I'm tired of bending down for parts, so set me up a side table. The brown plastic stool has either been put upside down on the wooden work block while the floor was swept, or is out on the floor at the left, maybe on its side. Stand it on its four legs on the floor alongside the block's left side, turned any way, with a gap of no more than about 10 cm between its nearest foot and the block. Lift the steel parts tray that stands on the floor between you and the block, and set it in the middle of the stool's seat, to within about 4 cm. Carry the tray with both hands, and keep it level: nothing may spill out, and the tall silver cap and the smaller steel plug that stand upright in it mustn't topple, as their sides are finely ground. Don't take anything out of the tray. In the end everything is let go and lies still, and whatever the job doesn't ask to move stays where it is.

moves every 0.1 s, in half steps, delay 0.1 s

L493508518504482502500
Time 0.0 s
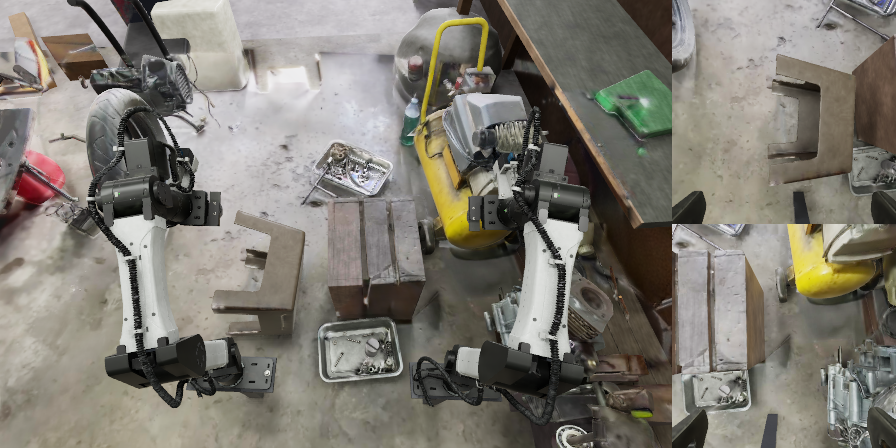C559 R580666356502588547600499498094 L423664360501588548600500496094

L486514537510464503500
L492536561514444505500
L495548576518430507500
L504564586521422509500
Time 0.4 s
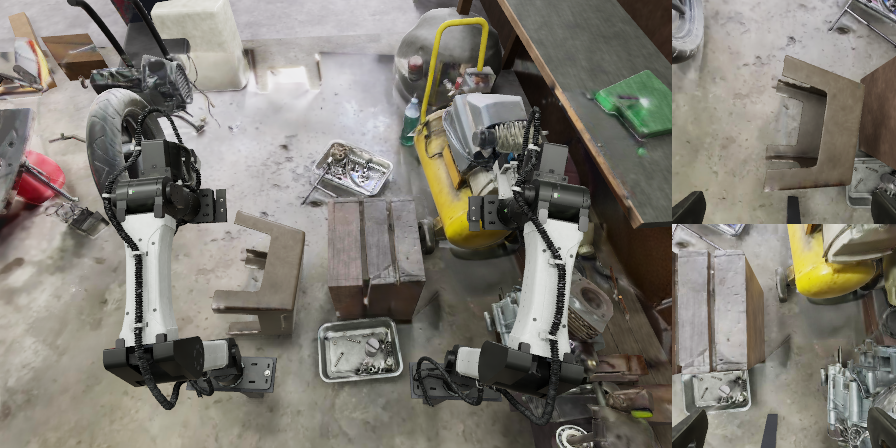C559 R580666356502588547600499498094 L424670364494588548600502510094

L504576594525414508500
L506590594525412510500
L508596590525410510500
L507596582527412512500
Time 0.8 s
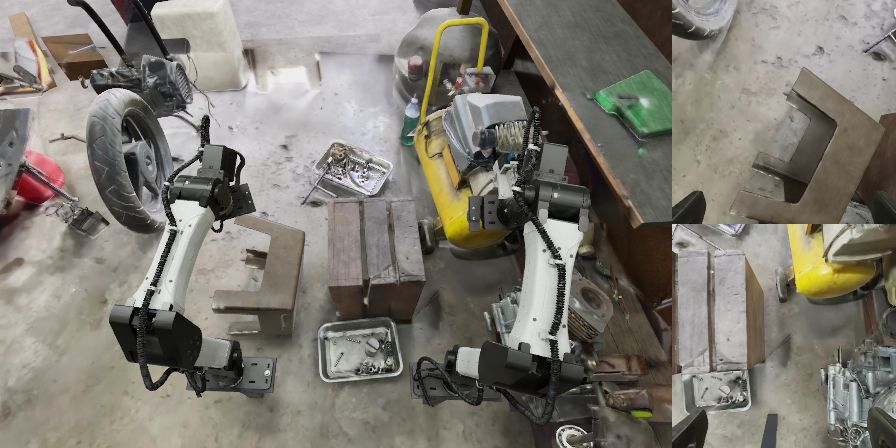C559 R580666356502588547600499498094 L429686375473586544591507541094

L509598576529414512500
L506604566527416514500
L508606560527418516500
L508604556527422518500
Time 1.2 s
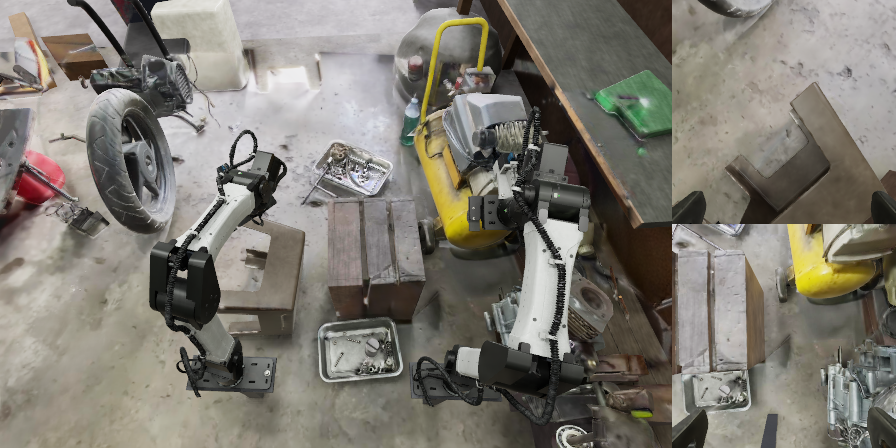C559 R580666356502588547600499498094 L433707386453582533569510572094

L510594557531424518500
L507586554531432518500
L505586546527436520500
L500570528515454519500
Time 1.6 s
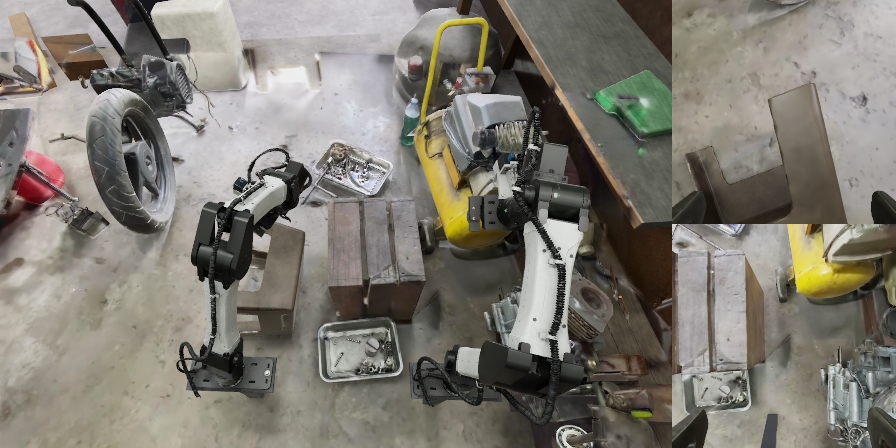C559 R580666356502588547600499498094 L438727396440576522540504592094

L499554518507468520500
L492520501501482518500
L490498493499490516500
L487486485495494514500
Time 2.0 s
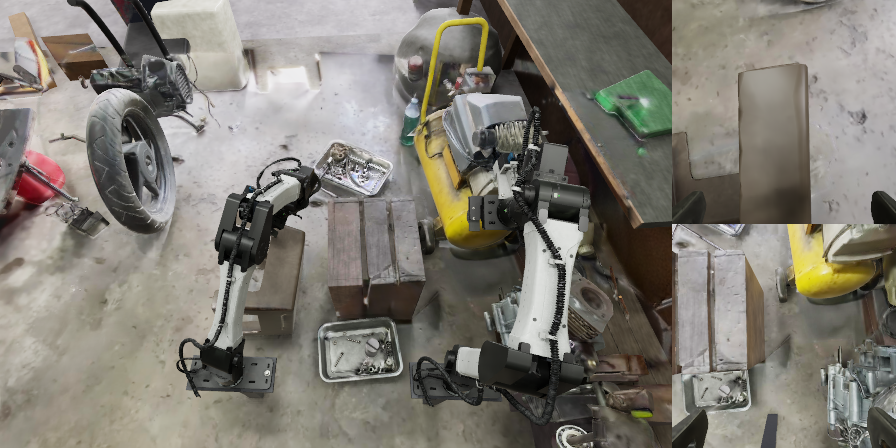C559 R580666356502588547600499498094 L440738401435574517524499597094

L487486483493498514500
L489488485491500515500
L489488485491500515500
L489490487491500513500
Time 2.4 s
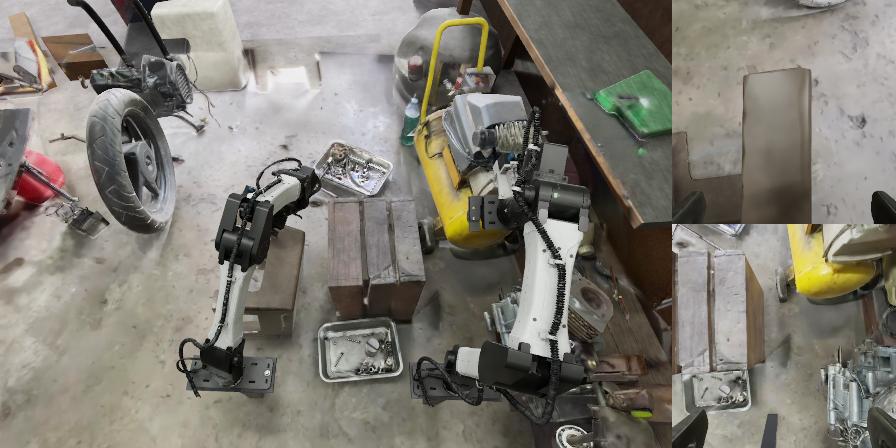C559 R580666356502588547600499498094 L439737401433573517522498597094

L491496487493500508500
L493502488492500507500
L495504492494500504500
L498504494
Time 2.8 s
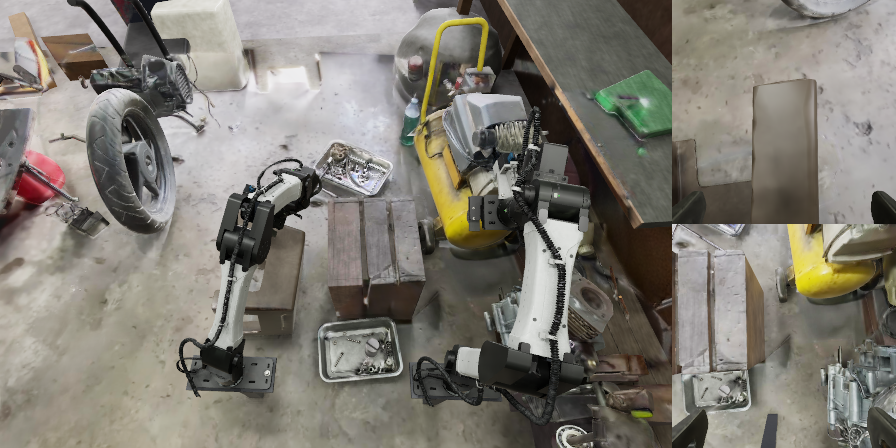C559 R580666356502588547600499498094 L438736400430570515522502597094

hold
hold
L502498502
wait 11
L490512507
L479524509
L467538512
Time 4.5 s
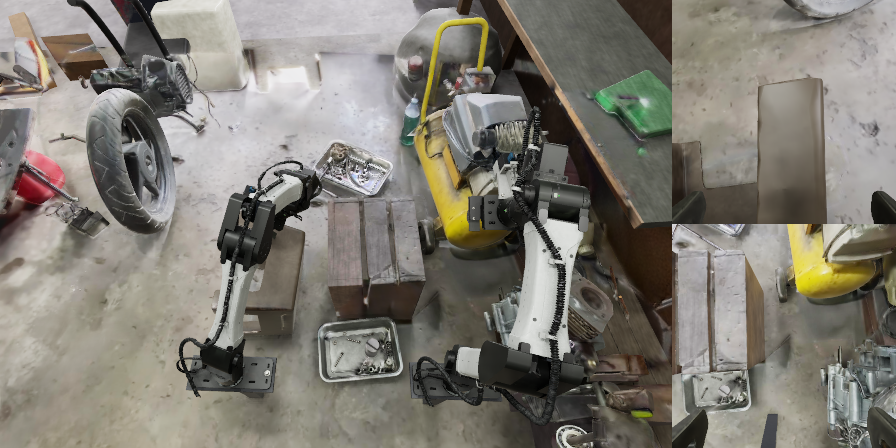C559 R580666356502588547600499498094 L438737400429569514522503597094

L459548511
L448554507
L448554509
L464546506
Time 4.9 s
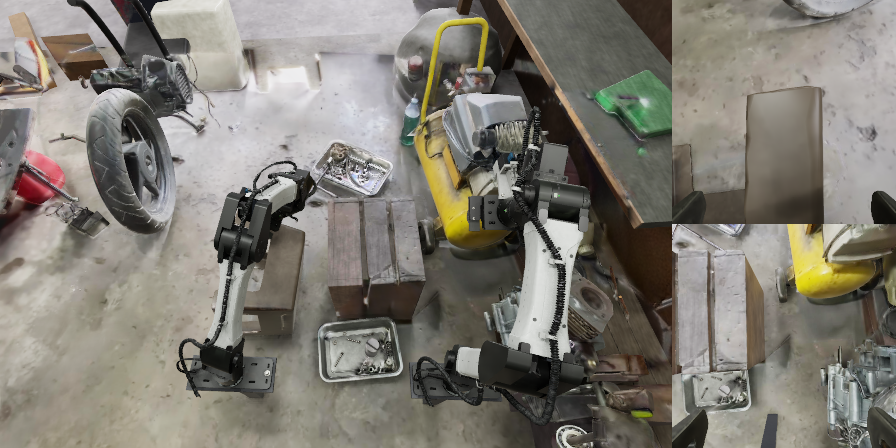C559 R580666356502588547600499498094 L434740401430570515522501598094

L468544504
L470546502496504502500
L466548498494502502500
L468542498494502502500
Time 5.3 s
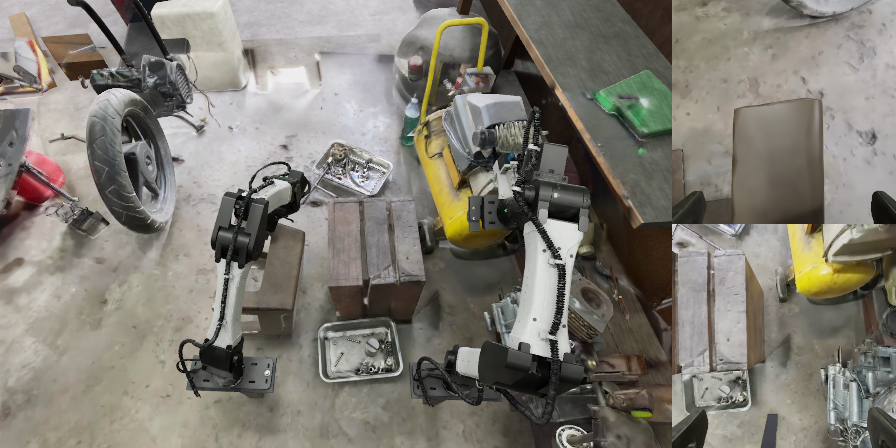C559 R580666356502588547600499498094 L431744403431570516522500597094

L472538500494500502500
L474538498494502502500
L474540496494502502500
L472540496494502502500
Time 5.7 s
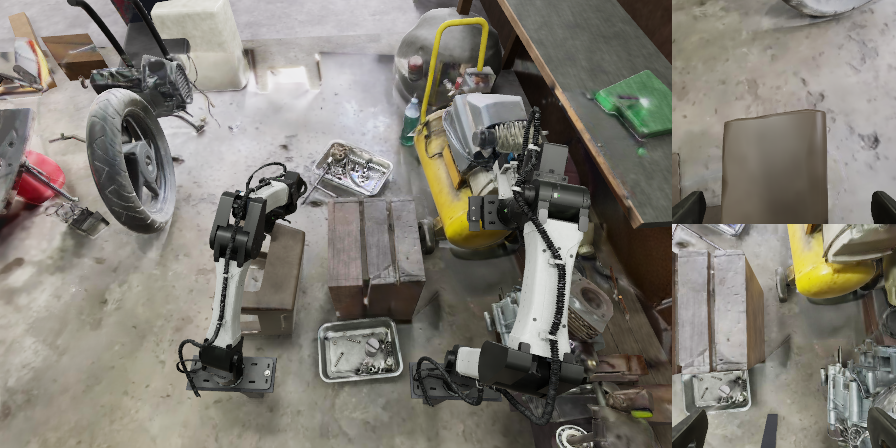C559 R580666356502588547600499498094 L428746403431570516522500597094

L470538494494500502500
L474536494494500502488
L479532491492500503488
L483530491492502503493
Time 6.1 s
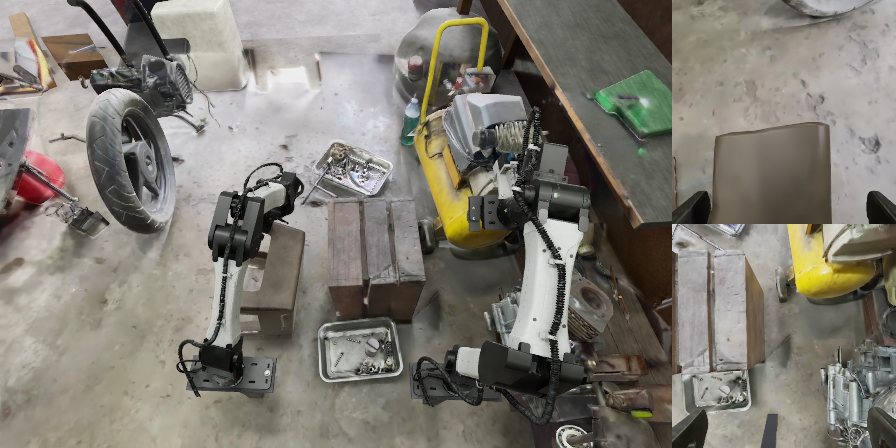C559 R580666356502588547600499498094 L426747404431570516522499597086

L485528491492502503500
L485526491494502502500
L485526491494500502500
L485524491494500502460
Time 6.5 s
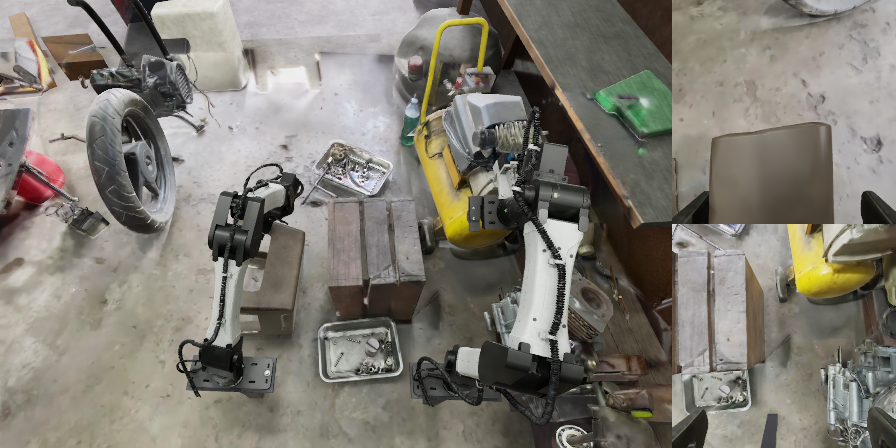C559 R580666356502588547600499498094 L426749404431570516523500597082

L490516495496500502460
L494504498498500502460
L496502498500500500460
L498502498500500500460
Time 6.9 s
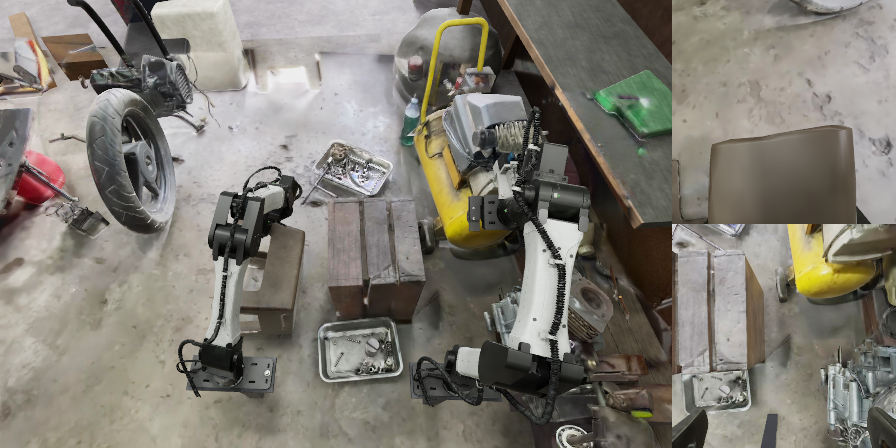C559 R580666356502588547600499498094 L425751403430570515523502597052

L498502498500500500460
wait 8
L493470484488504503490
L490436473478506507490
L488408469476508506490
L488380467474508506490
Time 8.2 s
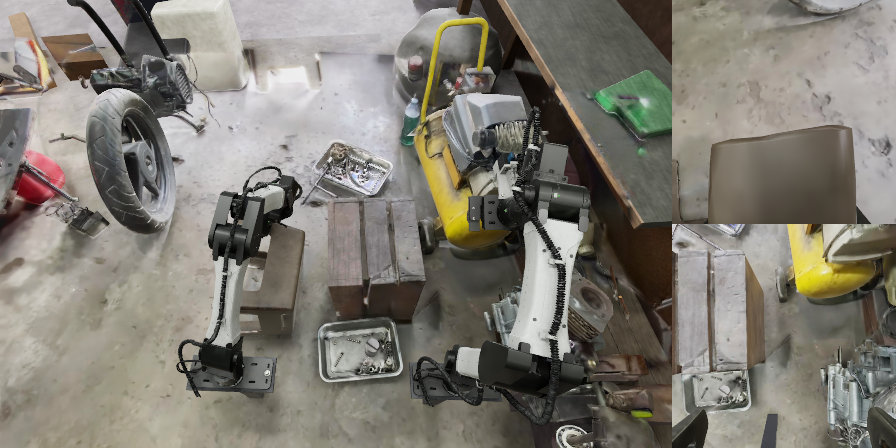C559 R580666356502588547600499498094 L425751403430570515523502597052

L482370465476502504490
L480364465480498501490
L472376464484490493490
L467388460487482489490
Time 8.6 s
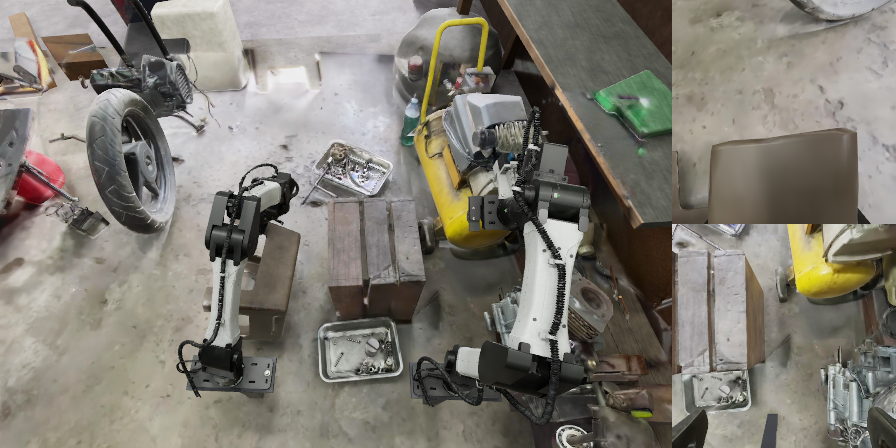C559 R580666356502588547600499498094 L422745400428569509521509597052

L452402447485470483490
L442412434482462477490
L437418424480456475490
L438422416478454473490
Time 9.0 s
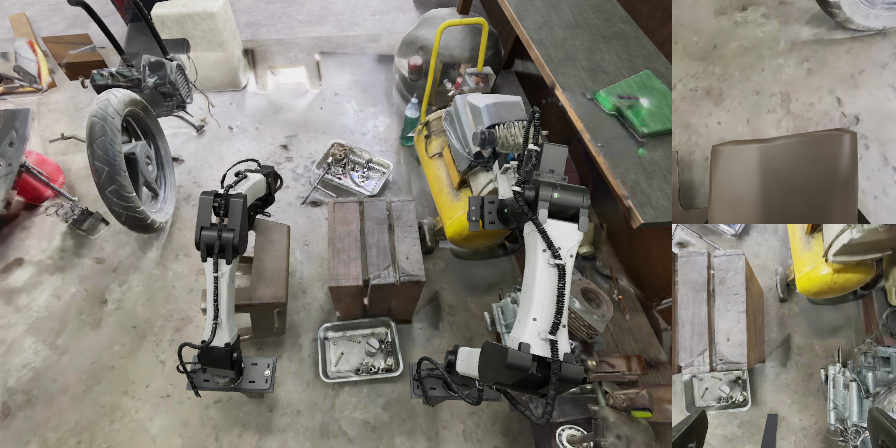C559 R580666356502588547600499498094 L412741397432573496504509600052

L450426413476452471490
L460432410476452467490
L472444408476452465490
L480458401472452464490
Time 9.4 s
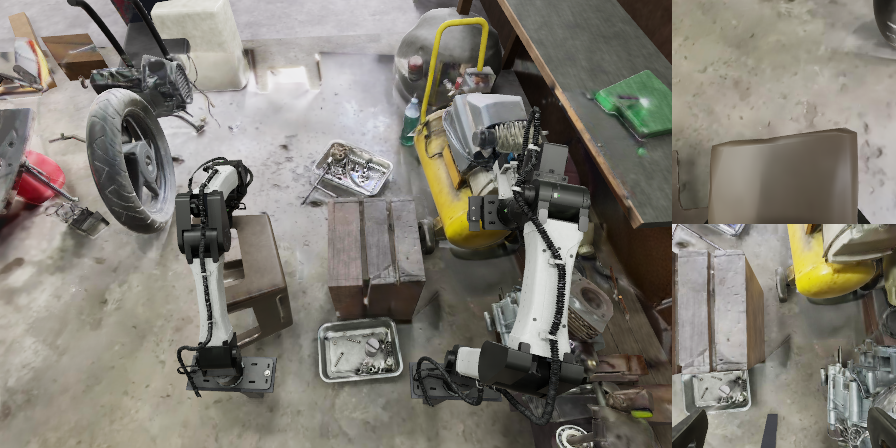C559 R580666356502588547600499498094 L398737391441578480479510597052

L491468394469452460490
L499474392467452458490
L509478387467452454490
L517478385467452452490
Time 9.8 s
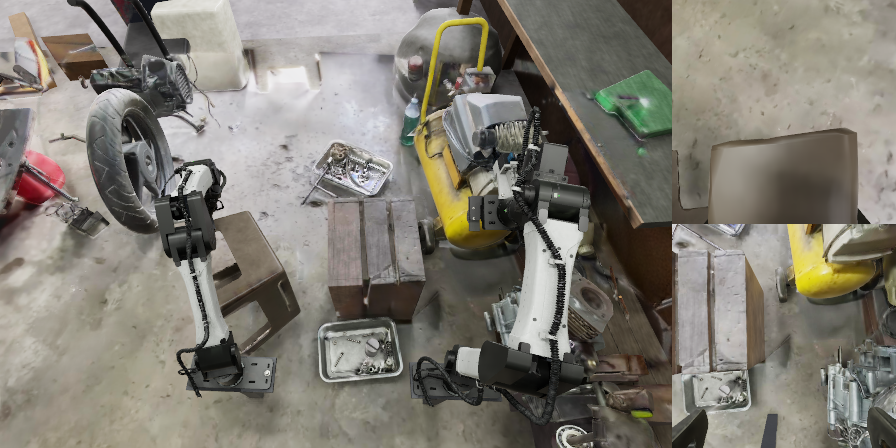C559 R580666356502588547600499498094 L389738382456582464456515589052

L524476382467452450490
L532474380468452446490
L544476373466452442490
L554478368466452436490
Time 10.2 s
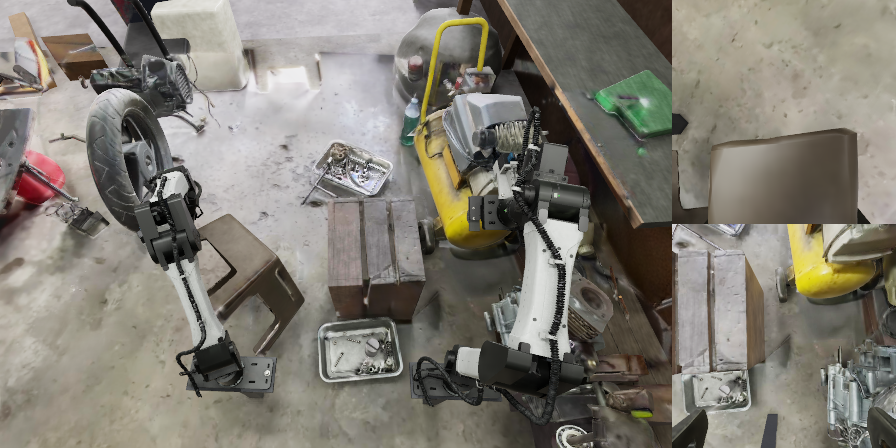C559 R580666356502588547600499498094 L381741371474585454439522576052

L567474365468454432490
L580468371469454426490
L589464382475454423490
L592456400483454421490
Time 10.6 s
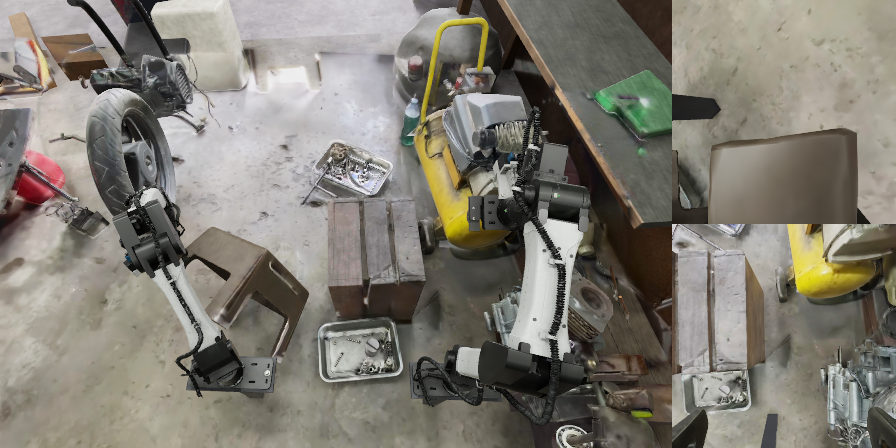C559 R580666356502588547600499498094 L379747355497583444428537559052

L593456418491454416490
L596454434496456414490
L595458456502456412490
L598466470508458409490
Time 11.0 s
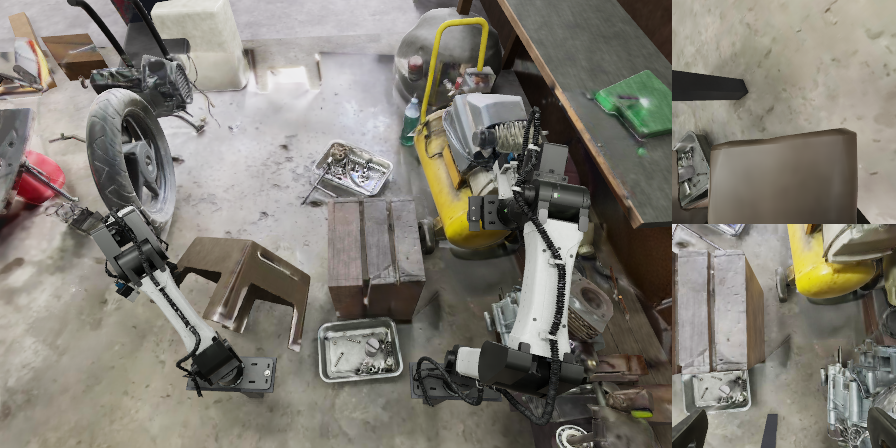C559 R580666356502588547600499498094 L379750344523581447424549543052

L595470488514458409490
L588468504520456411490
L578466527529454416490
L567464550537452419490
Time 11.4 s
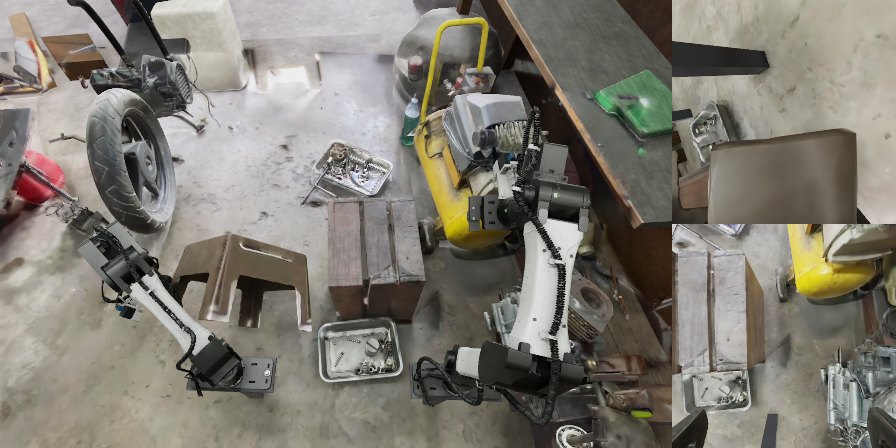C559 R580666356502588547600499498094 L381758339549576457430563533052

L559460570543452425490
L553458583548452429490
L548458595552450433490
L541456604556450438490
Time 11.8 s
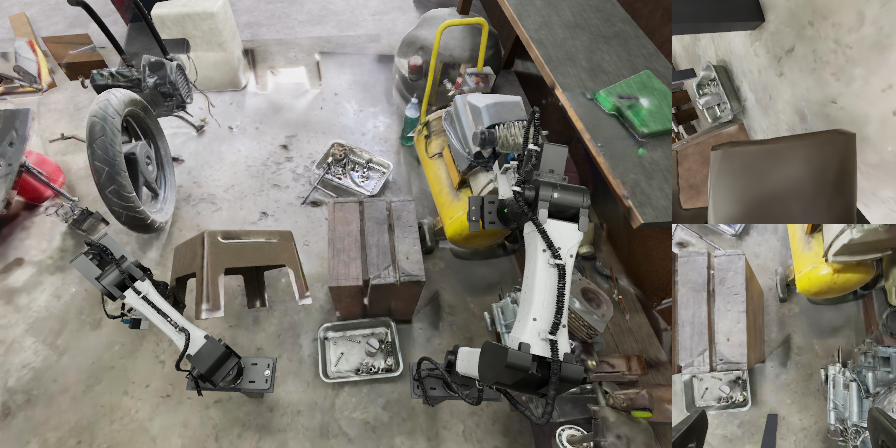C559 R580666356502588547600499498094 L380767343566572477436569532052

L533456612561448444490
L524456621563448448490
L514456629567448454490
L507458636570446459490
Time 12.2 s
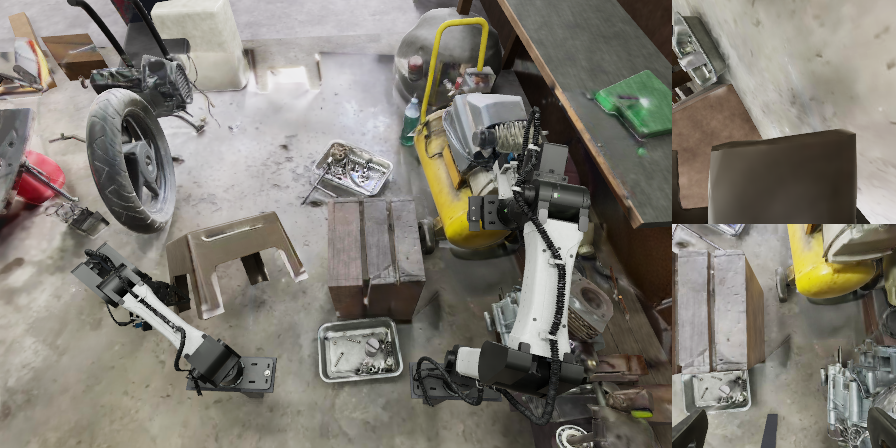C559 R580666356502588547600499498094 L379776353574567501437568538052

L501454636570448465490
L491452637570450469490
L486452625565456476490
L485454613559460478490
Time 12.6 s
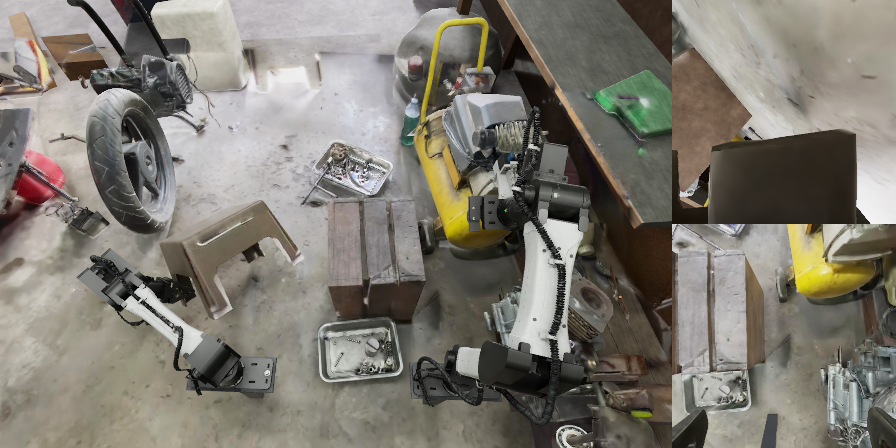C559 R580666356502588547600499498094 L377784364573564525433559545052

L496458592553466481490
L503464580547472481490
L516472563541476481490
L527478548537478478490
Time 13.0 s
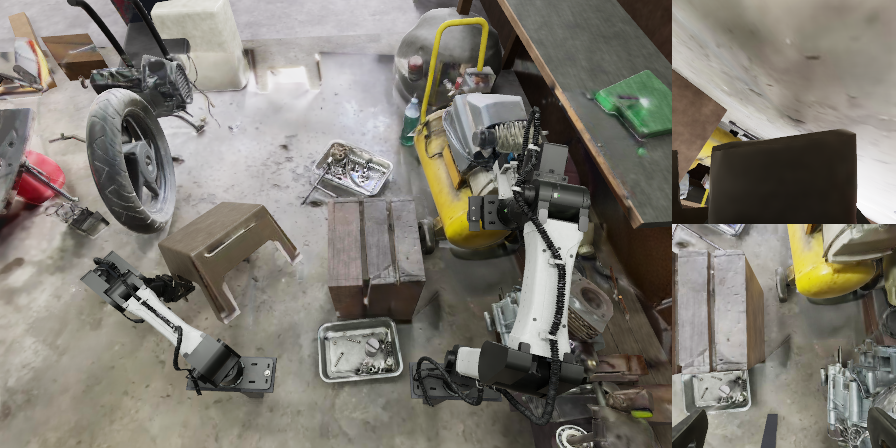C559 R580666356502588547600499498094 L373792370565566537426545550052

L533484542535480478490
L531488540533480480490
L524496537536484492490
L518502533536486502490
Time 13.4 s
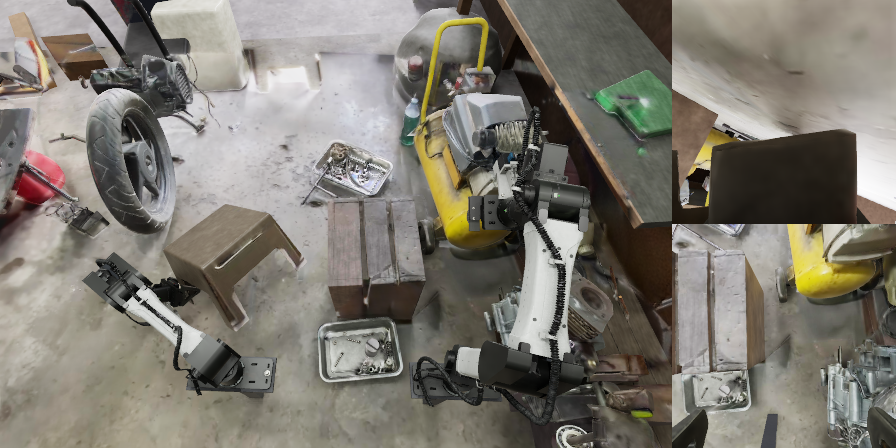C559 R580666356502588547600499498094 L375798370562564545424537553052

L520496525537488514490
L517488519536490524490
L507474518536492534490
L500460524537494538490
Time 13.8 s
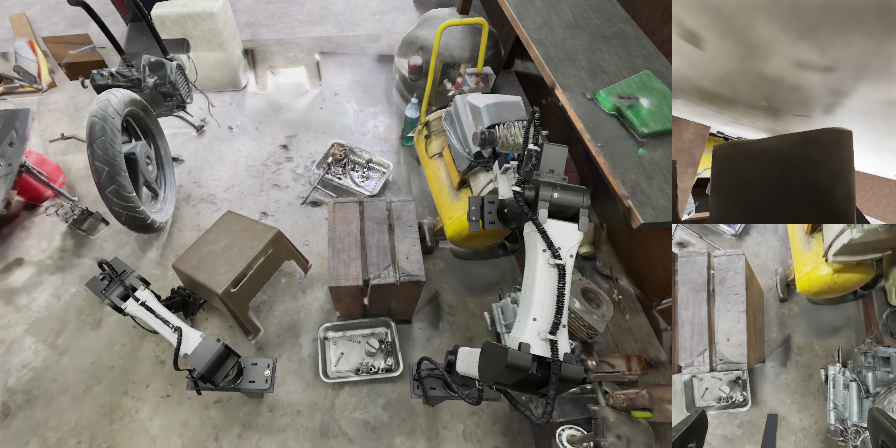C559 R580666356502588547600499498094 L381806367553563556419520555052

L497464522537496540490
L497470520537496540490
L507476512528496526490
L518482501517496513490
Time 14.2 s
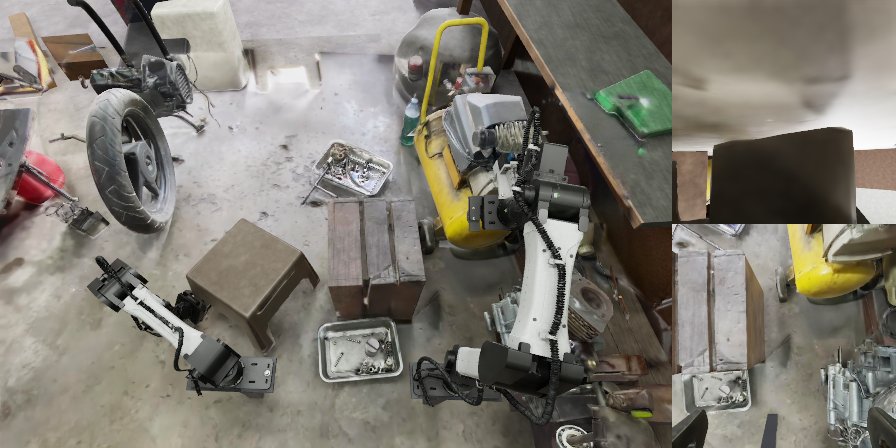C559 R580666356502588547600499498094 L384807365538565566418492556052

L514478505508496497490
L507476512506496496490
L499476518506498494529
L499476518506500494529
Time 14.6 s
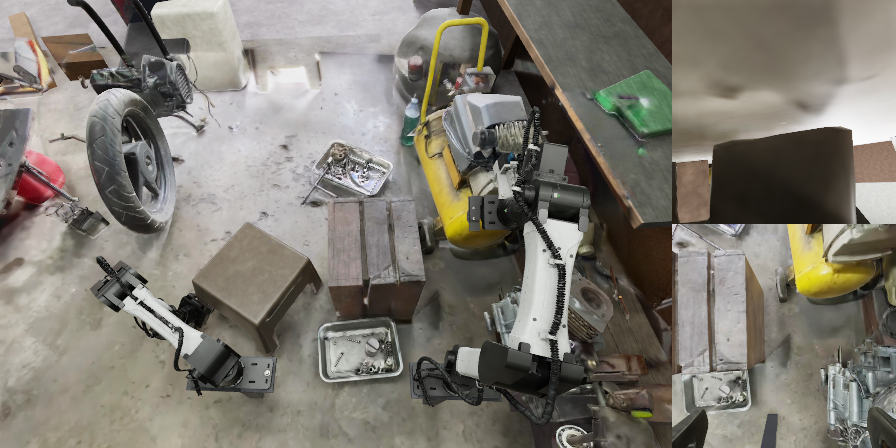C559 R580666356502588547600499498094 L386807363534565568417487554053

L499474520508500493525
L499472520508500493500
L501474520508500493500
L499474520510502495500
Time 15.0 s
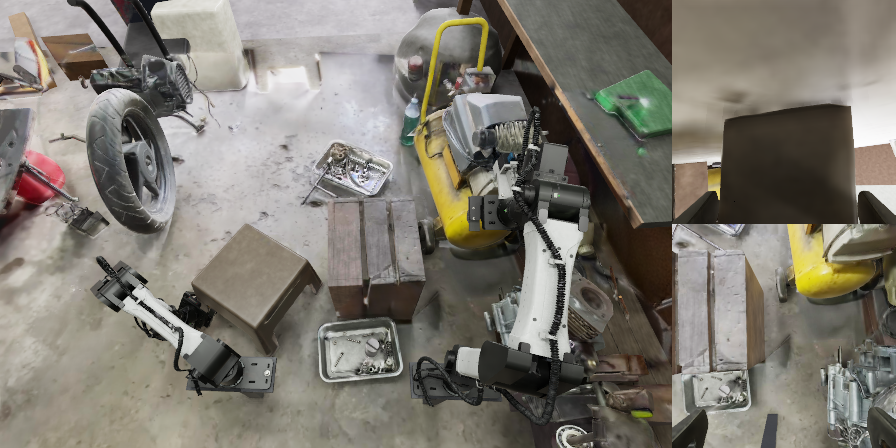C559 R580666356502588547600499498094 L386808363534566568416488554079

L499474518510502495500
L495478514508500497500
L497486508
L498494502
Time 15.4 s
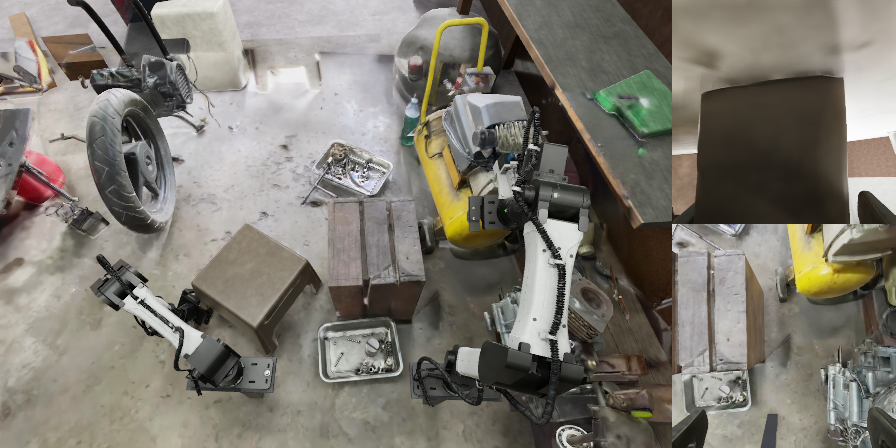C559 R580666356502588547600499498094 L386805365535563570416488554079

L500496502
L498498502
hold
hold
L496498502
L496498502
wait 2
L499484482500504498513
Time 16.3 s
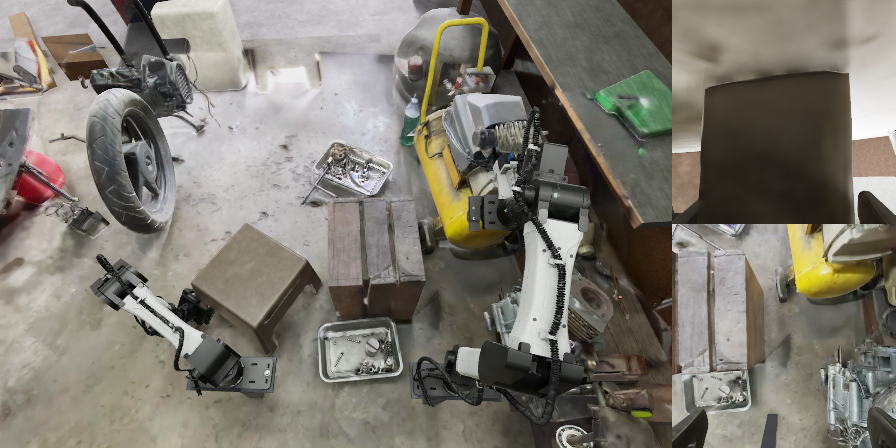C559 R580666356502588547600499498094 L386805365536562570416488553079

L500470464498506498513
L497446446498508496508
L487430429498506494500
L481428429498506498500
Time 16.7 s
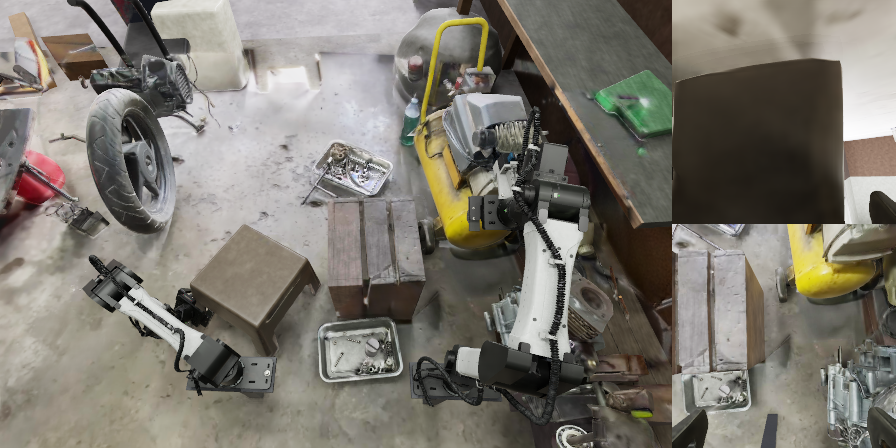C559 R580666356502588547600499498094 L386799361537563569417489555092

L486430433500508500500
L510430435498518504500
L534430434496526506500
L556420430495536510500
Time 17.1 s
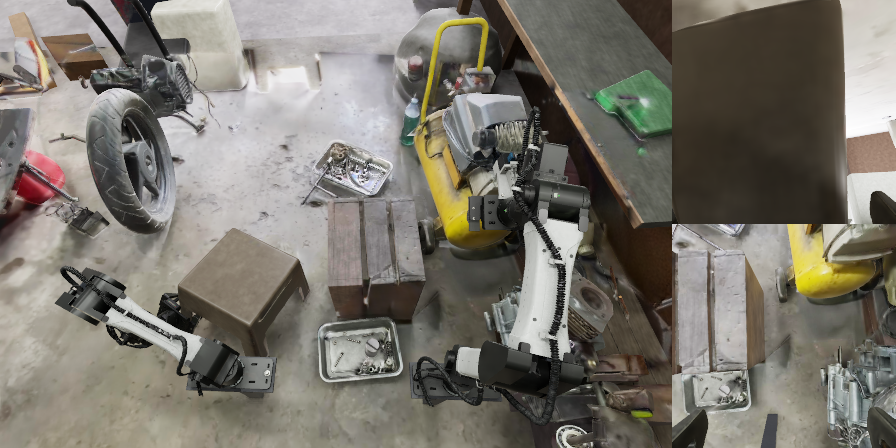C559 R580666356502588547600499498094 L379787352535563569419483556092

L571416427493542512500
L590412430491546513493
L594416434487550517493
L588428442487550521493
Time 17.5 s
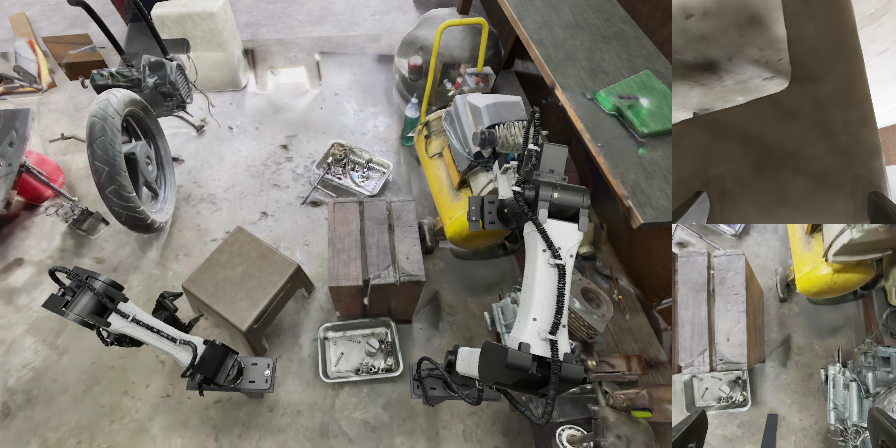C559 R580666356502588547600499498094 L387770345539565565431475568088

L589438450487550521500
L598454460485552519495
L602466465483552517500
R493518490496502500500 L604476471483552517495
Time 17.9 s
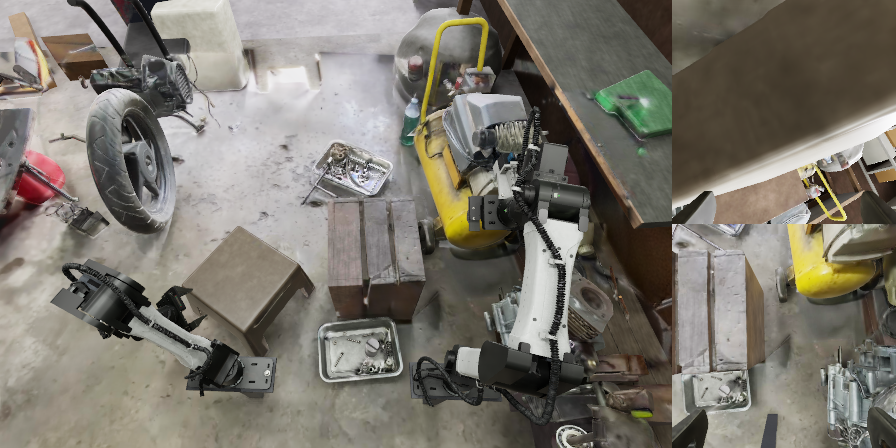C559 R580666356502588547600499498094 L398756342543571556451466580082

R487538481492502501500 L604482473485550519500
R474570464486502501492 L604490473485550519495
R461584450484502499492 L600494473485550521500
R456592443484502499491 L594502472485548521495
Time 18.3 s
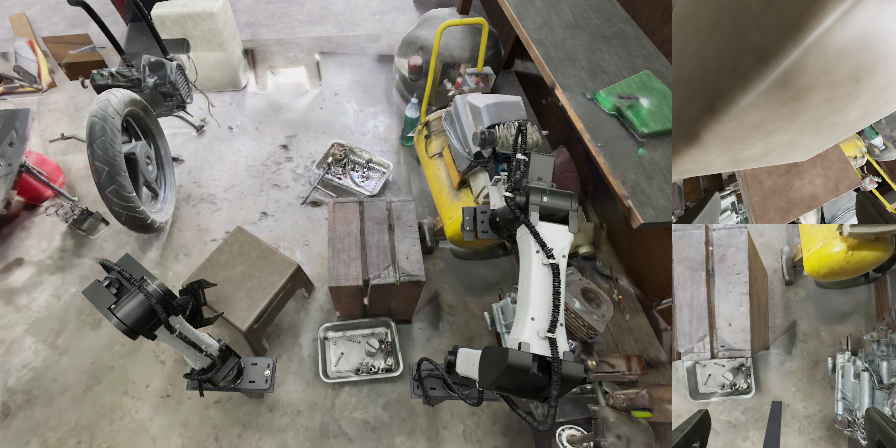C559 R576676352499592539600501499089 L415750342548576545477462590076

R458596443484504499494 L588506472485546523500
R460600444484506499492 L584514470485544523495
R460602446484504501494 L578516473488542527500
R458602447484504501492 L573522475492540529495
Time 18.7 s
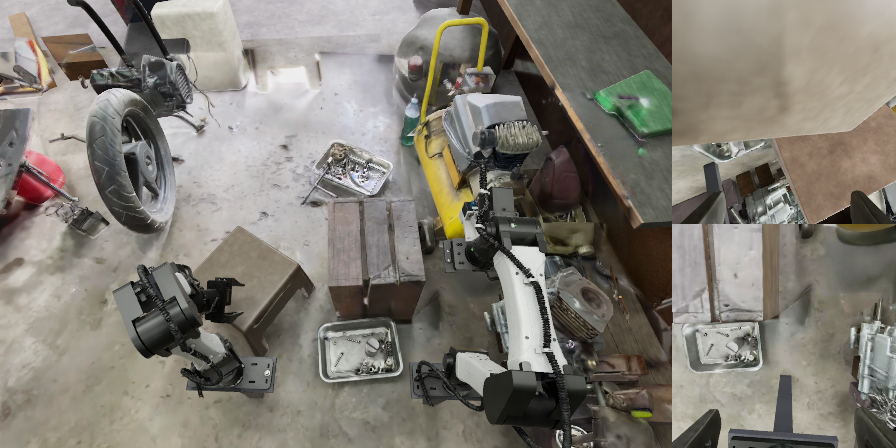C559 R568695341497597525600503502078 L432747340552580530507461592070

R459602449484506501494 L565524480496538530500
R459604451484504501492 L557528486502536532495
R459606453484506503494 L556530492504536534500
R459608455486506503491 L556534494508536534495
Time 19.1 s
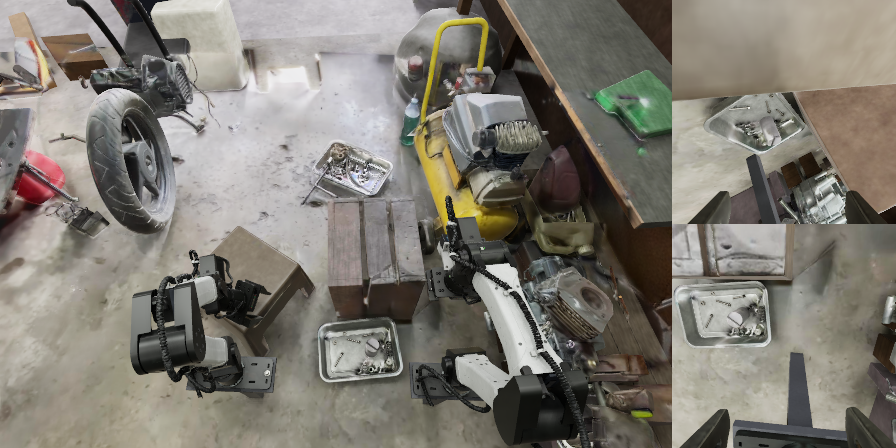C559 R560714330495599510600505504067 L448748335551584516534463586064

R455608457488504505494 L556534500514536533500
R450610463491504509492 L556540500518534533495
R448614467491504511494 L558544500520534531500
R444620474489502513491 L560552498522534531495
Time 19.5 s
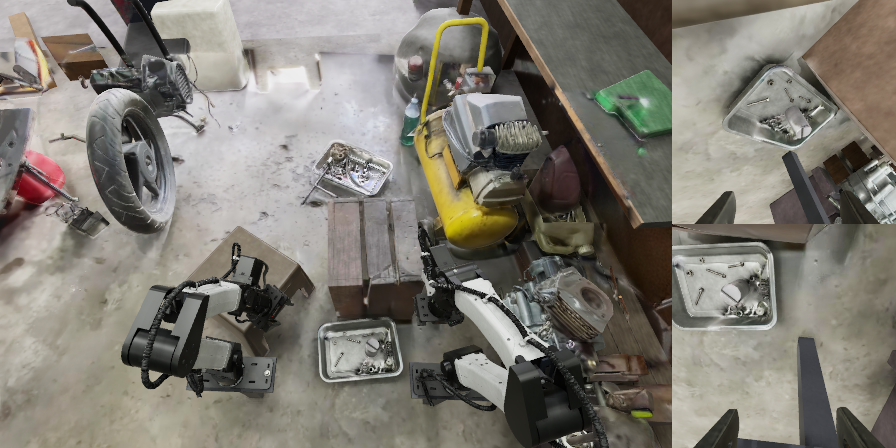C559 R554733320495600499600505506056 L462751330546588507560463571059

R440624478489502515494 L560558496524534529500
R443626486493500516491 L556566496526534526495
R445628492495498518494 L552570501527534522500
R452630505503498520491 L543574507529532518495
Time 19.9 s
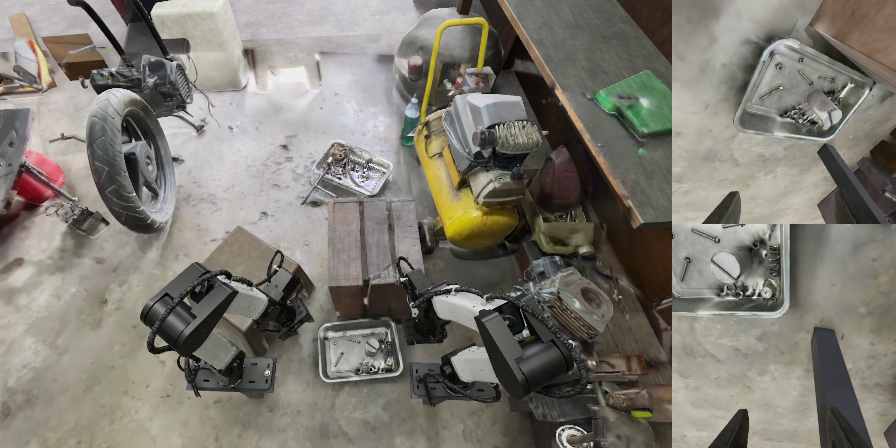C559 R549755312494599486599507509045 L474759322539592499579467551053

R455632519509496521494 L541576517531530514500
R462622535520496525491 L536584528533530510500
R465614548528496526494 L536594532535534508500
R474598564536496528492 L525610538533538508494
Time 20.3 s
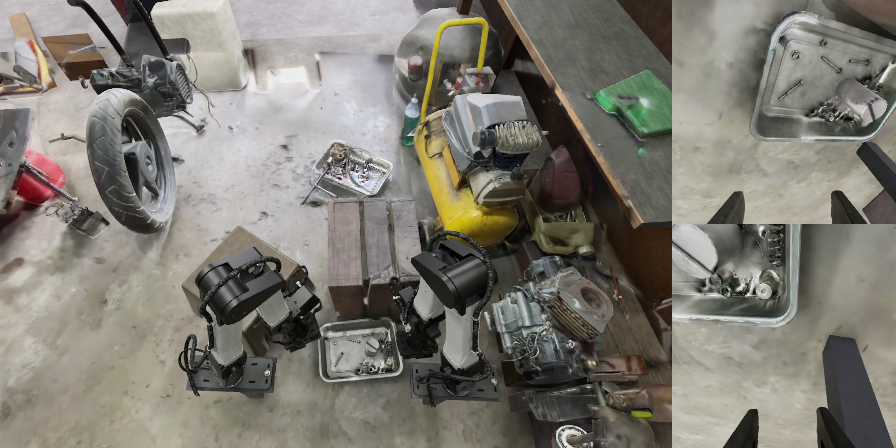C559 R547777307491598481599511510033 L478772316532595494590472535049

R483590575542496529495 L515624539531542508494
R496578558532502524494 L496618534525534510495
R506568538521504517500 L484606525519526513500
R500540528515500513500 L484568525519518509500
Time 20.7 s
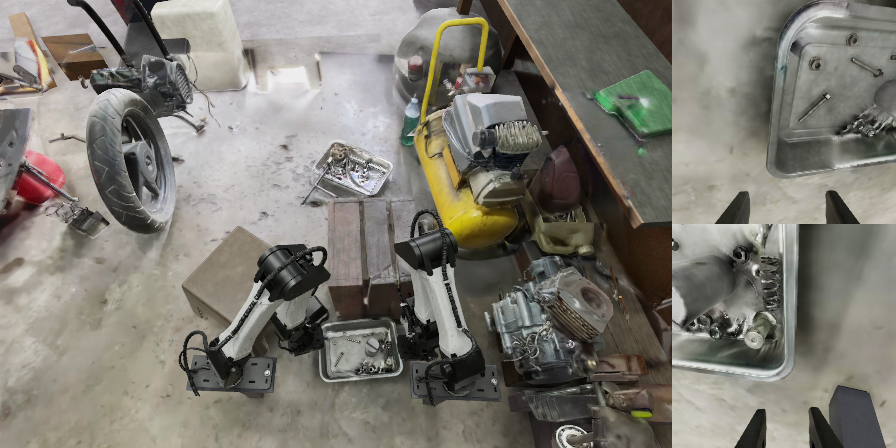C559 R548792311483598491598518508025 L479789315527596491595475519043

R495518522511496509500 L488542527518512507500
R489504517508494507500 L490524527518508507500
R492502507504496506500 L486522525517506509500
R496502498 L481522519515504511500
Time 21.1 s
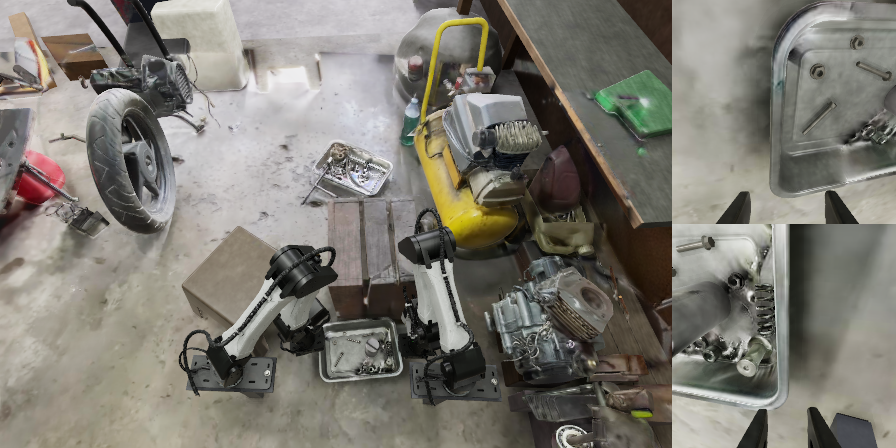C559 R548796315480598497597521509024 L480793316527596492596474514042

R497502490 L479522517515504511500
R499502490 L481520515513502511500
R499500492 L485514513508502507500
R500500494 L493506510506500504500
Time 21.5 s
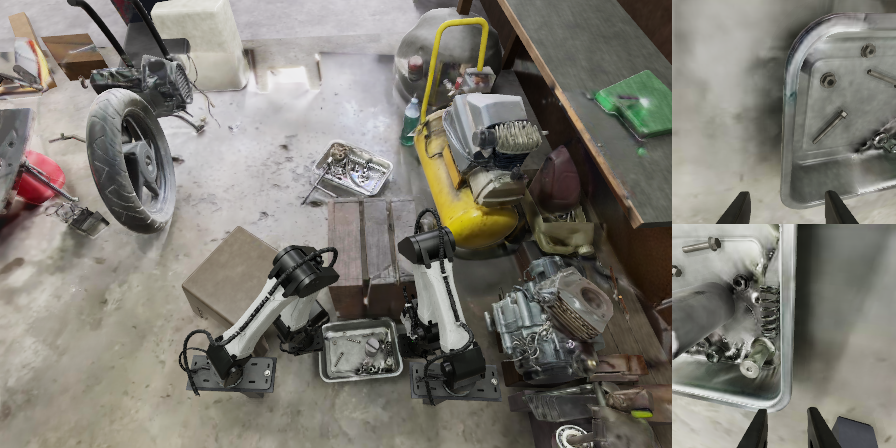C559 R548796314478598497597522510024 L478796317524597495597477511042

R500500496 L496502506
L498502502
hold
hold
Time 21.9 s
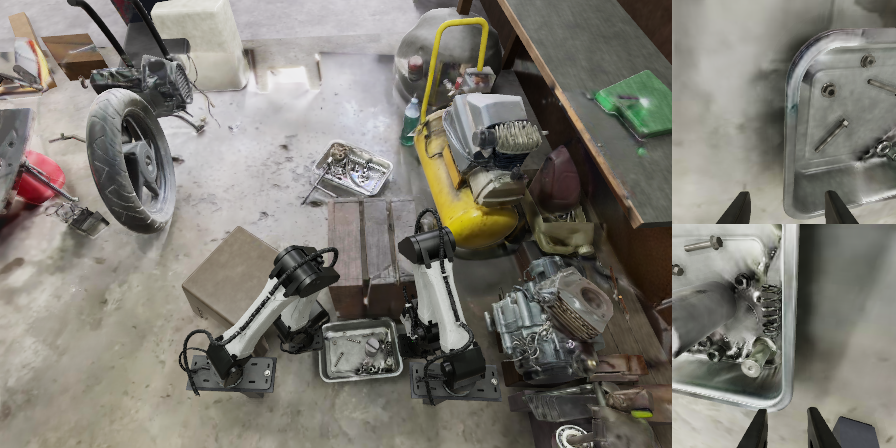C559 R548796314478597497597523510024 L477796319523597498597477509042

hold
hold
R498518504 L508516499
R495534510502504500500 L518532501500500498500
R491548509 L522546501
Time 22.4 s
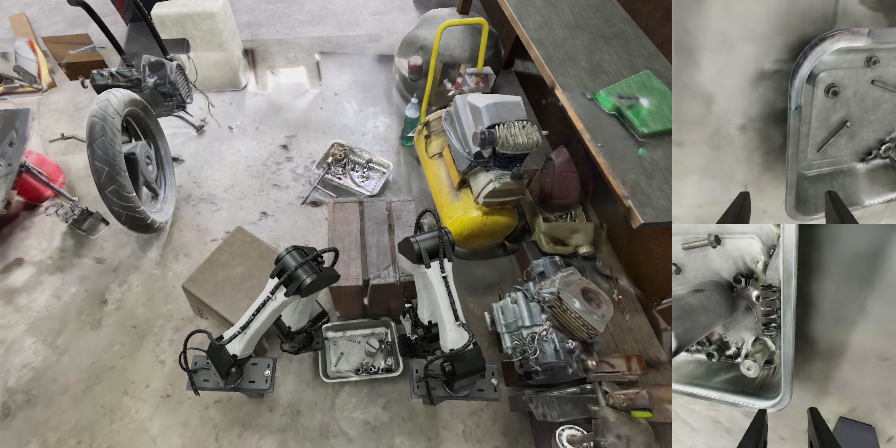C559 R548797314478597496597522510024 L477798319523597498597478510042

R486550507 L522550499
R484544507 L520542497
R485540509 L516536495
R485534511504504500500 L514532495500498500500
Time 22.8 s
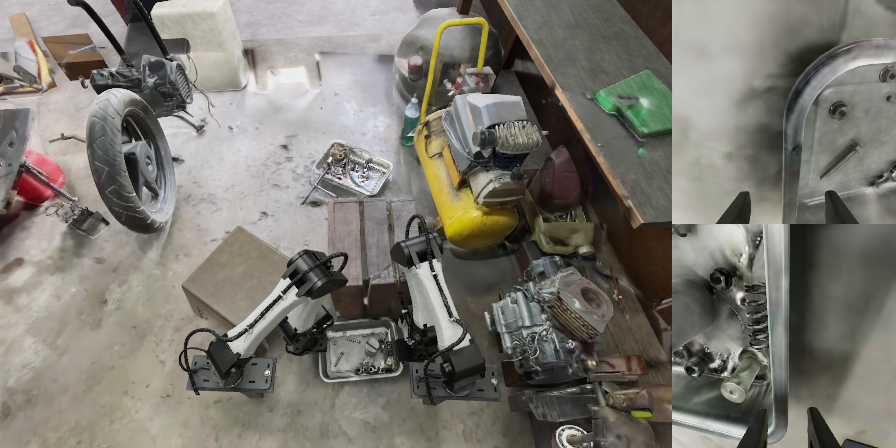C559 R547805313478597495597522509024 L480806320523597498597477509042

R487534511 L516534497
R489522509502502500495 L512522495500500500490
R492512505500502500495 L506510496500500500490
R494502504500502500493 L502500496500498500480
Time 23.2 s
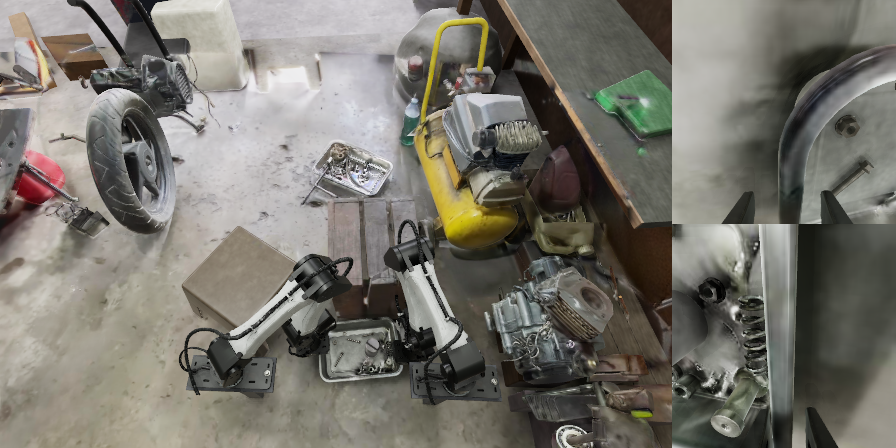C559 R545810313478597496597523509020 L481811320523597498597477509035

R492502503502500500495 L504500496500498500485
R492502503502500500483 L504500496500498500474
R494500502502500500485 L502500496500498500481
R500502504502502496495 L500500496500500502495
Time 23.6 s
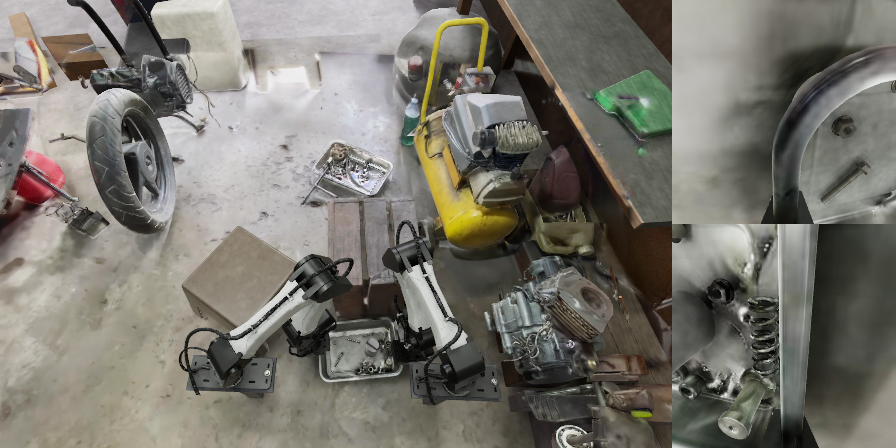C559 R544810313476597496597524510006 L482811320524597498597476509006

R502502502502502496494 L500500494498496502494
R502502504502502496494 L500500494498496502494
R502502504 L500500494
R502502504 L500500494
R502502502 L500500494
R502502504 L500500494496496502494
R502502504 L500500494496496502494
L500500494496496500494
R502502502 L500500496
R502502504 L500500494
R500486496500506496494 L495484486
R495470486500508494494 L491468479
R492444476495510492494 L478442473494498504494
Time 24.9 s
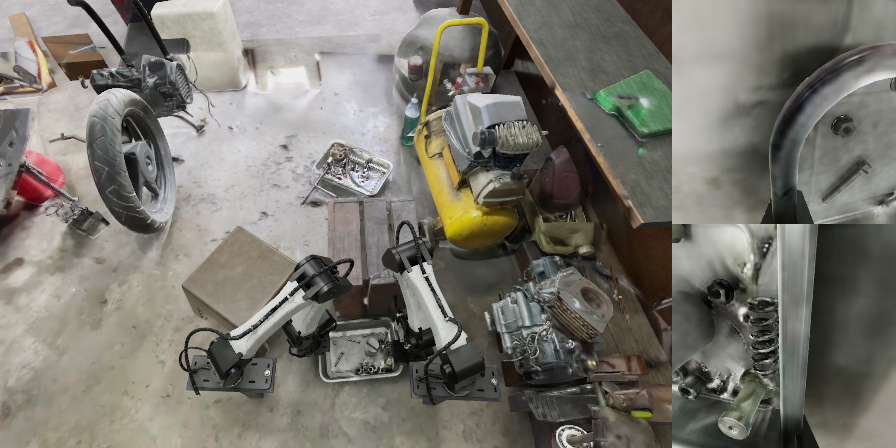C559 R544810313476597495597524510007 L482811319523597499597477507006

R490420475493512490494 L472420476494500504494
R491402479493512490494 L463400484494502506494
R492396476489514487494 L453394485493504508494
R496388474489516485494 L447384483491506511494
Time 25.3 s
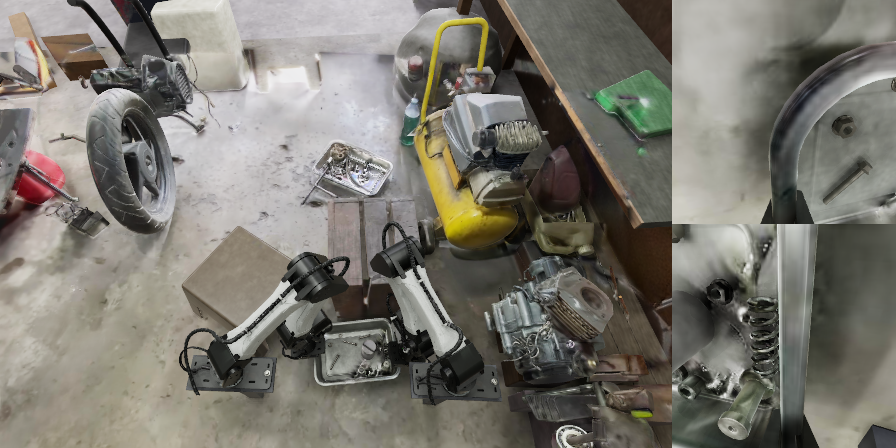C559 R540799309477597494597524509007 L478800316523597497597478508006

R502380468487518483494 L440378478487508513494
R506376464489520483494 L444372476487510513494
R508376463489520481494 L446372471487512513494
R510376463489520481494 L446372469485512511494
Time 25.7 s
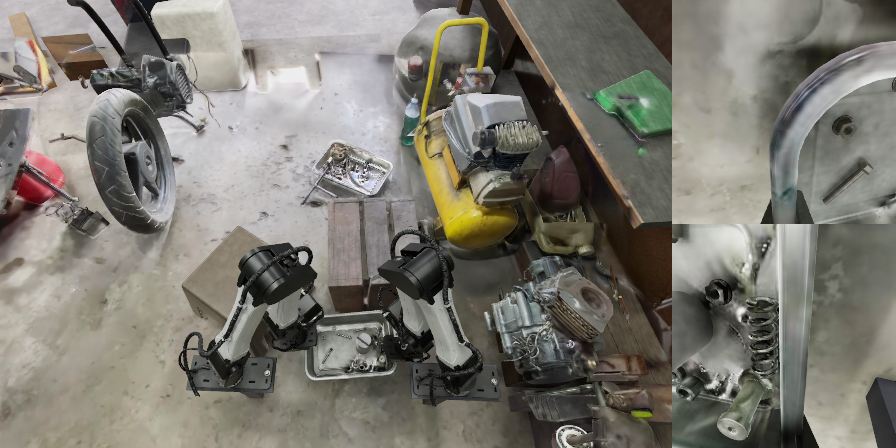C559 R535779309478597495597523507007 L473780317522597497597478505006

R512378465489520481494 L442374466483512513494
R516380461487520479494 L442374464481512513494
R514380461484518477494 L441374460479510513494
R506378470487518481494 L443374462481512511494
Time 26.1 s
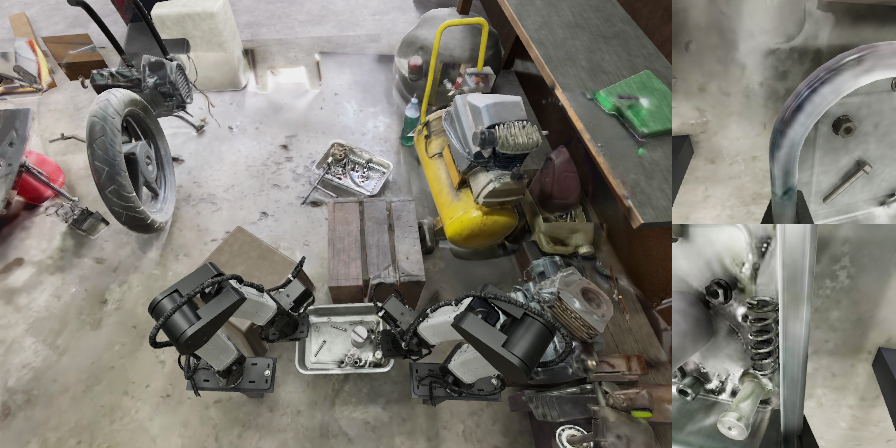C559 R531758307477597498597523503007 L469759318522597498598478500006

R501374478491518485494 L450370465483512509494
R489384489495518488494 L455380479486514505494
R480394499499516492494 L459390491490518503494
R469410512504516494494 L458406503494518500494
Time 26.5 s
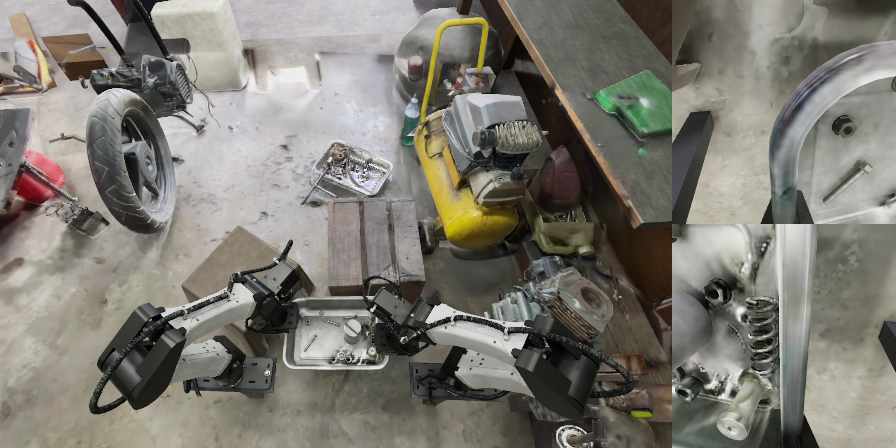C559 R525740305477597495597523499007 L464741318521598494598479498006

R461418521506514496494 L459414511498520498494
R450430531508514497494 L451426519500520496494
R440438538508512499494 L448434527502520494494
R429450547508512499494 L440446538504522494494
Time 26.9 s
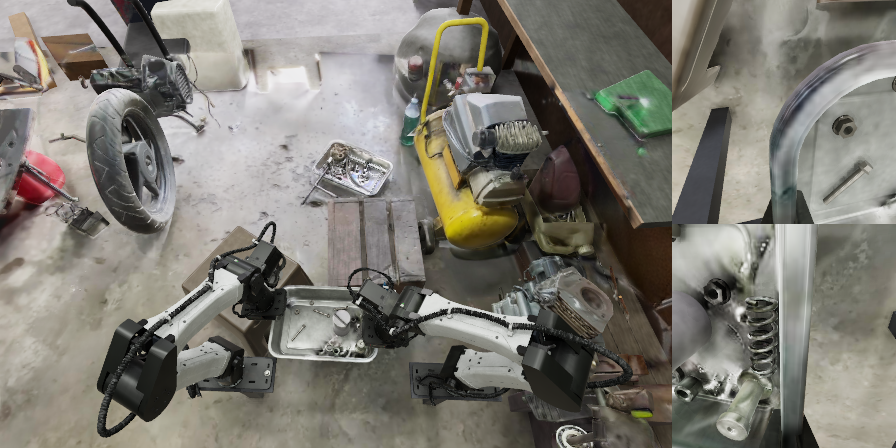C559 R518730307478597496597522495007 L457730323521598493598479494006

R423458551508514501494 L435456548506524496494
R412472560508514499494 L426470561506524496494
R402482566508516499494 L416478572506524496494
R394488571508516499494 L407482576506524496494
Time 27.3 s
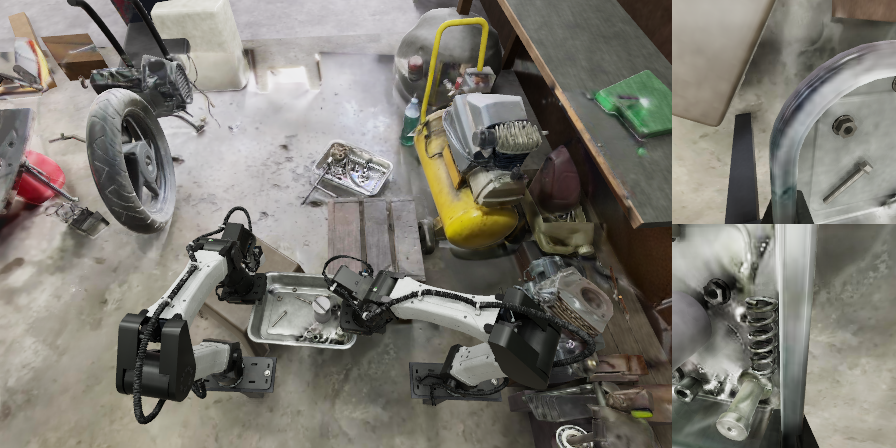C559 R505726315478597496597522492007 L444727332521597492597479491006

R394492573508516499494 L405482578506522496494
R398492571508516497494 L407482576504520496494
R402494570508516495494 L409482576504518496494
R404494568508516493494 L411482574502518494494
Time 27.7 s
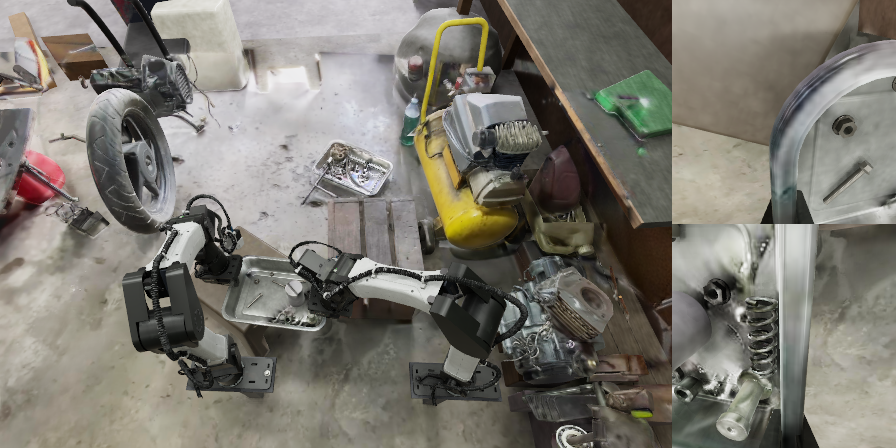C559 R486728325477597497597522487007 L427729346520598491597479486006

R408492566505516492494 L412482568500516494494
R410490562503514492494 L414480564499514492494
R414490558503514492494 L416480560497514492494
R425492551504514494494 L429484553497512492494
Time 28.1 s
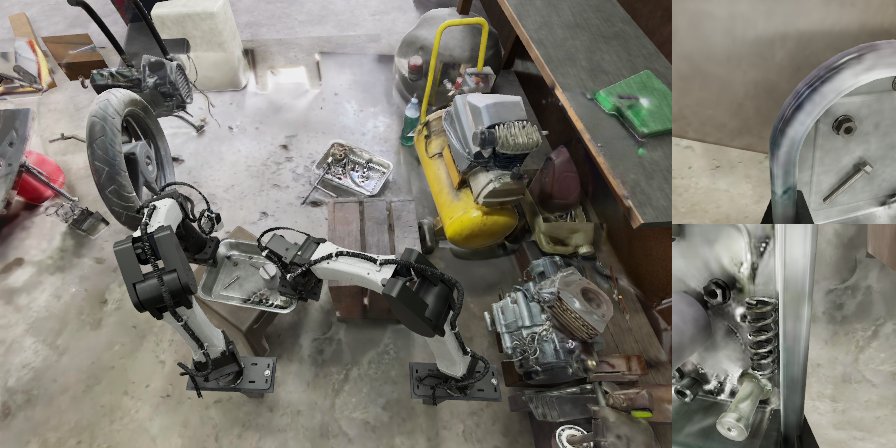C559 R468730337477597499596522483007 L410730361519598491596479481006

R437496544504512494494 L441488546500510494494
R452504535504510496494 L456498535499506492494
R456510533504508496494 L462506531500504494494
R464522530506508498494 L470520528500504494494
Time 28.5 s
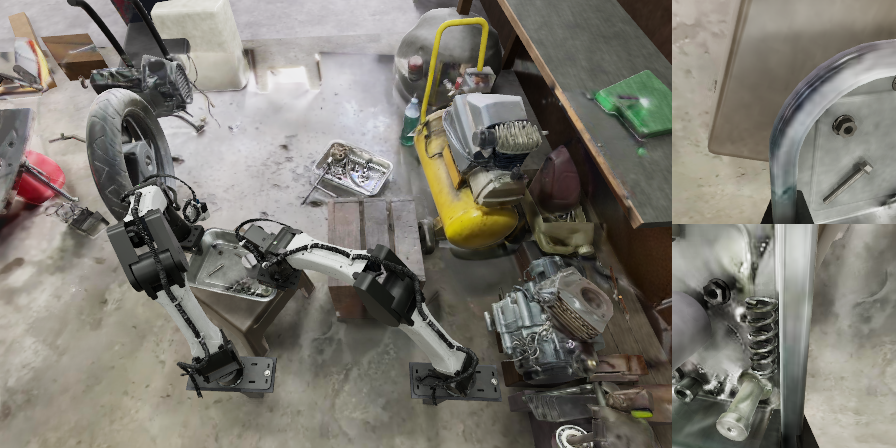C559 R455733345477597501595523480007 L398734370519598491595480478006

R466532530506506500494 L474532528502502494494
R474546530506506500494 L481544523
R476554532508504499494 L481550523
R478554531508504499494 L483546519
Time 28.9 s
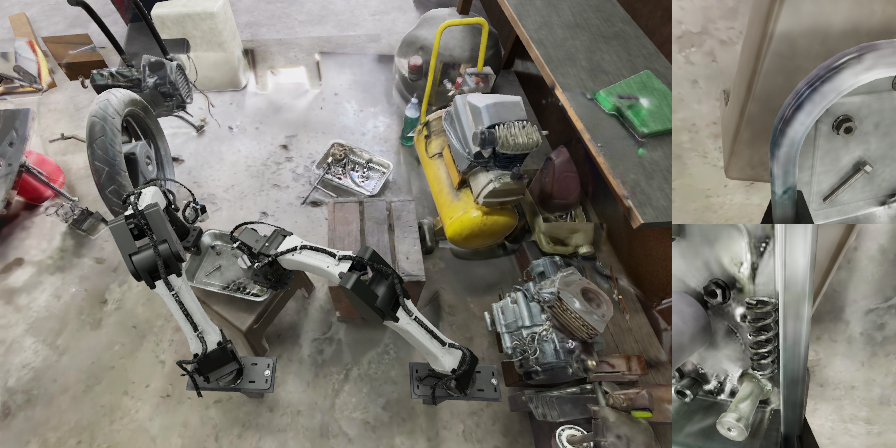C559 R450742348478598500595522478007 L394743374519598489595479476006

R482548529508502501494 L487540519
R488534525508502501494 L491524515
R491524521508502499494 L497514510
R497520516508502499494 L502510504502498496494
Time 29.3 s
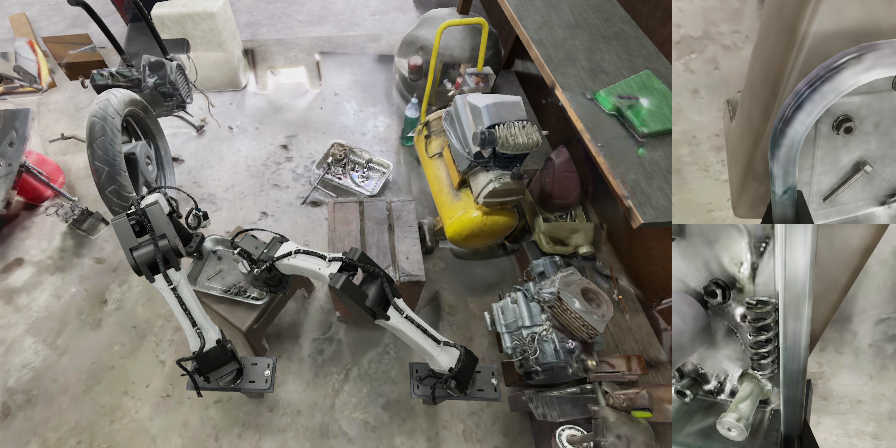C559 R448753349478598500595522477007 L391753376519598489595479476006

R503522514506502498494 L506510500500498494494
R505516512506502496494 L508506497500498494494
R507516512506502496494 L508504499500498494494
R507516512506502496494 L508504499500498494494
R507516512506502496494 L508504499500498494494
R507516512506502496494 L508504497500498494494
R507516512506502496494 L508504499500498494494
R507514510506502496494 L508504497500498494494
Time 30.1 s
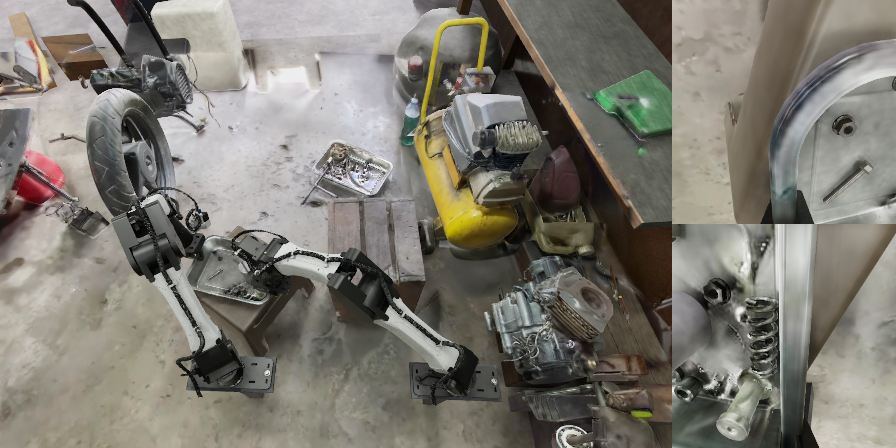C559 R448754349478597501595522477007 L391755376519598490595479476006

R507514510504502496494 L506502498498498494494
R507512508 L506500496
R506510506 L506498494496496496494
R506510506 L506496494
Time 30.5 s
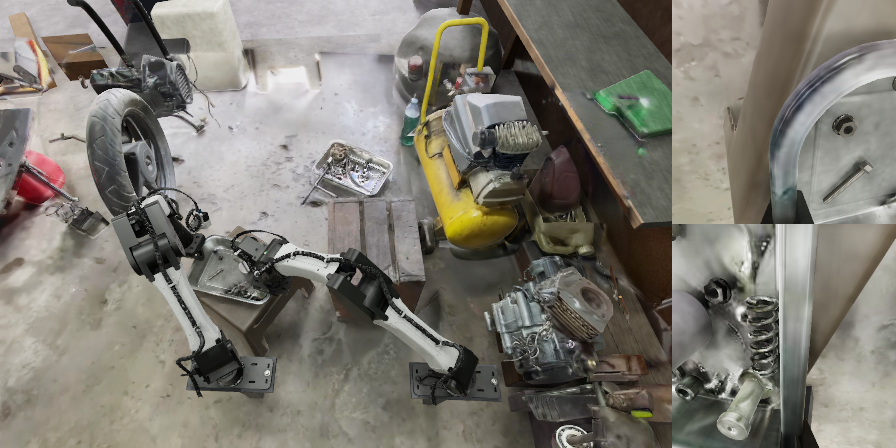C559 R448755350478598502595522478007 L391756377521597491594478475006

R506510506 L506496494
R508500503502502496514 L505496492496496498514
R510490503500502496509 L505494492496496498510
R510484501500500496510 L505488490494498496521
R508468497 L503482492496504496513
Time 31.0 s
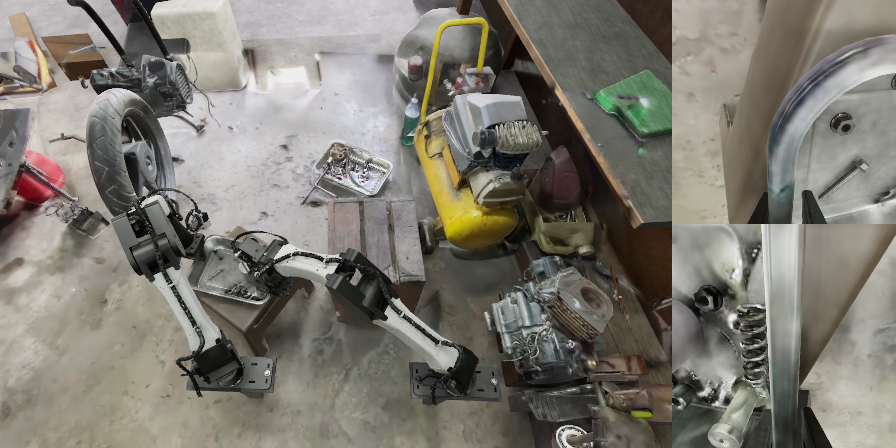C559 R448756350480598503595520477017 L392755376522597489595476479019

R510446497 L498466496498506498508
R516428493496500500500 L494452498
R521408491 L490436499500506498500
R529388488496500498500 L486422499
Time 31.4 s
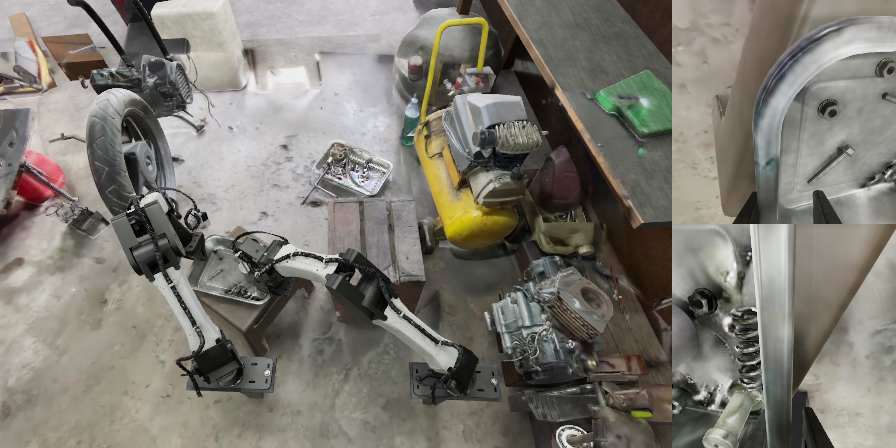C559 R449757350481598504595519477018 L392752375524596486594474480029

R529356488496500498517 L484400503504506500510
R529332488496500498516 L488386499504506502510
R510330497498500506517 L486386507510506503510
R494334504503500512510 L485390513514506507505
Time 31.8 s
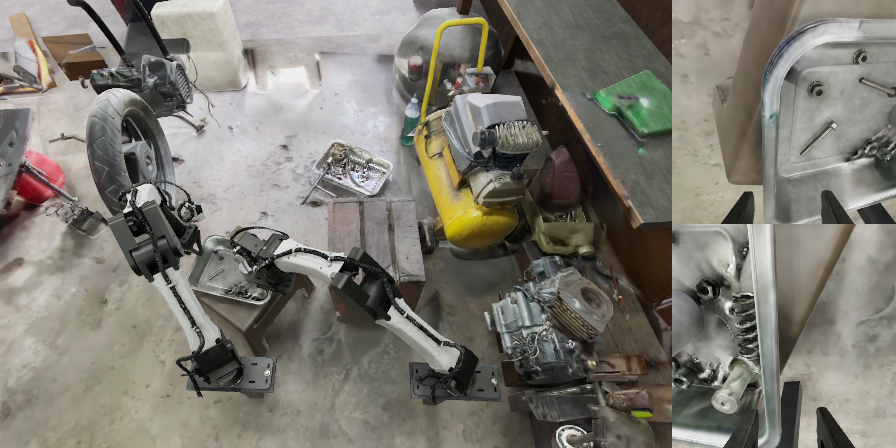C559 R451748350484599502596516477037 L391743376525595483594472482039

R498368500503500512505 L487412511516506507500
R506396494501498508500 L488434507514506507500
R513420491 L492452501512506505500
R509424491 L490458503512506505500
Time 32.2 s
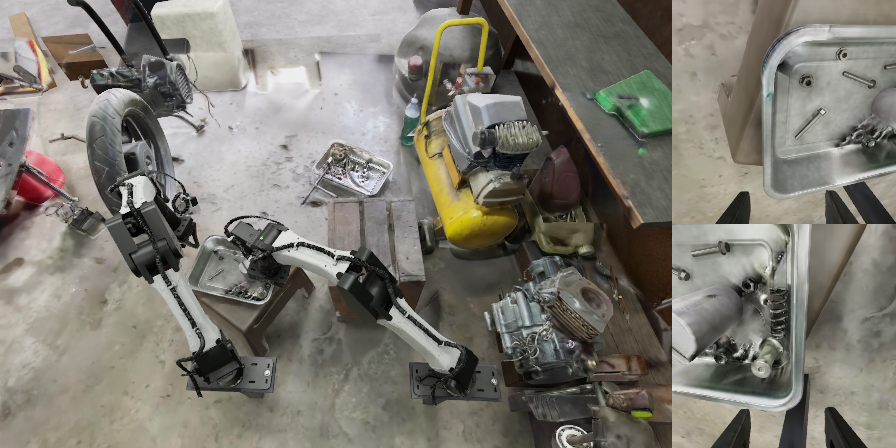C559 R450739351482598503595518477044 L390736377525596485594473481043

R506422496501498508500 L490460507512506505500
R504422496501498508500 L488460507514506507500
R500424498503498510500 L490462507512506505500
R496432498503498510500 L492472507510506505500
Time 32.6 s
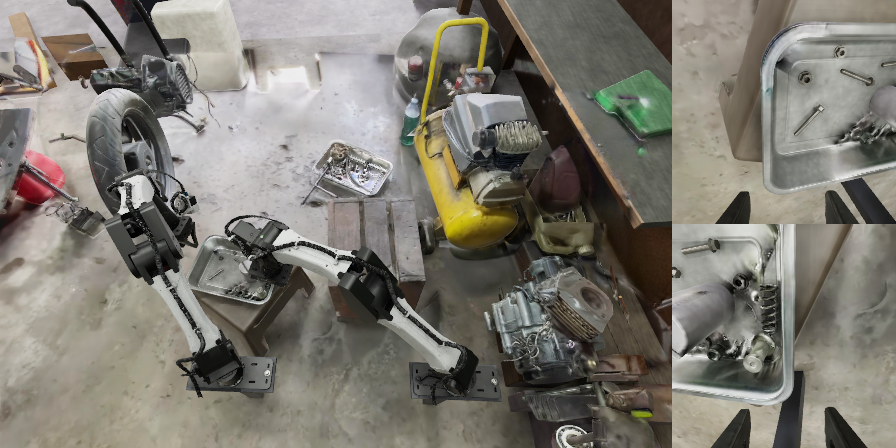C559 R451736351483599503596517476044 L390733377524596486595474481043

R496456496501498508500 L496488504506506502500
R496484496
R500508494 L500506502
R500516496 L500506502
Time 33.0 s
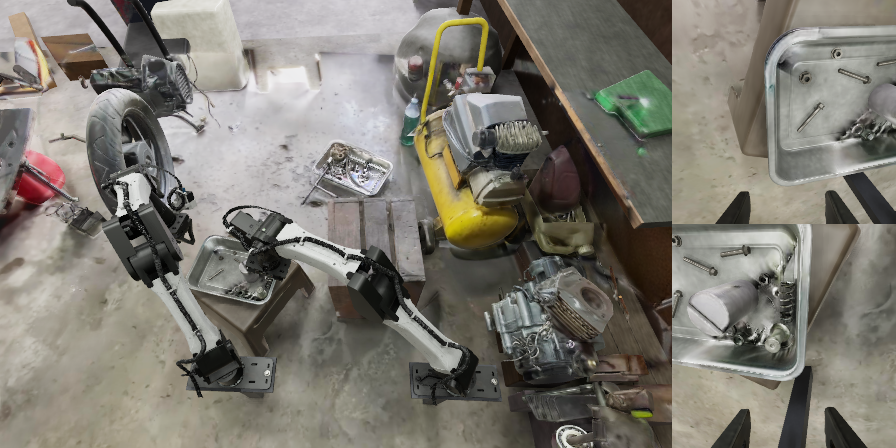C559 R451727351479598505595522477044 L389730377522597490594476477043

R500514498 L500506502
R500514498 L500506502
R500514500 L500506502
R500514500 L500506502
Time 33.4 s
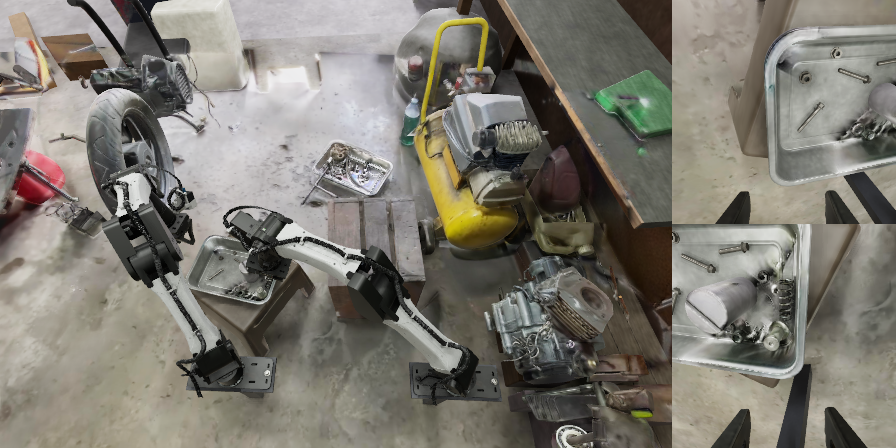C559 R451727351479598504595522477044 L389730377522597490594476477043

R500514500 L500506502
R500514500 L500506502
R500514500 L500506500
R500514500 L500506500
R500512500 L498506502
R502514500 L500506500
R502512500 L500504500
R502512498 L500504500
R502510498 L500504500
R500504500 L500504500
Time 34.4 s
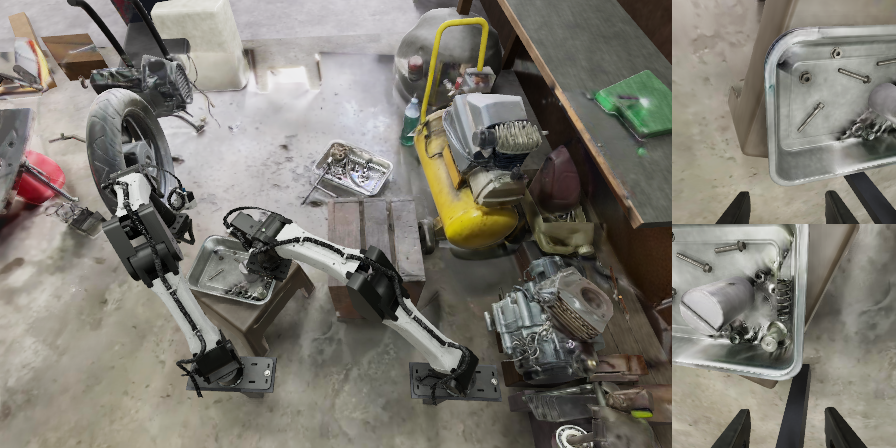C559 R451728351480598503595521477044 L389730377522597490594476477043

R500500500 L500504500
L500504500
R498496500 L500504500
R498496500 L500504500
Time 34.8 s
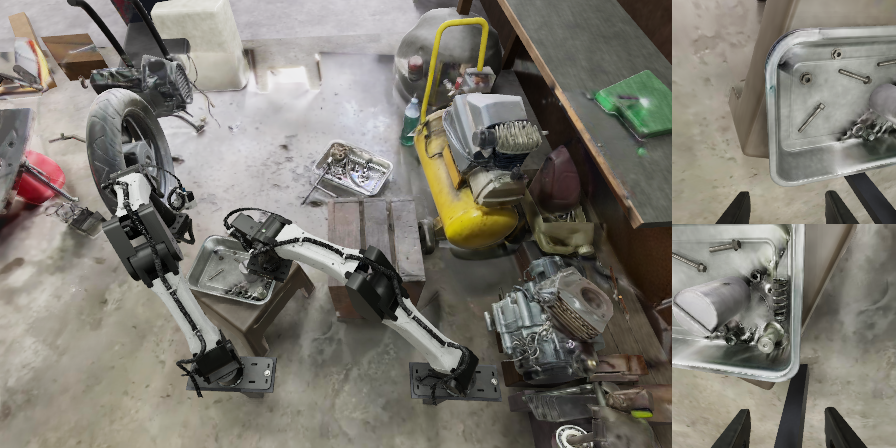C559 R451729350480598503595520477044 L389730378522597490594476477043

R498496500 L500504500
L500504500
R498496500
hold
R498496500
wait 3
R498496500
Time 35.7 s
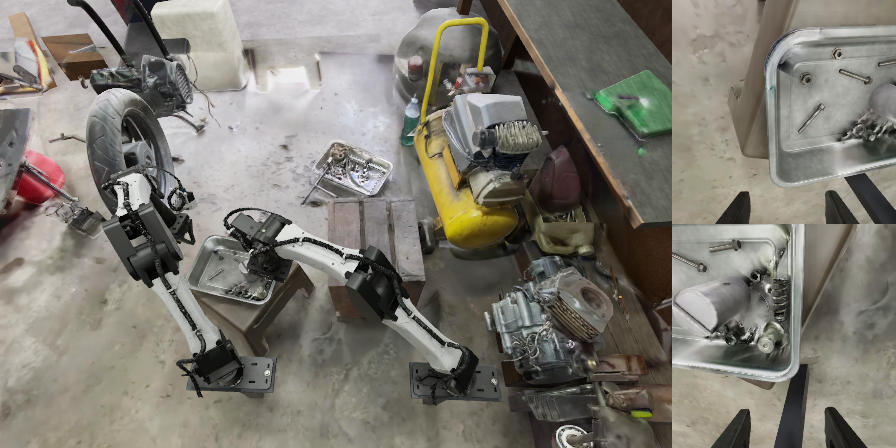C559 R451729350480598503595520477044 L389731377522597489594476477043

hold
hold
hold
hold
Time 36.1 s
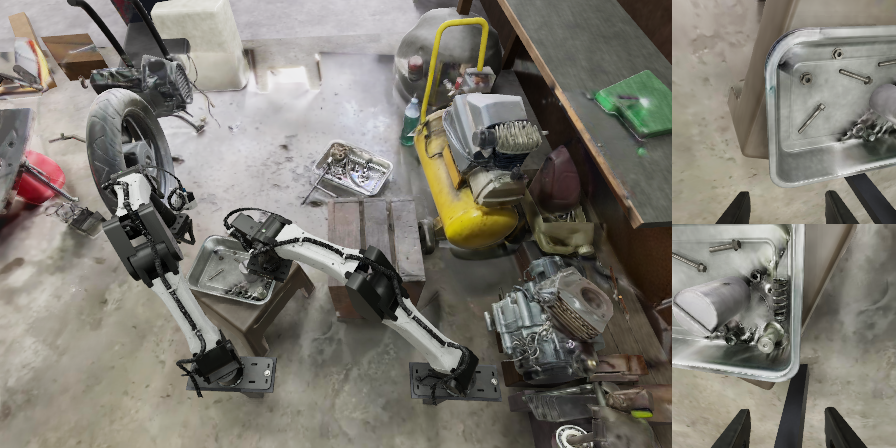C559 R451729350480598503595520477044 L389731377522597489594476477043

done
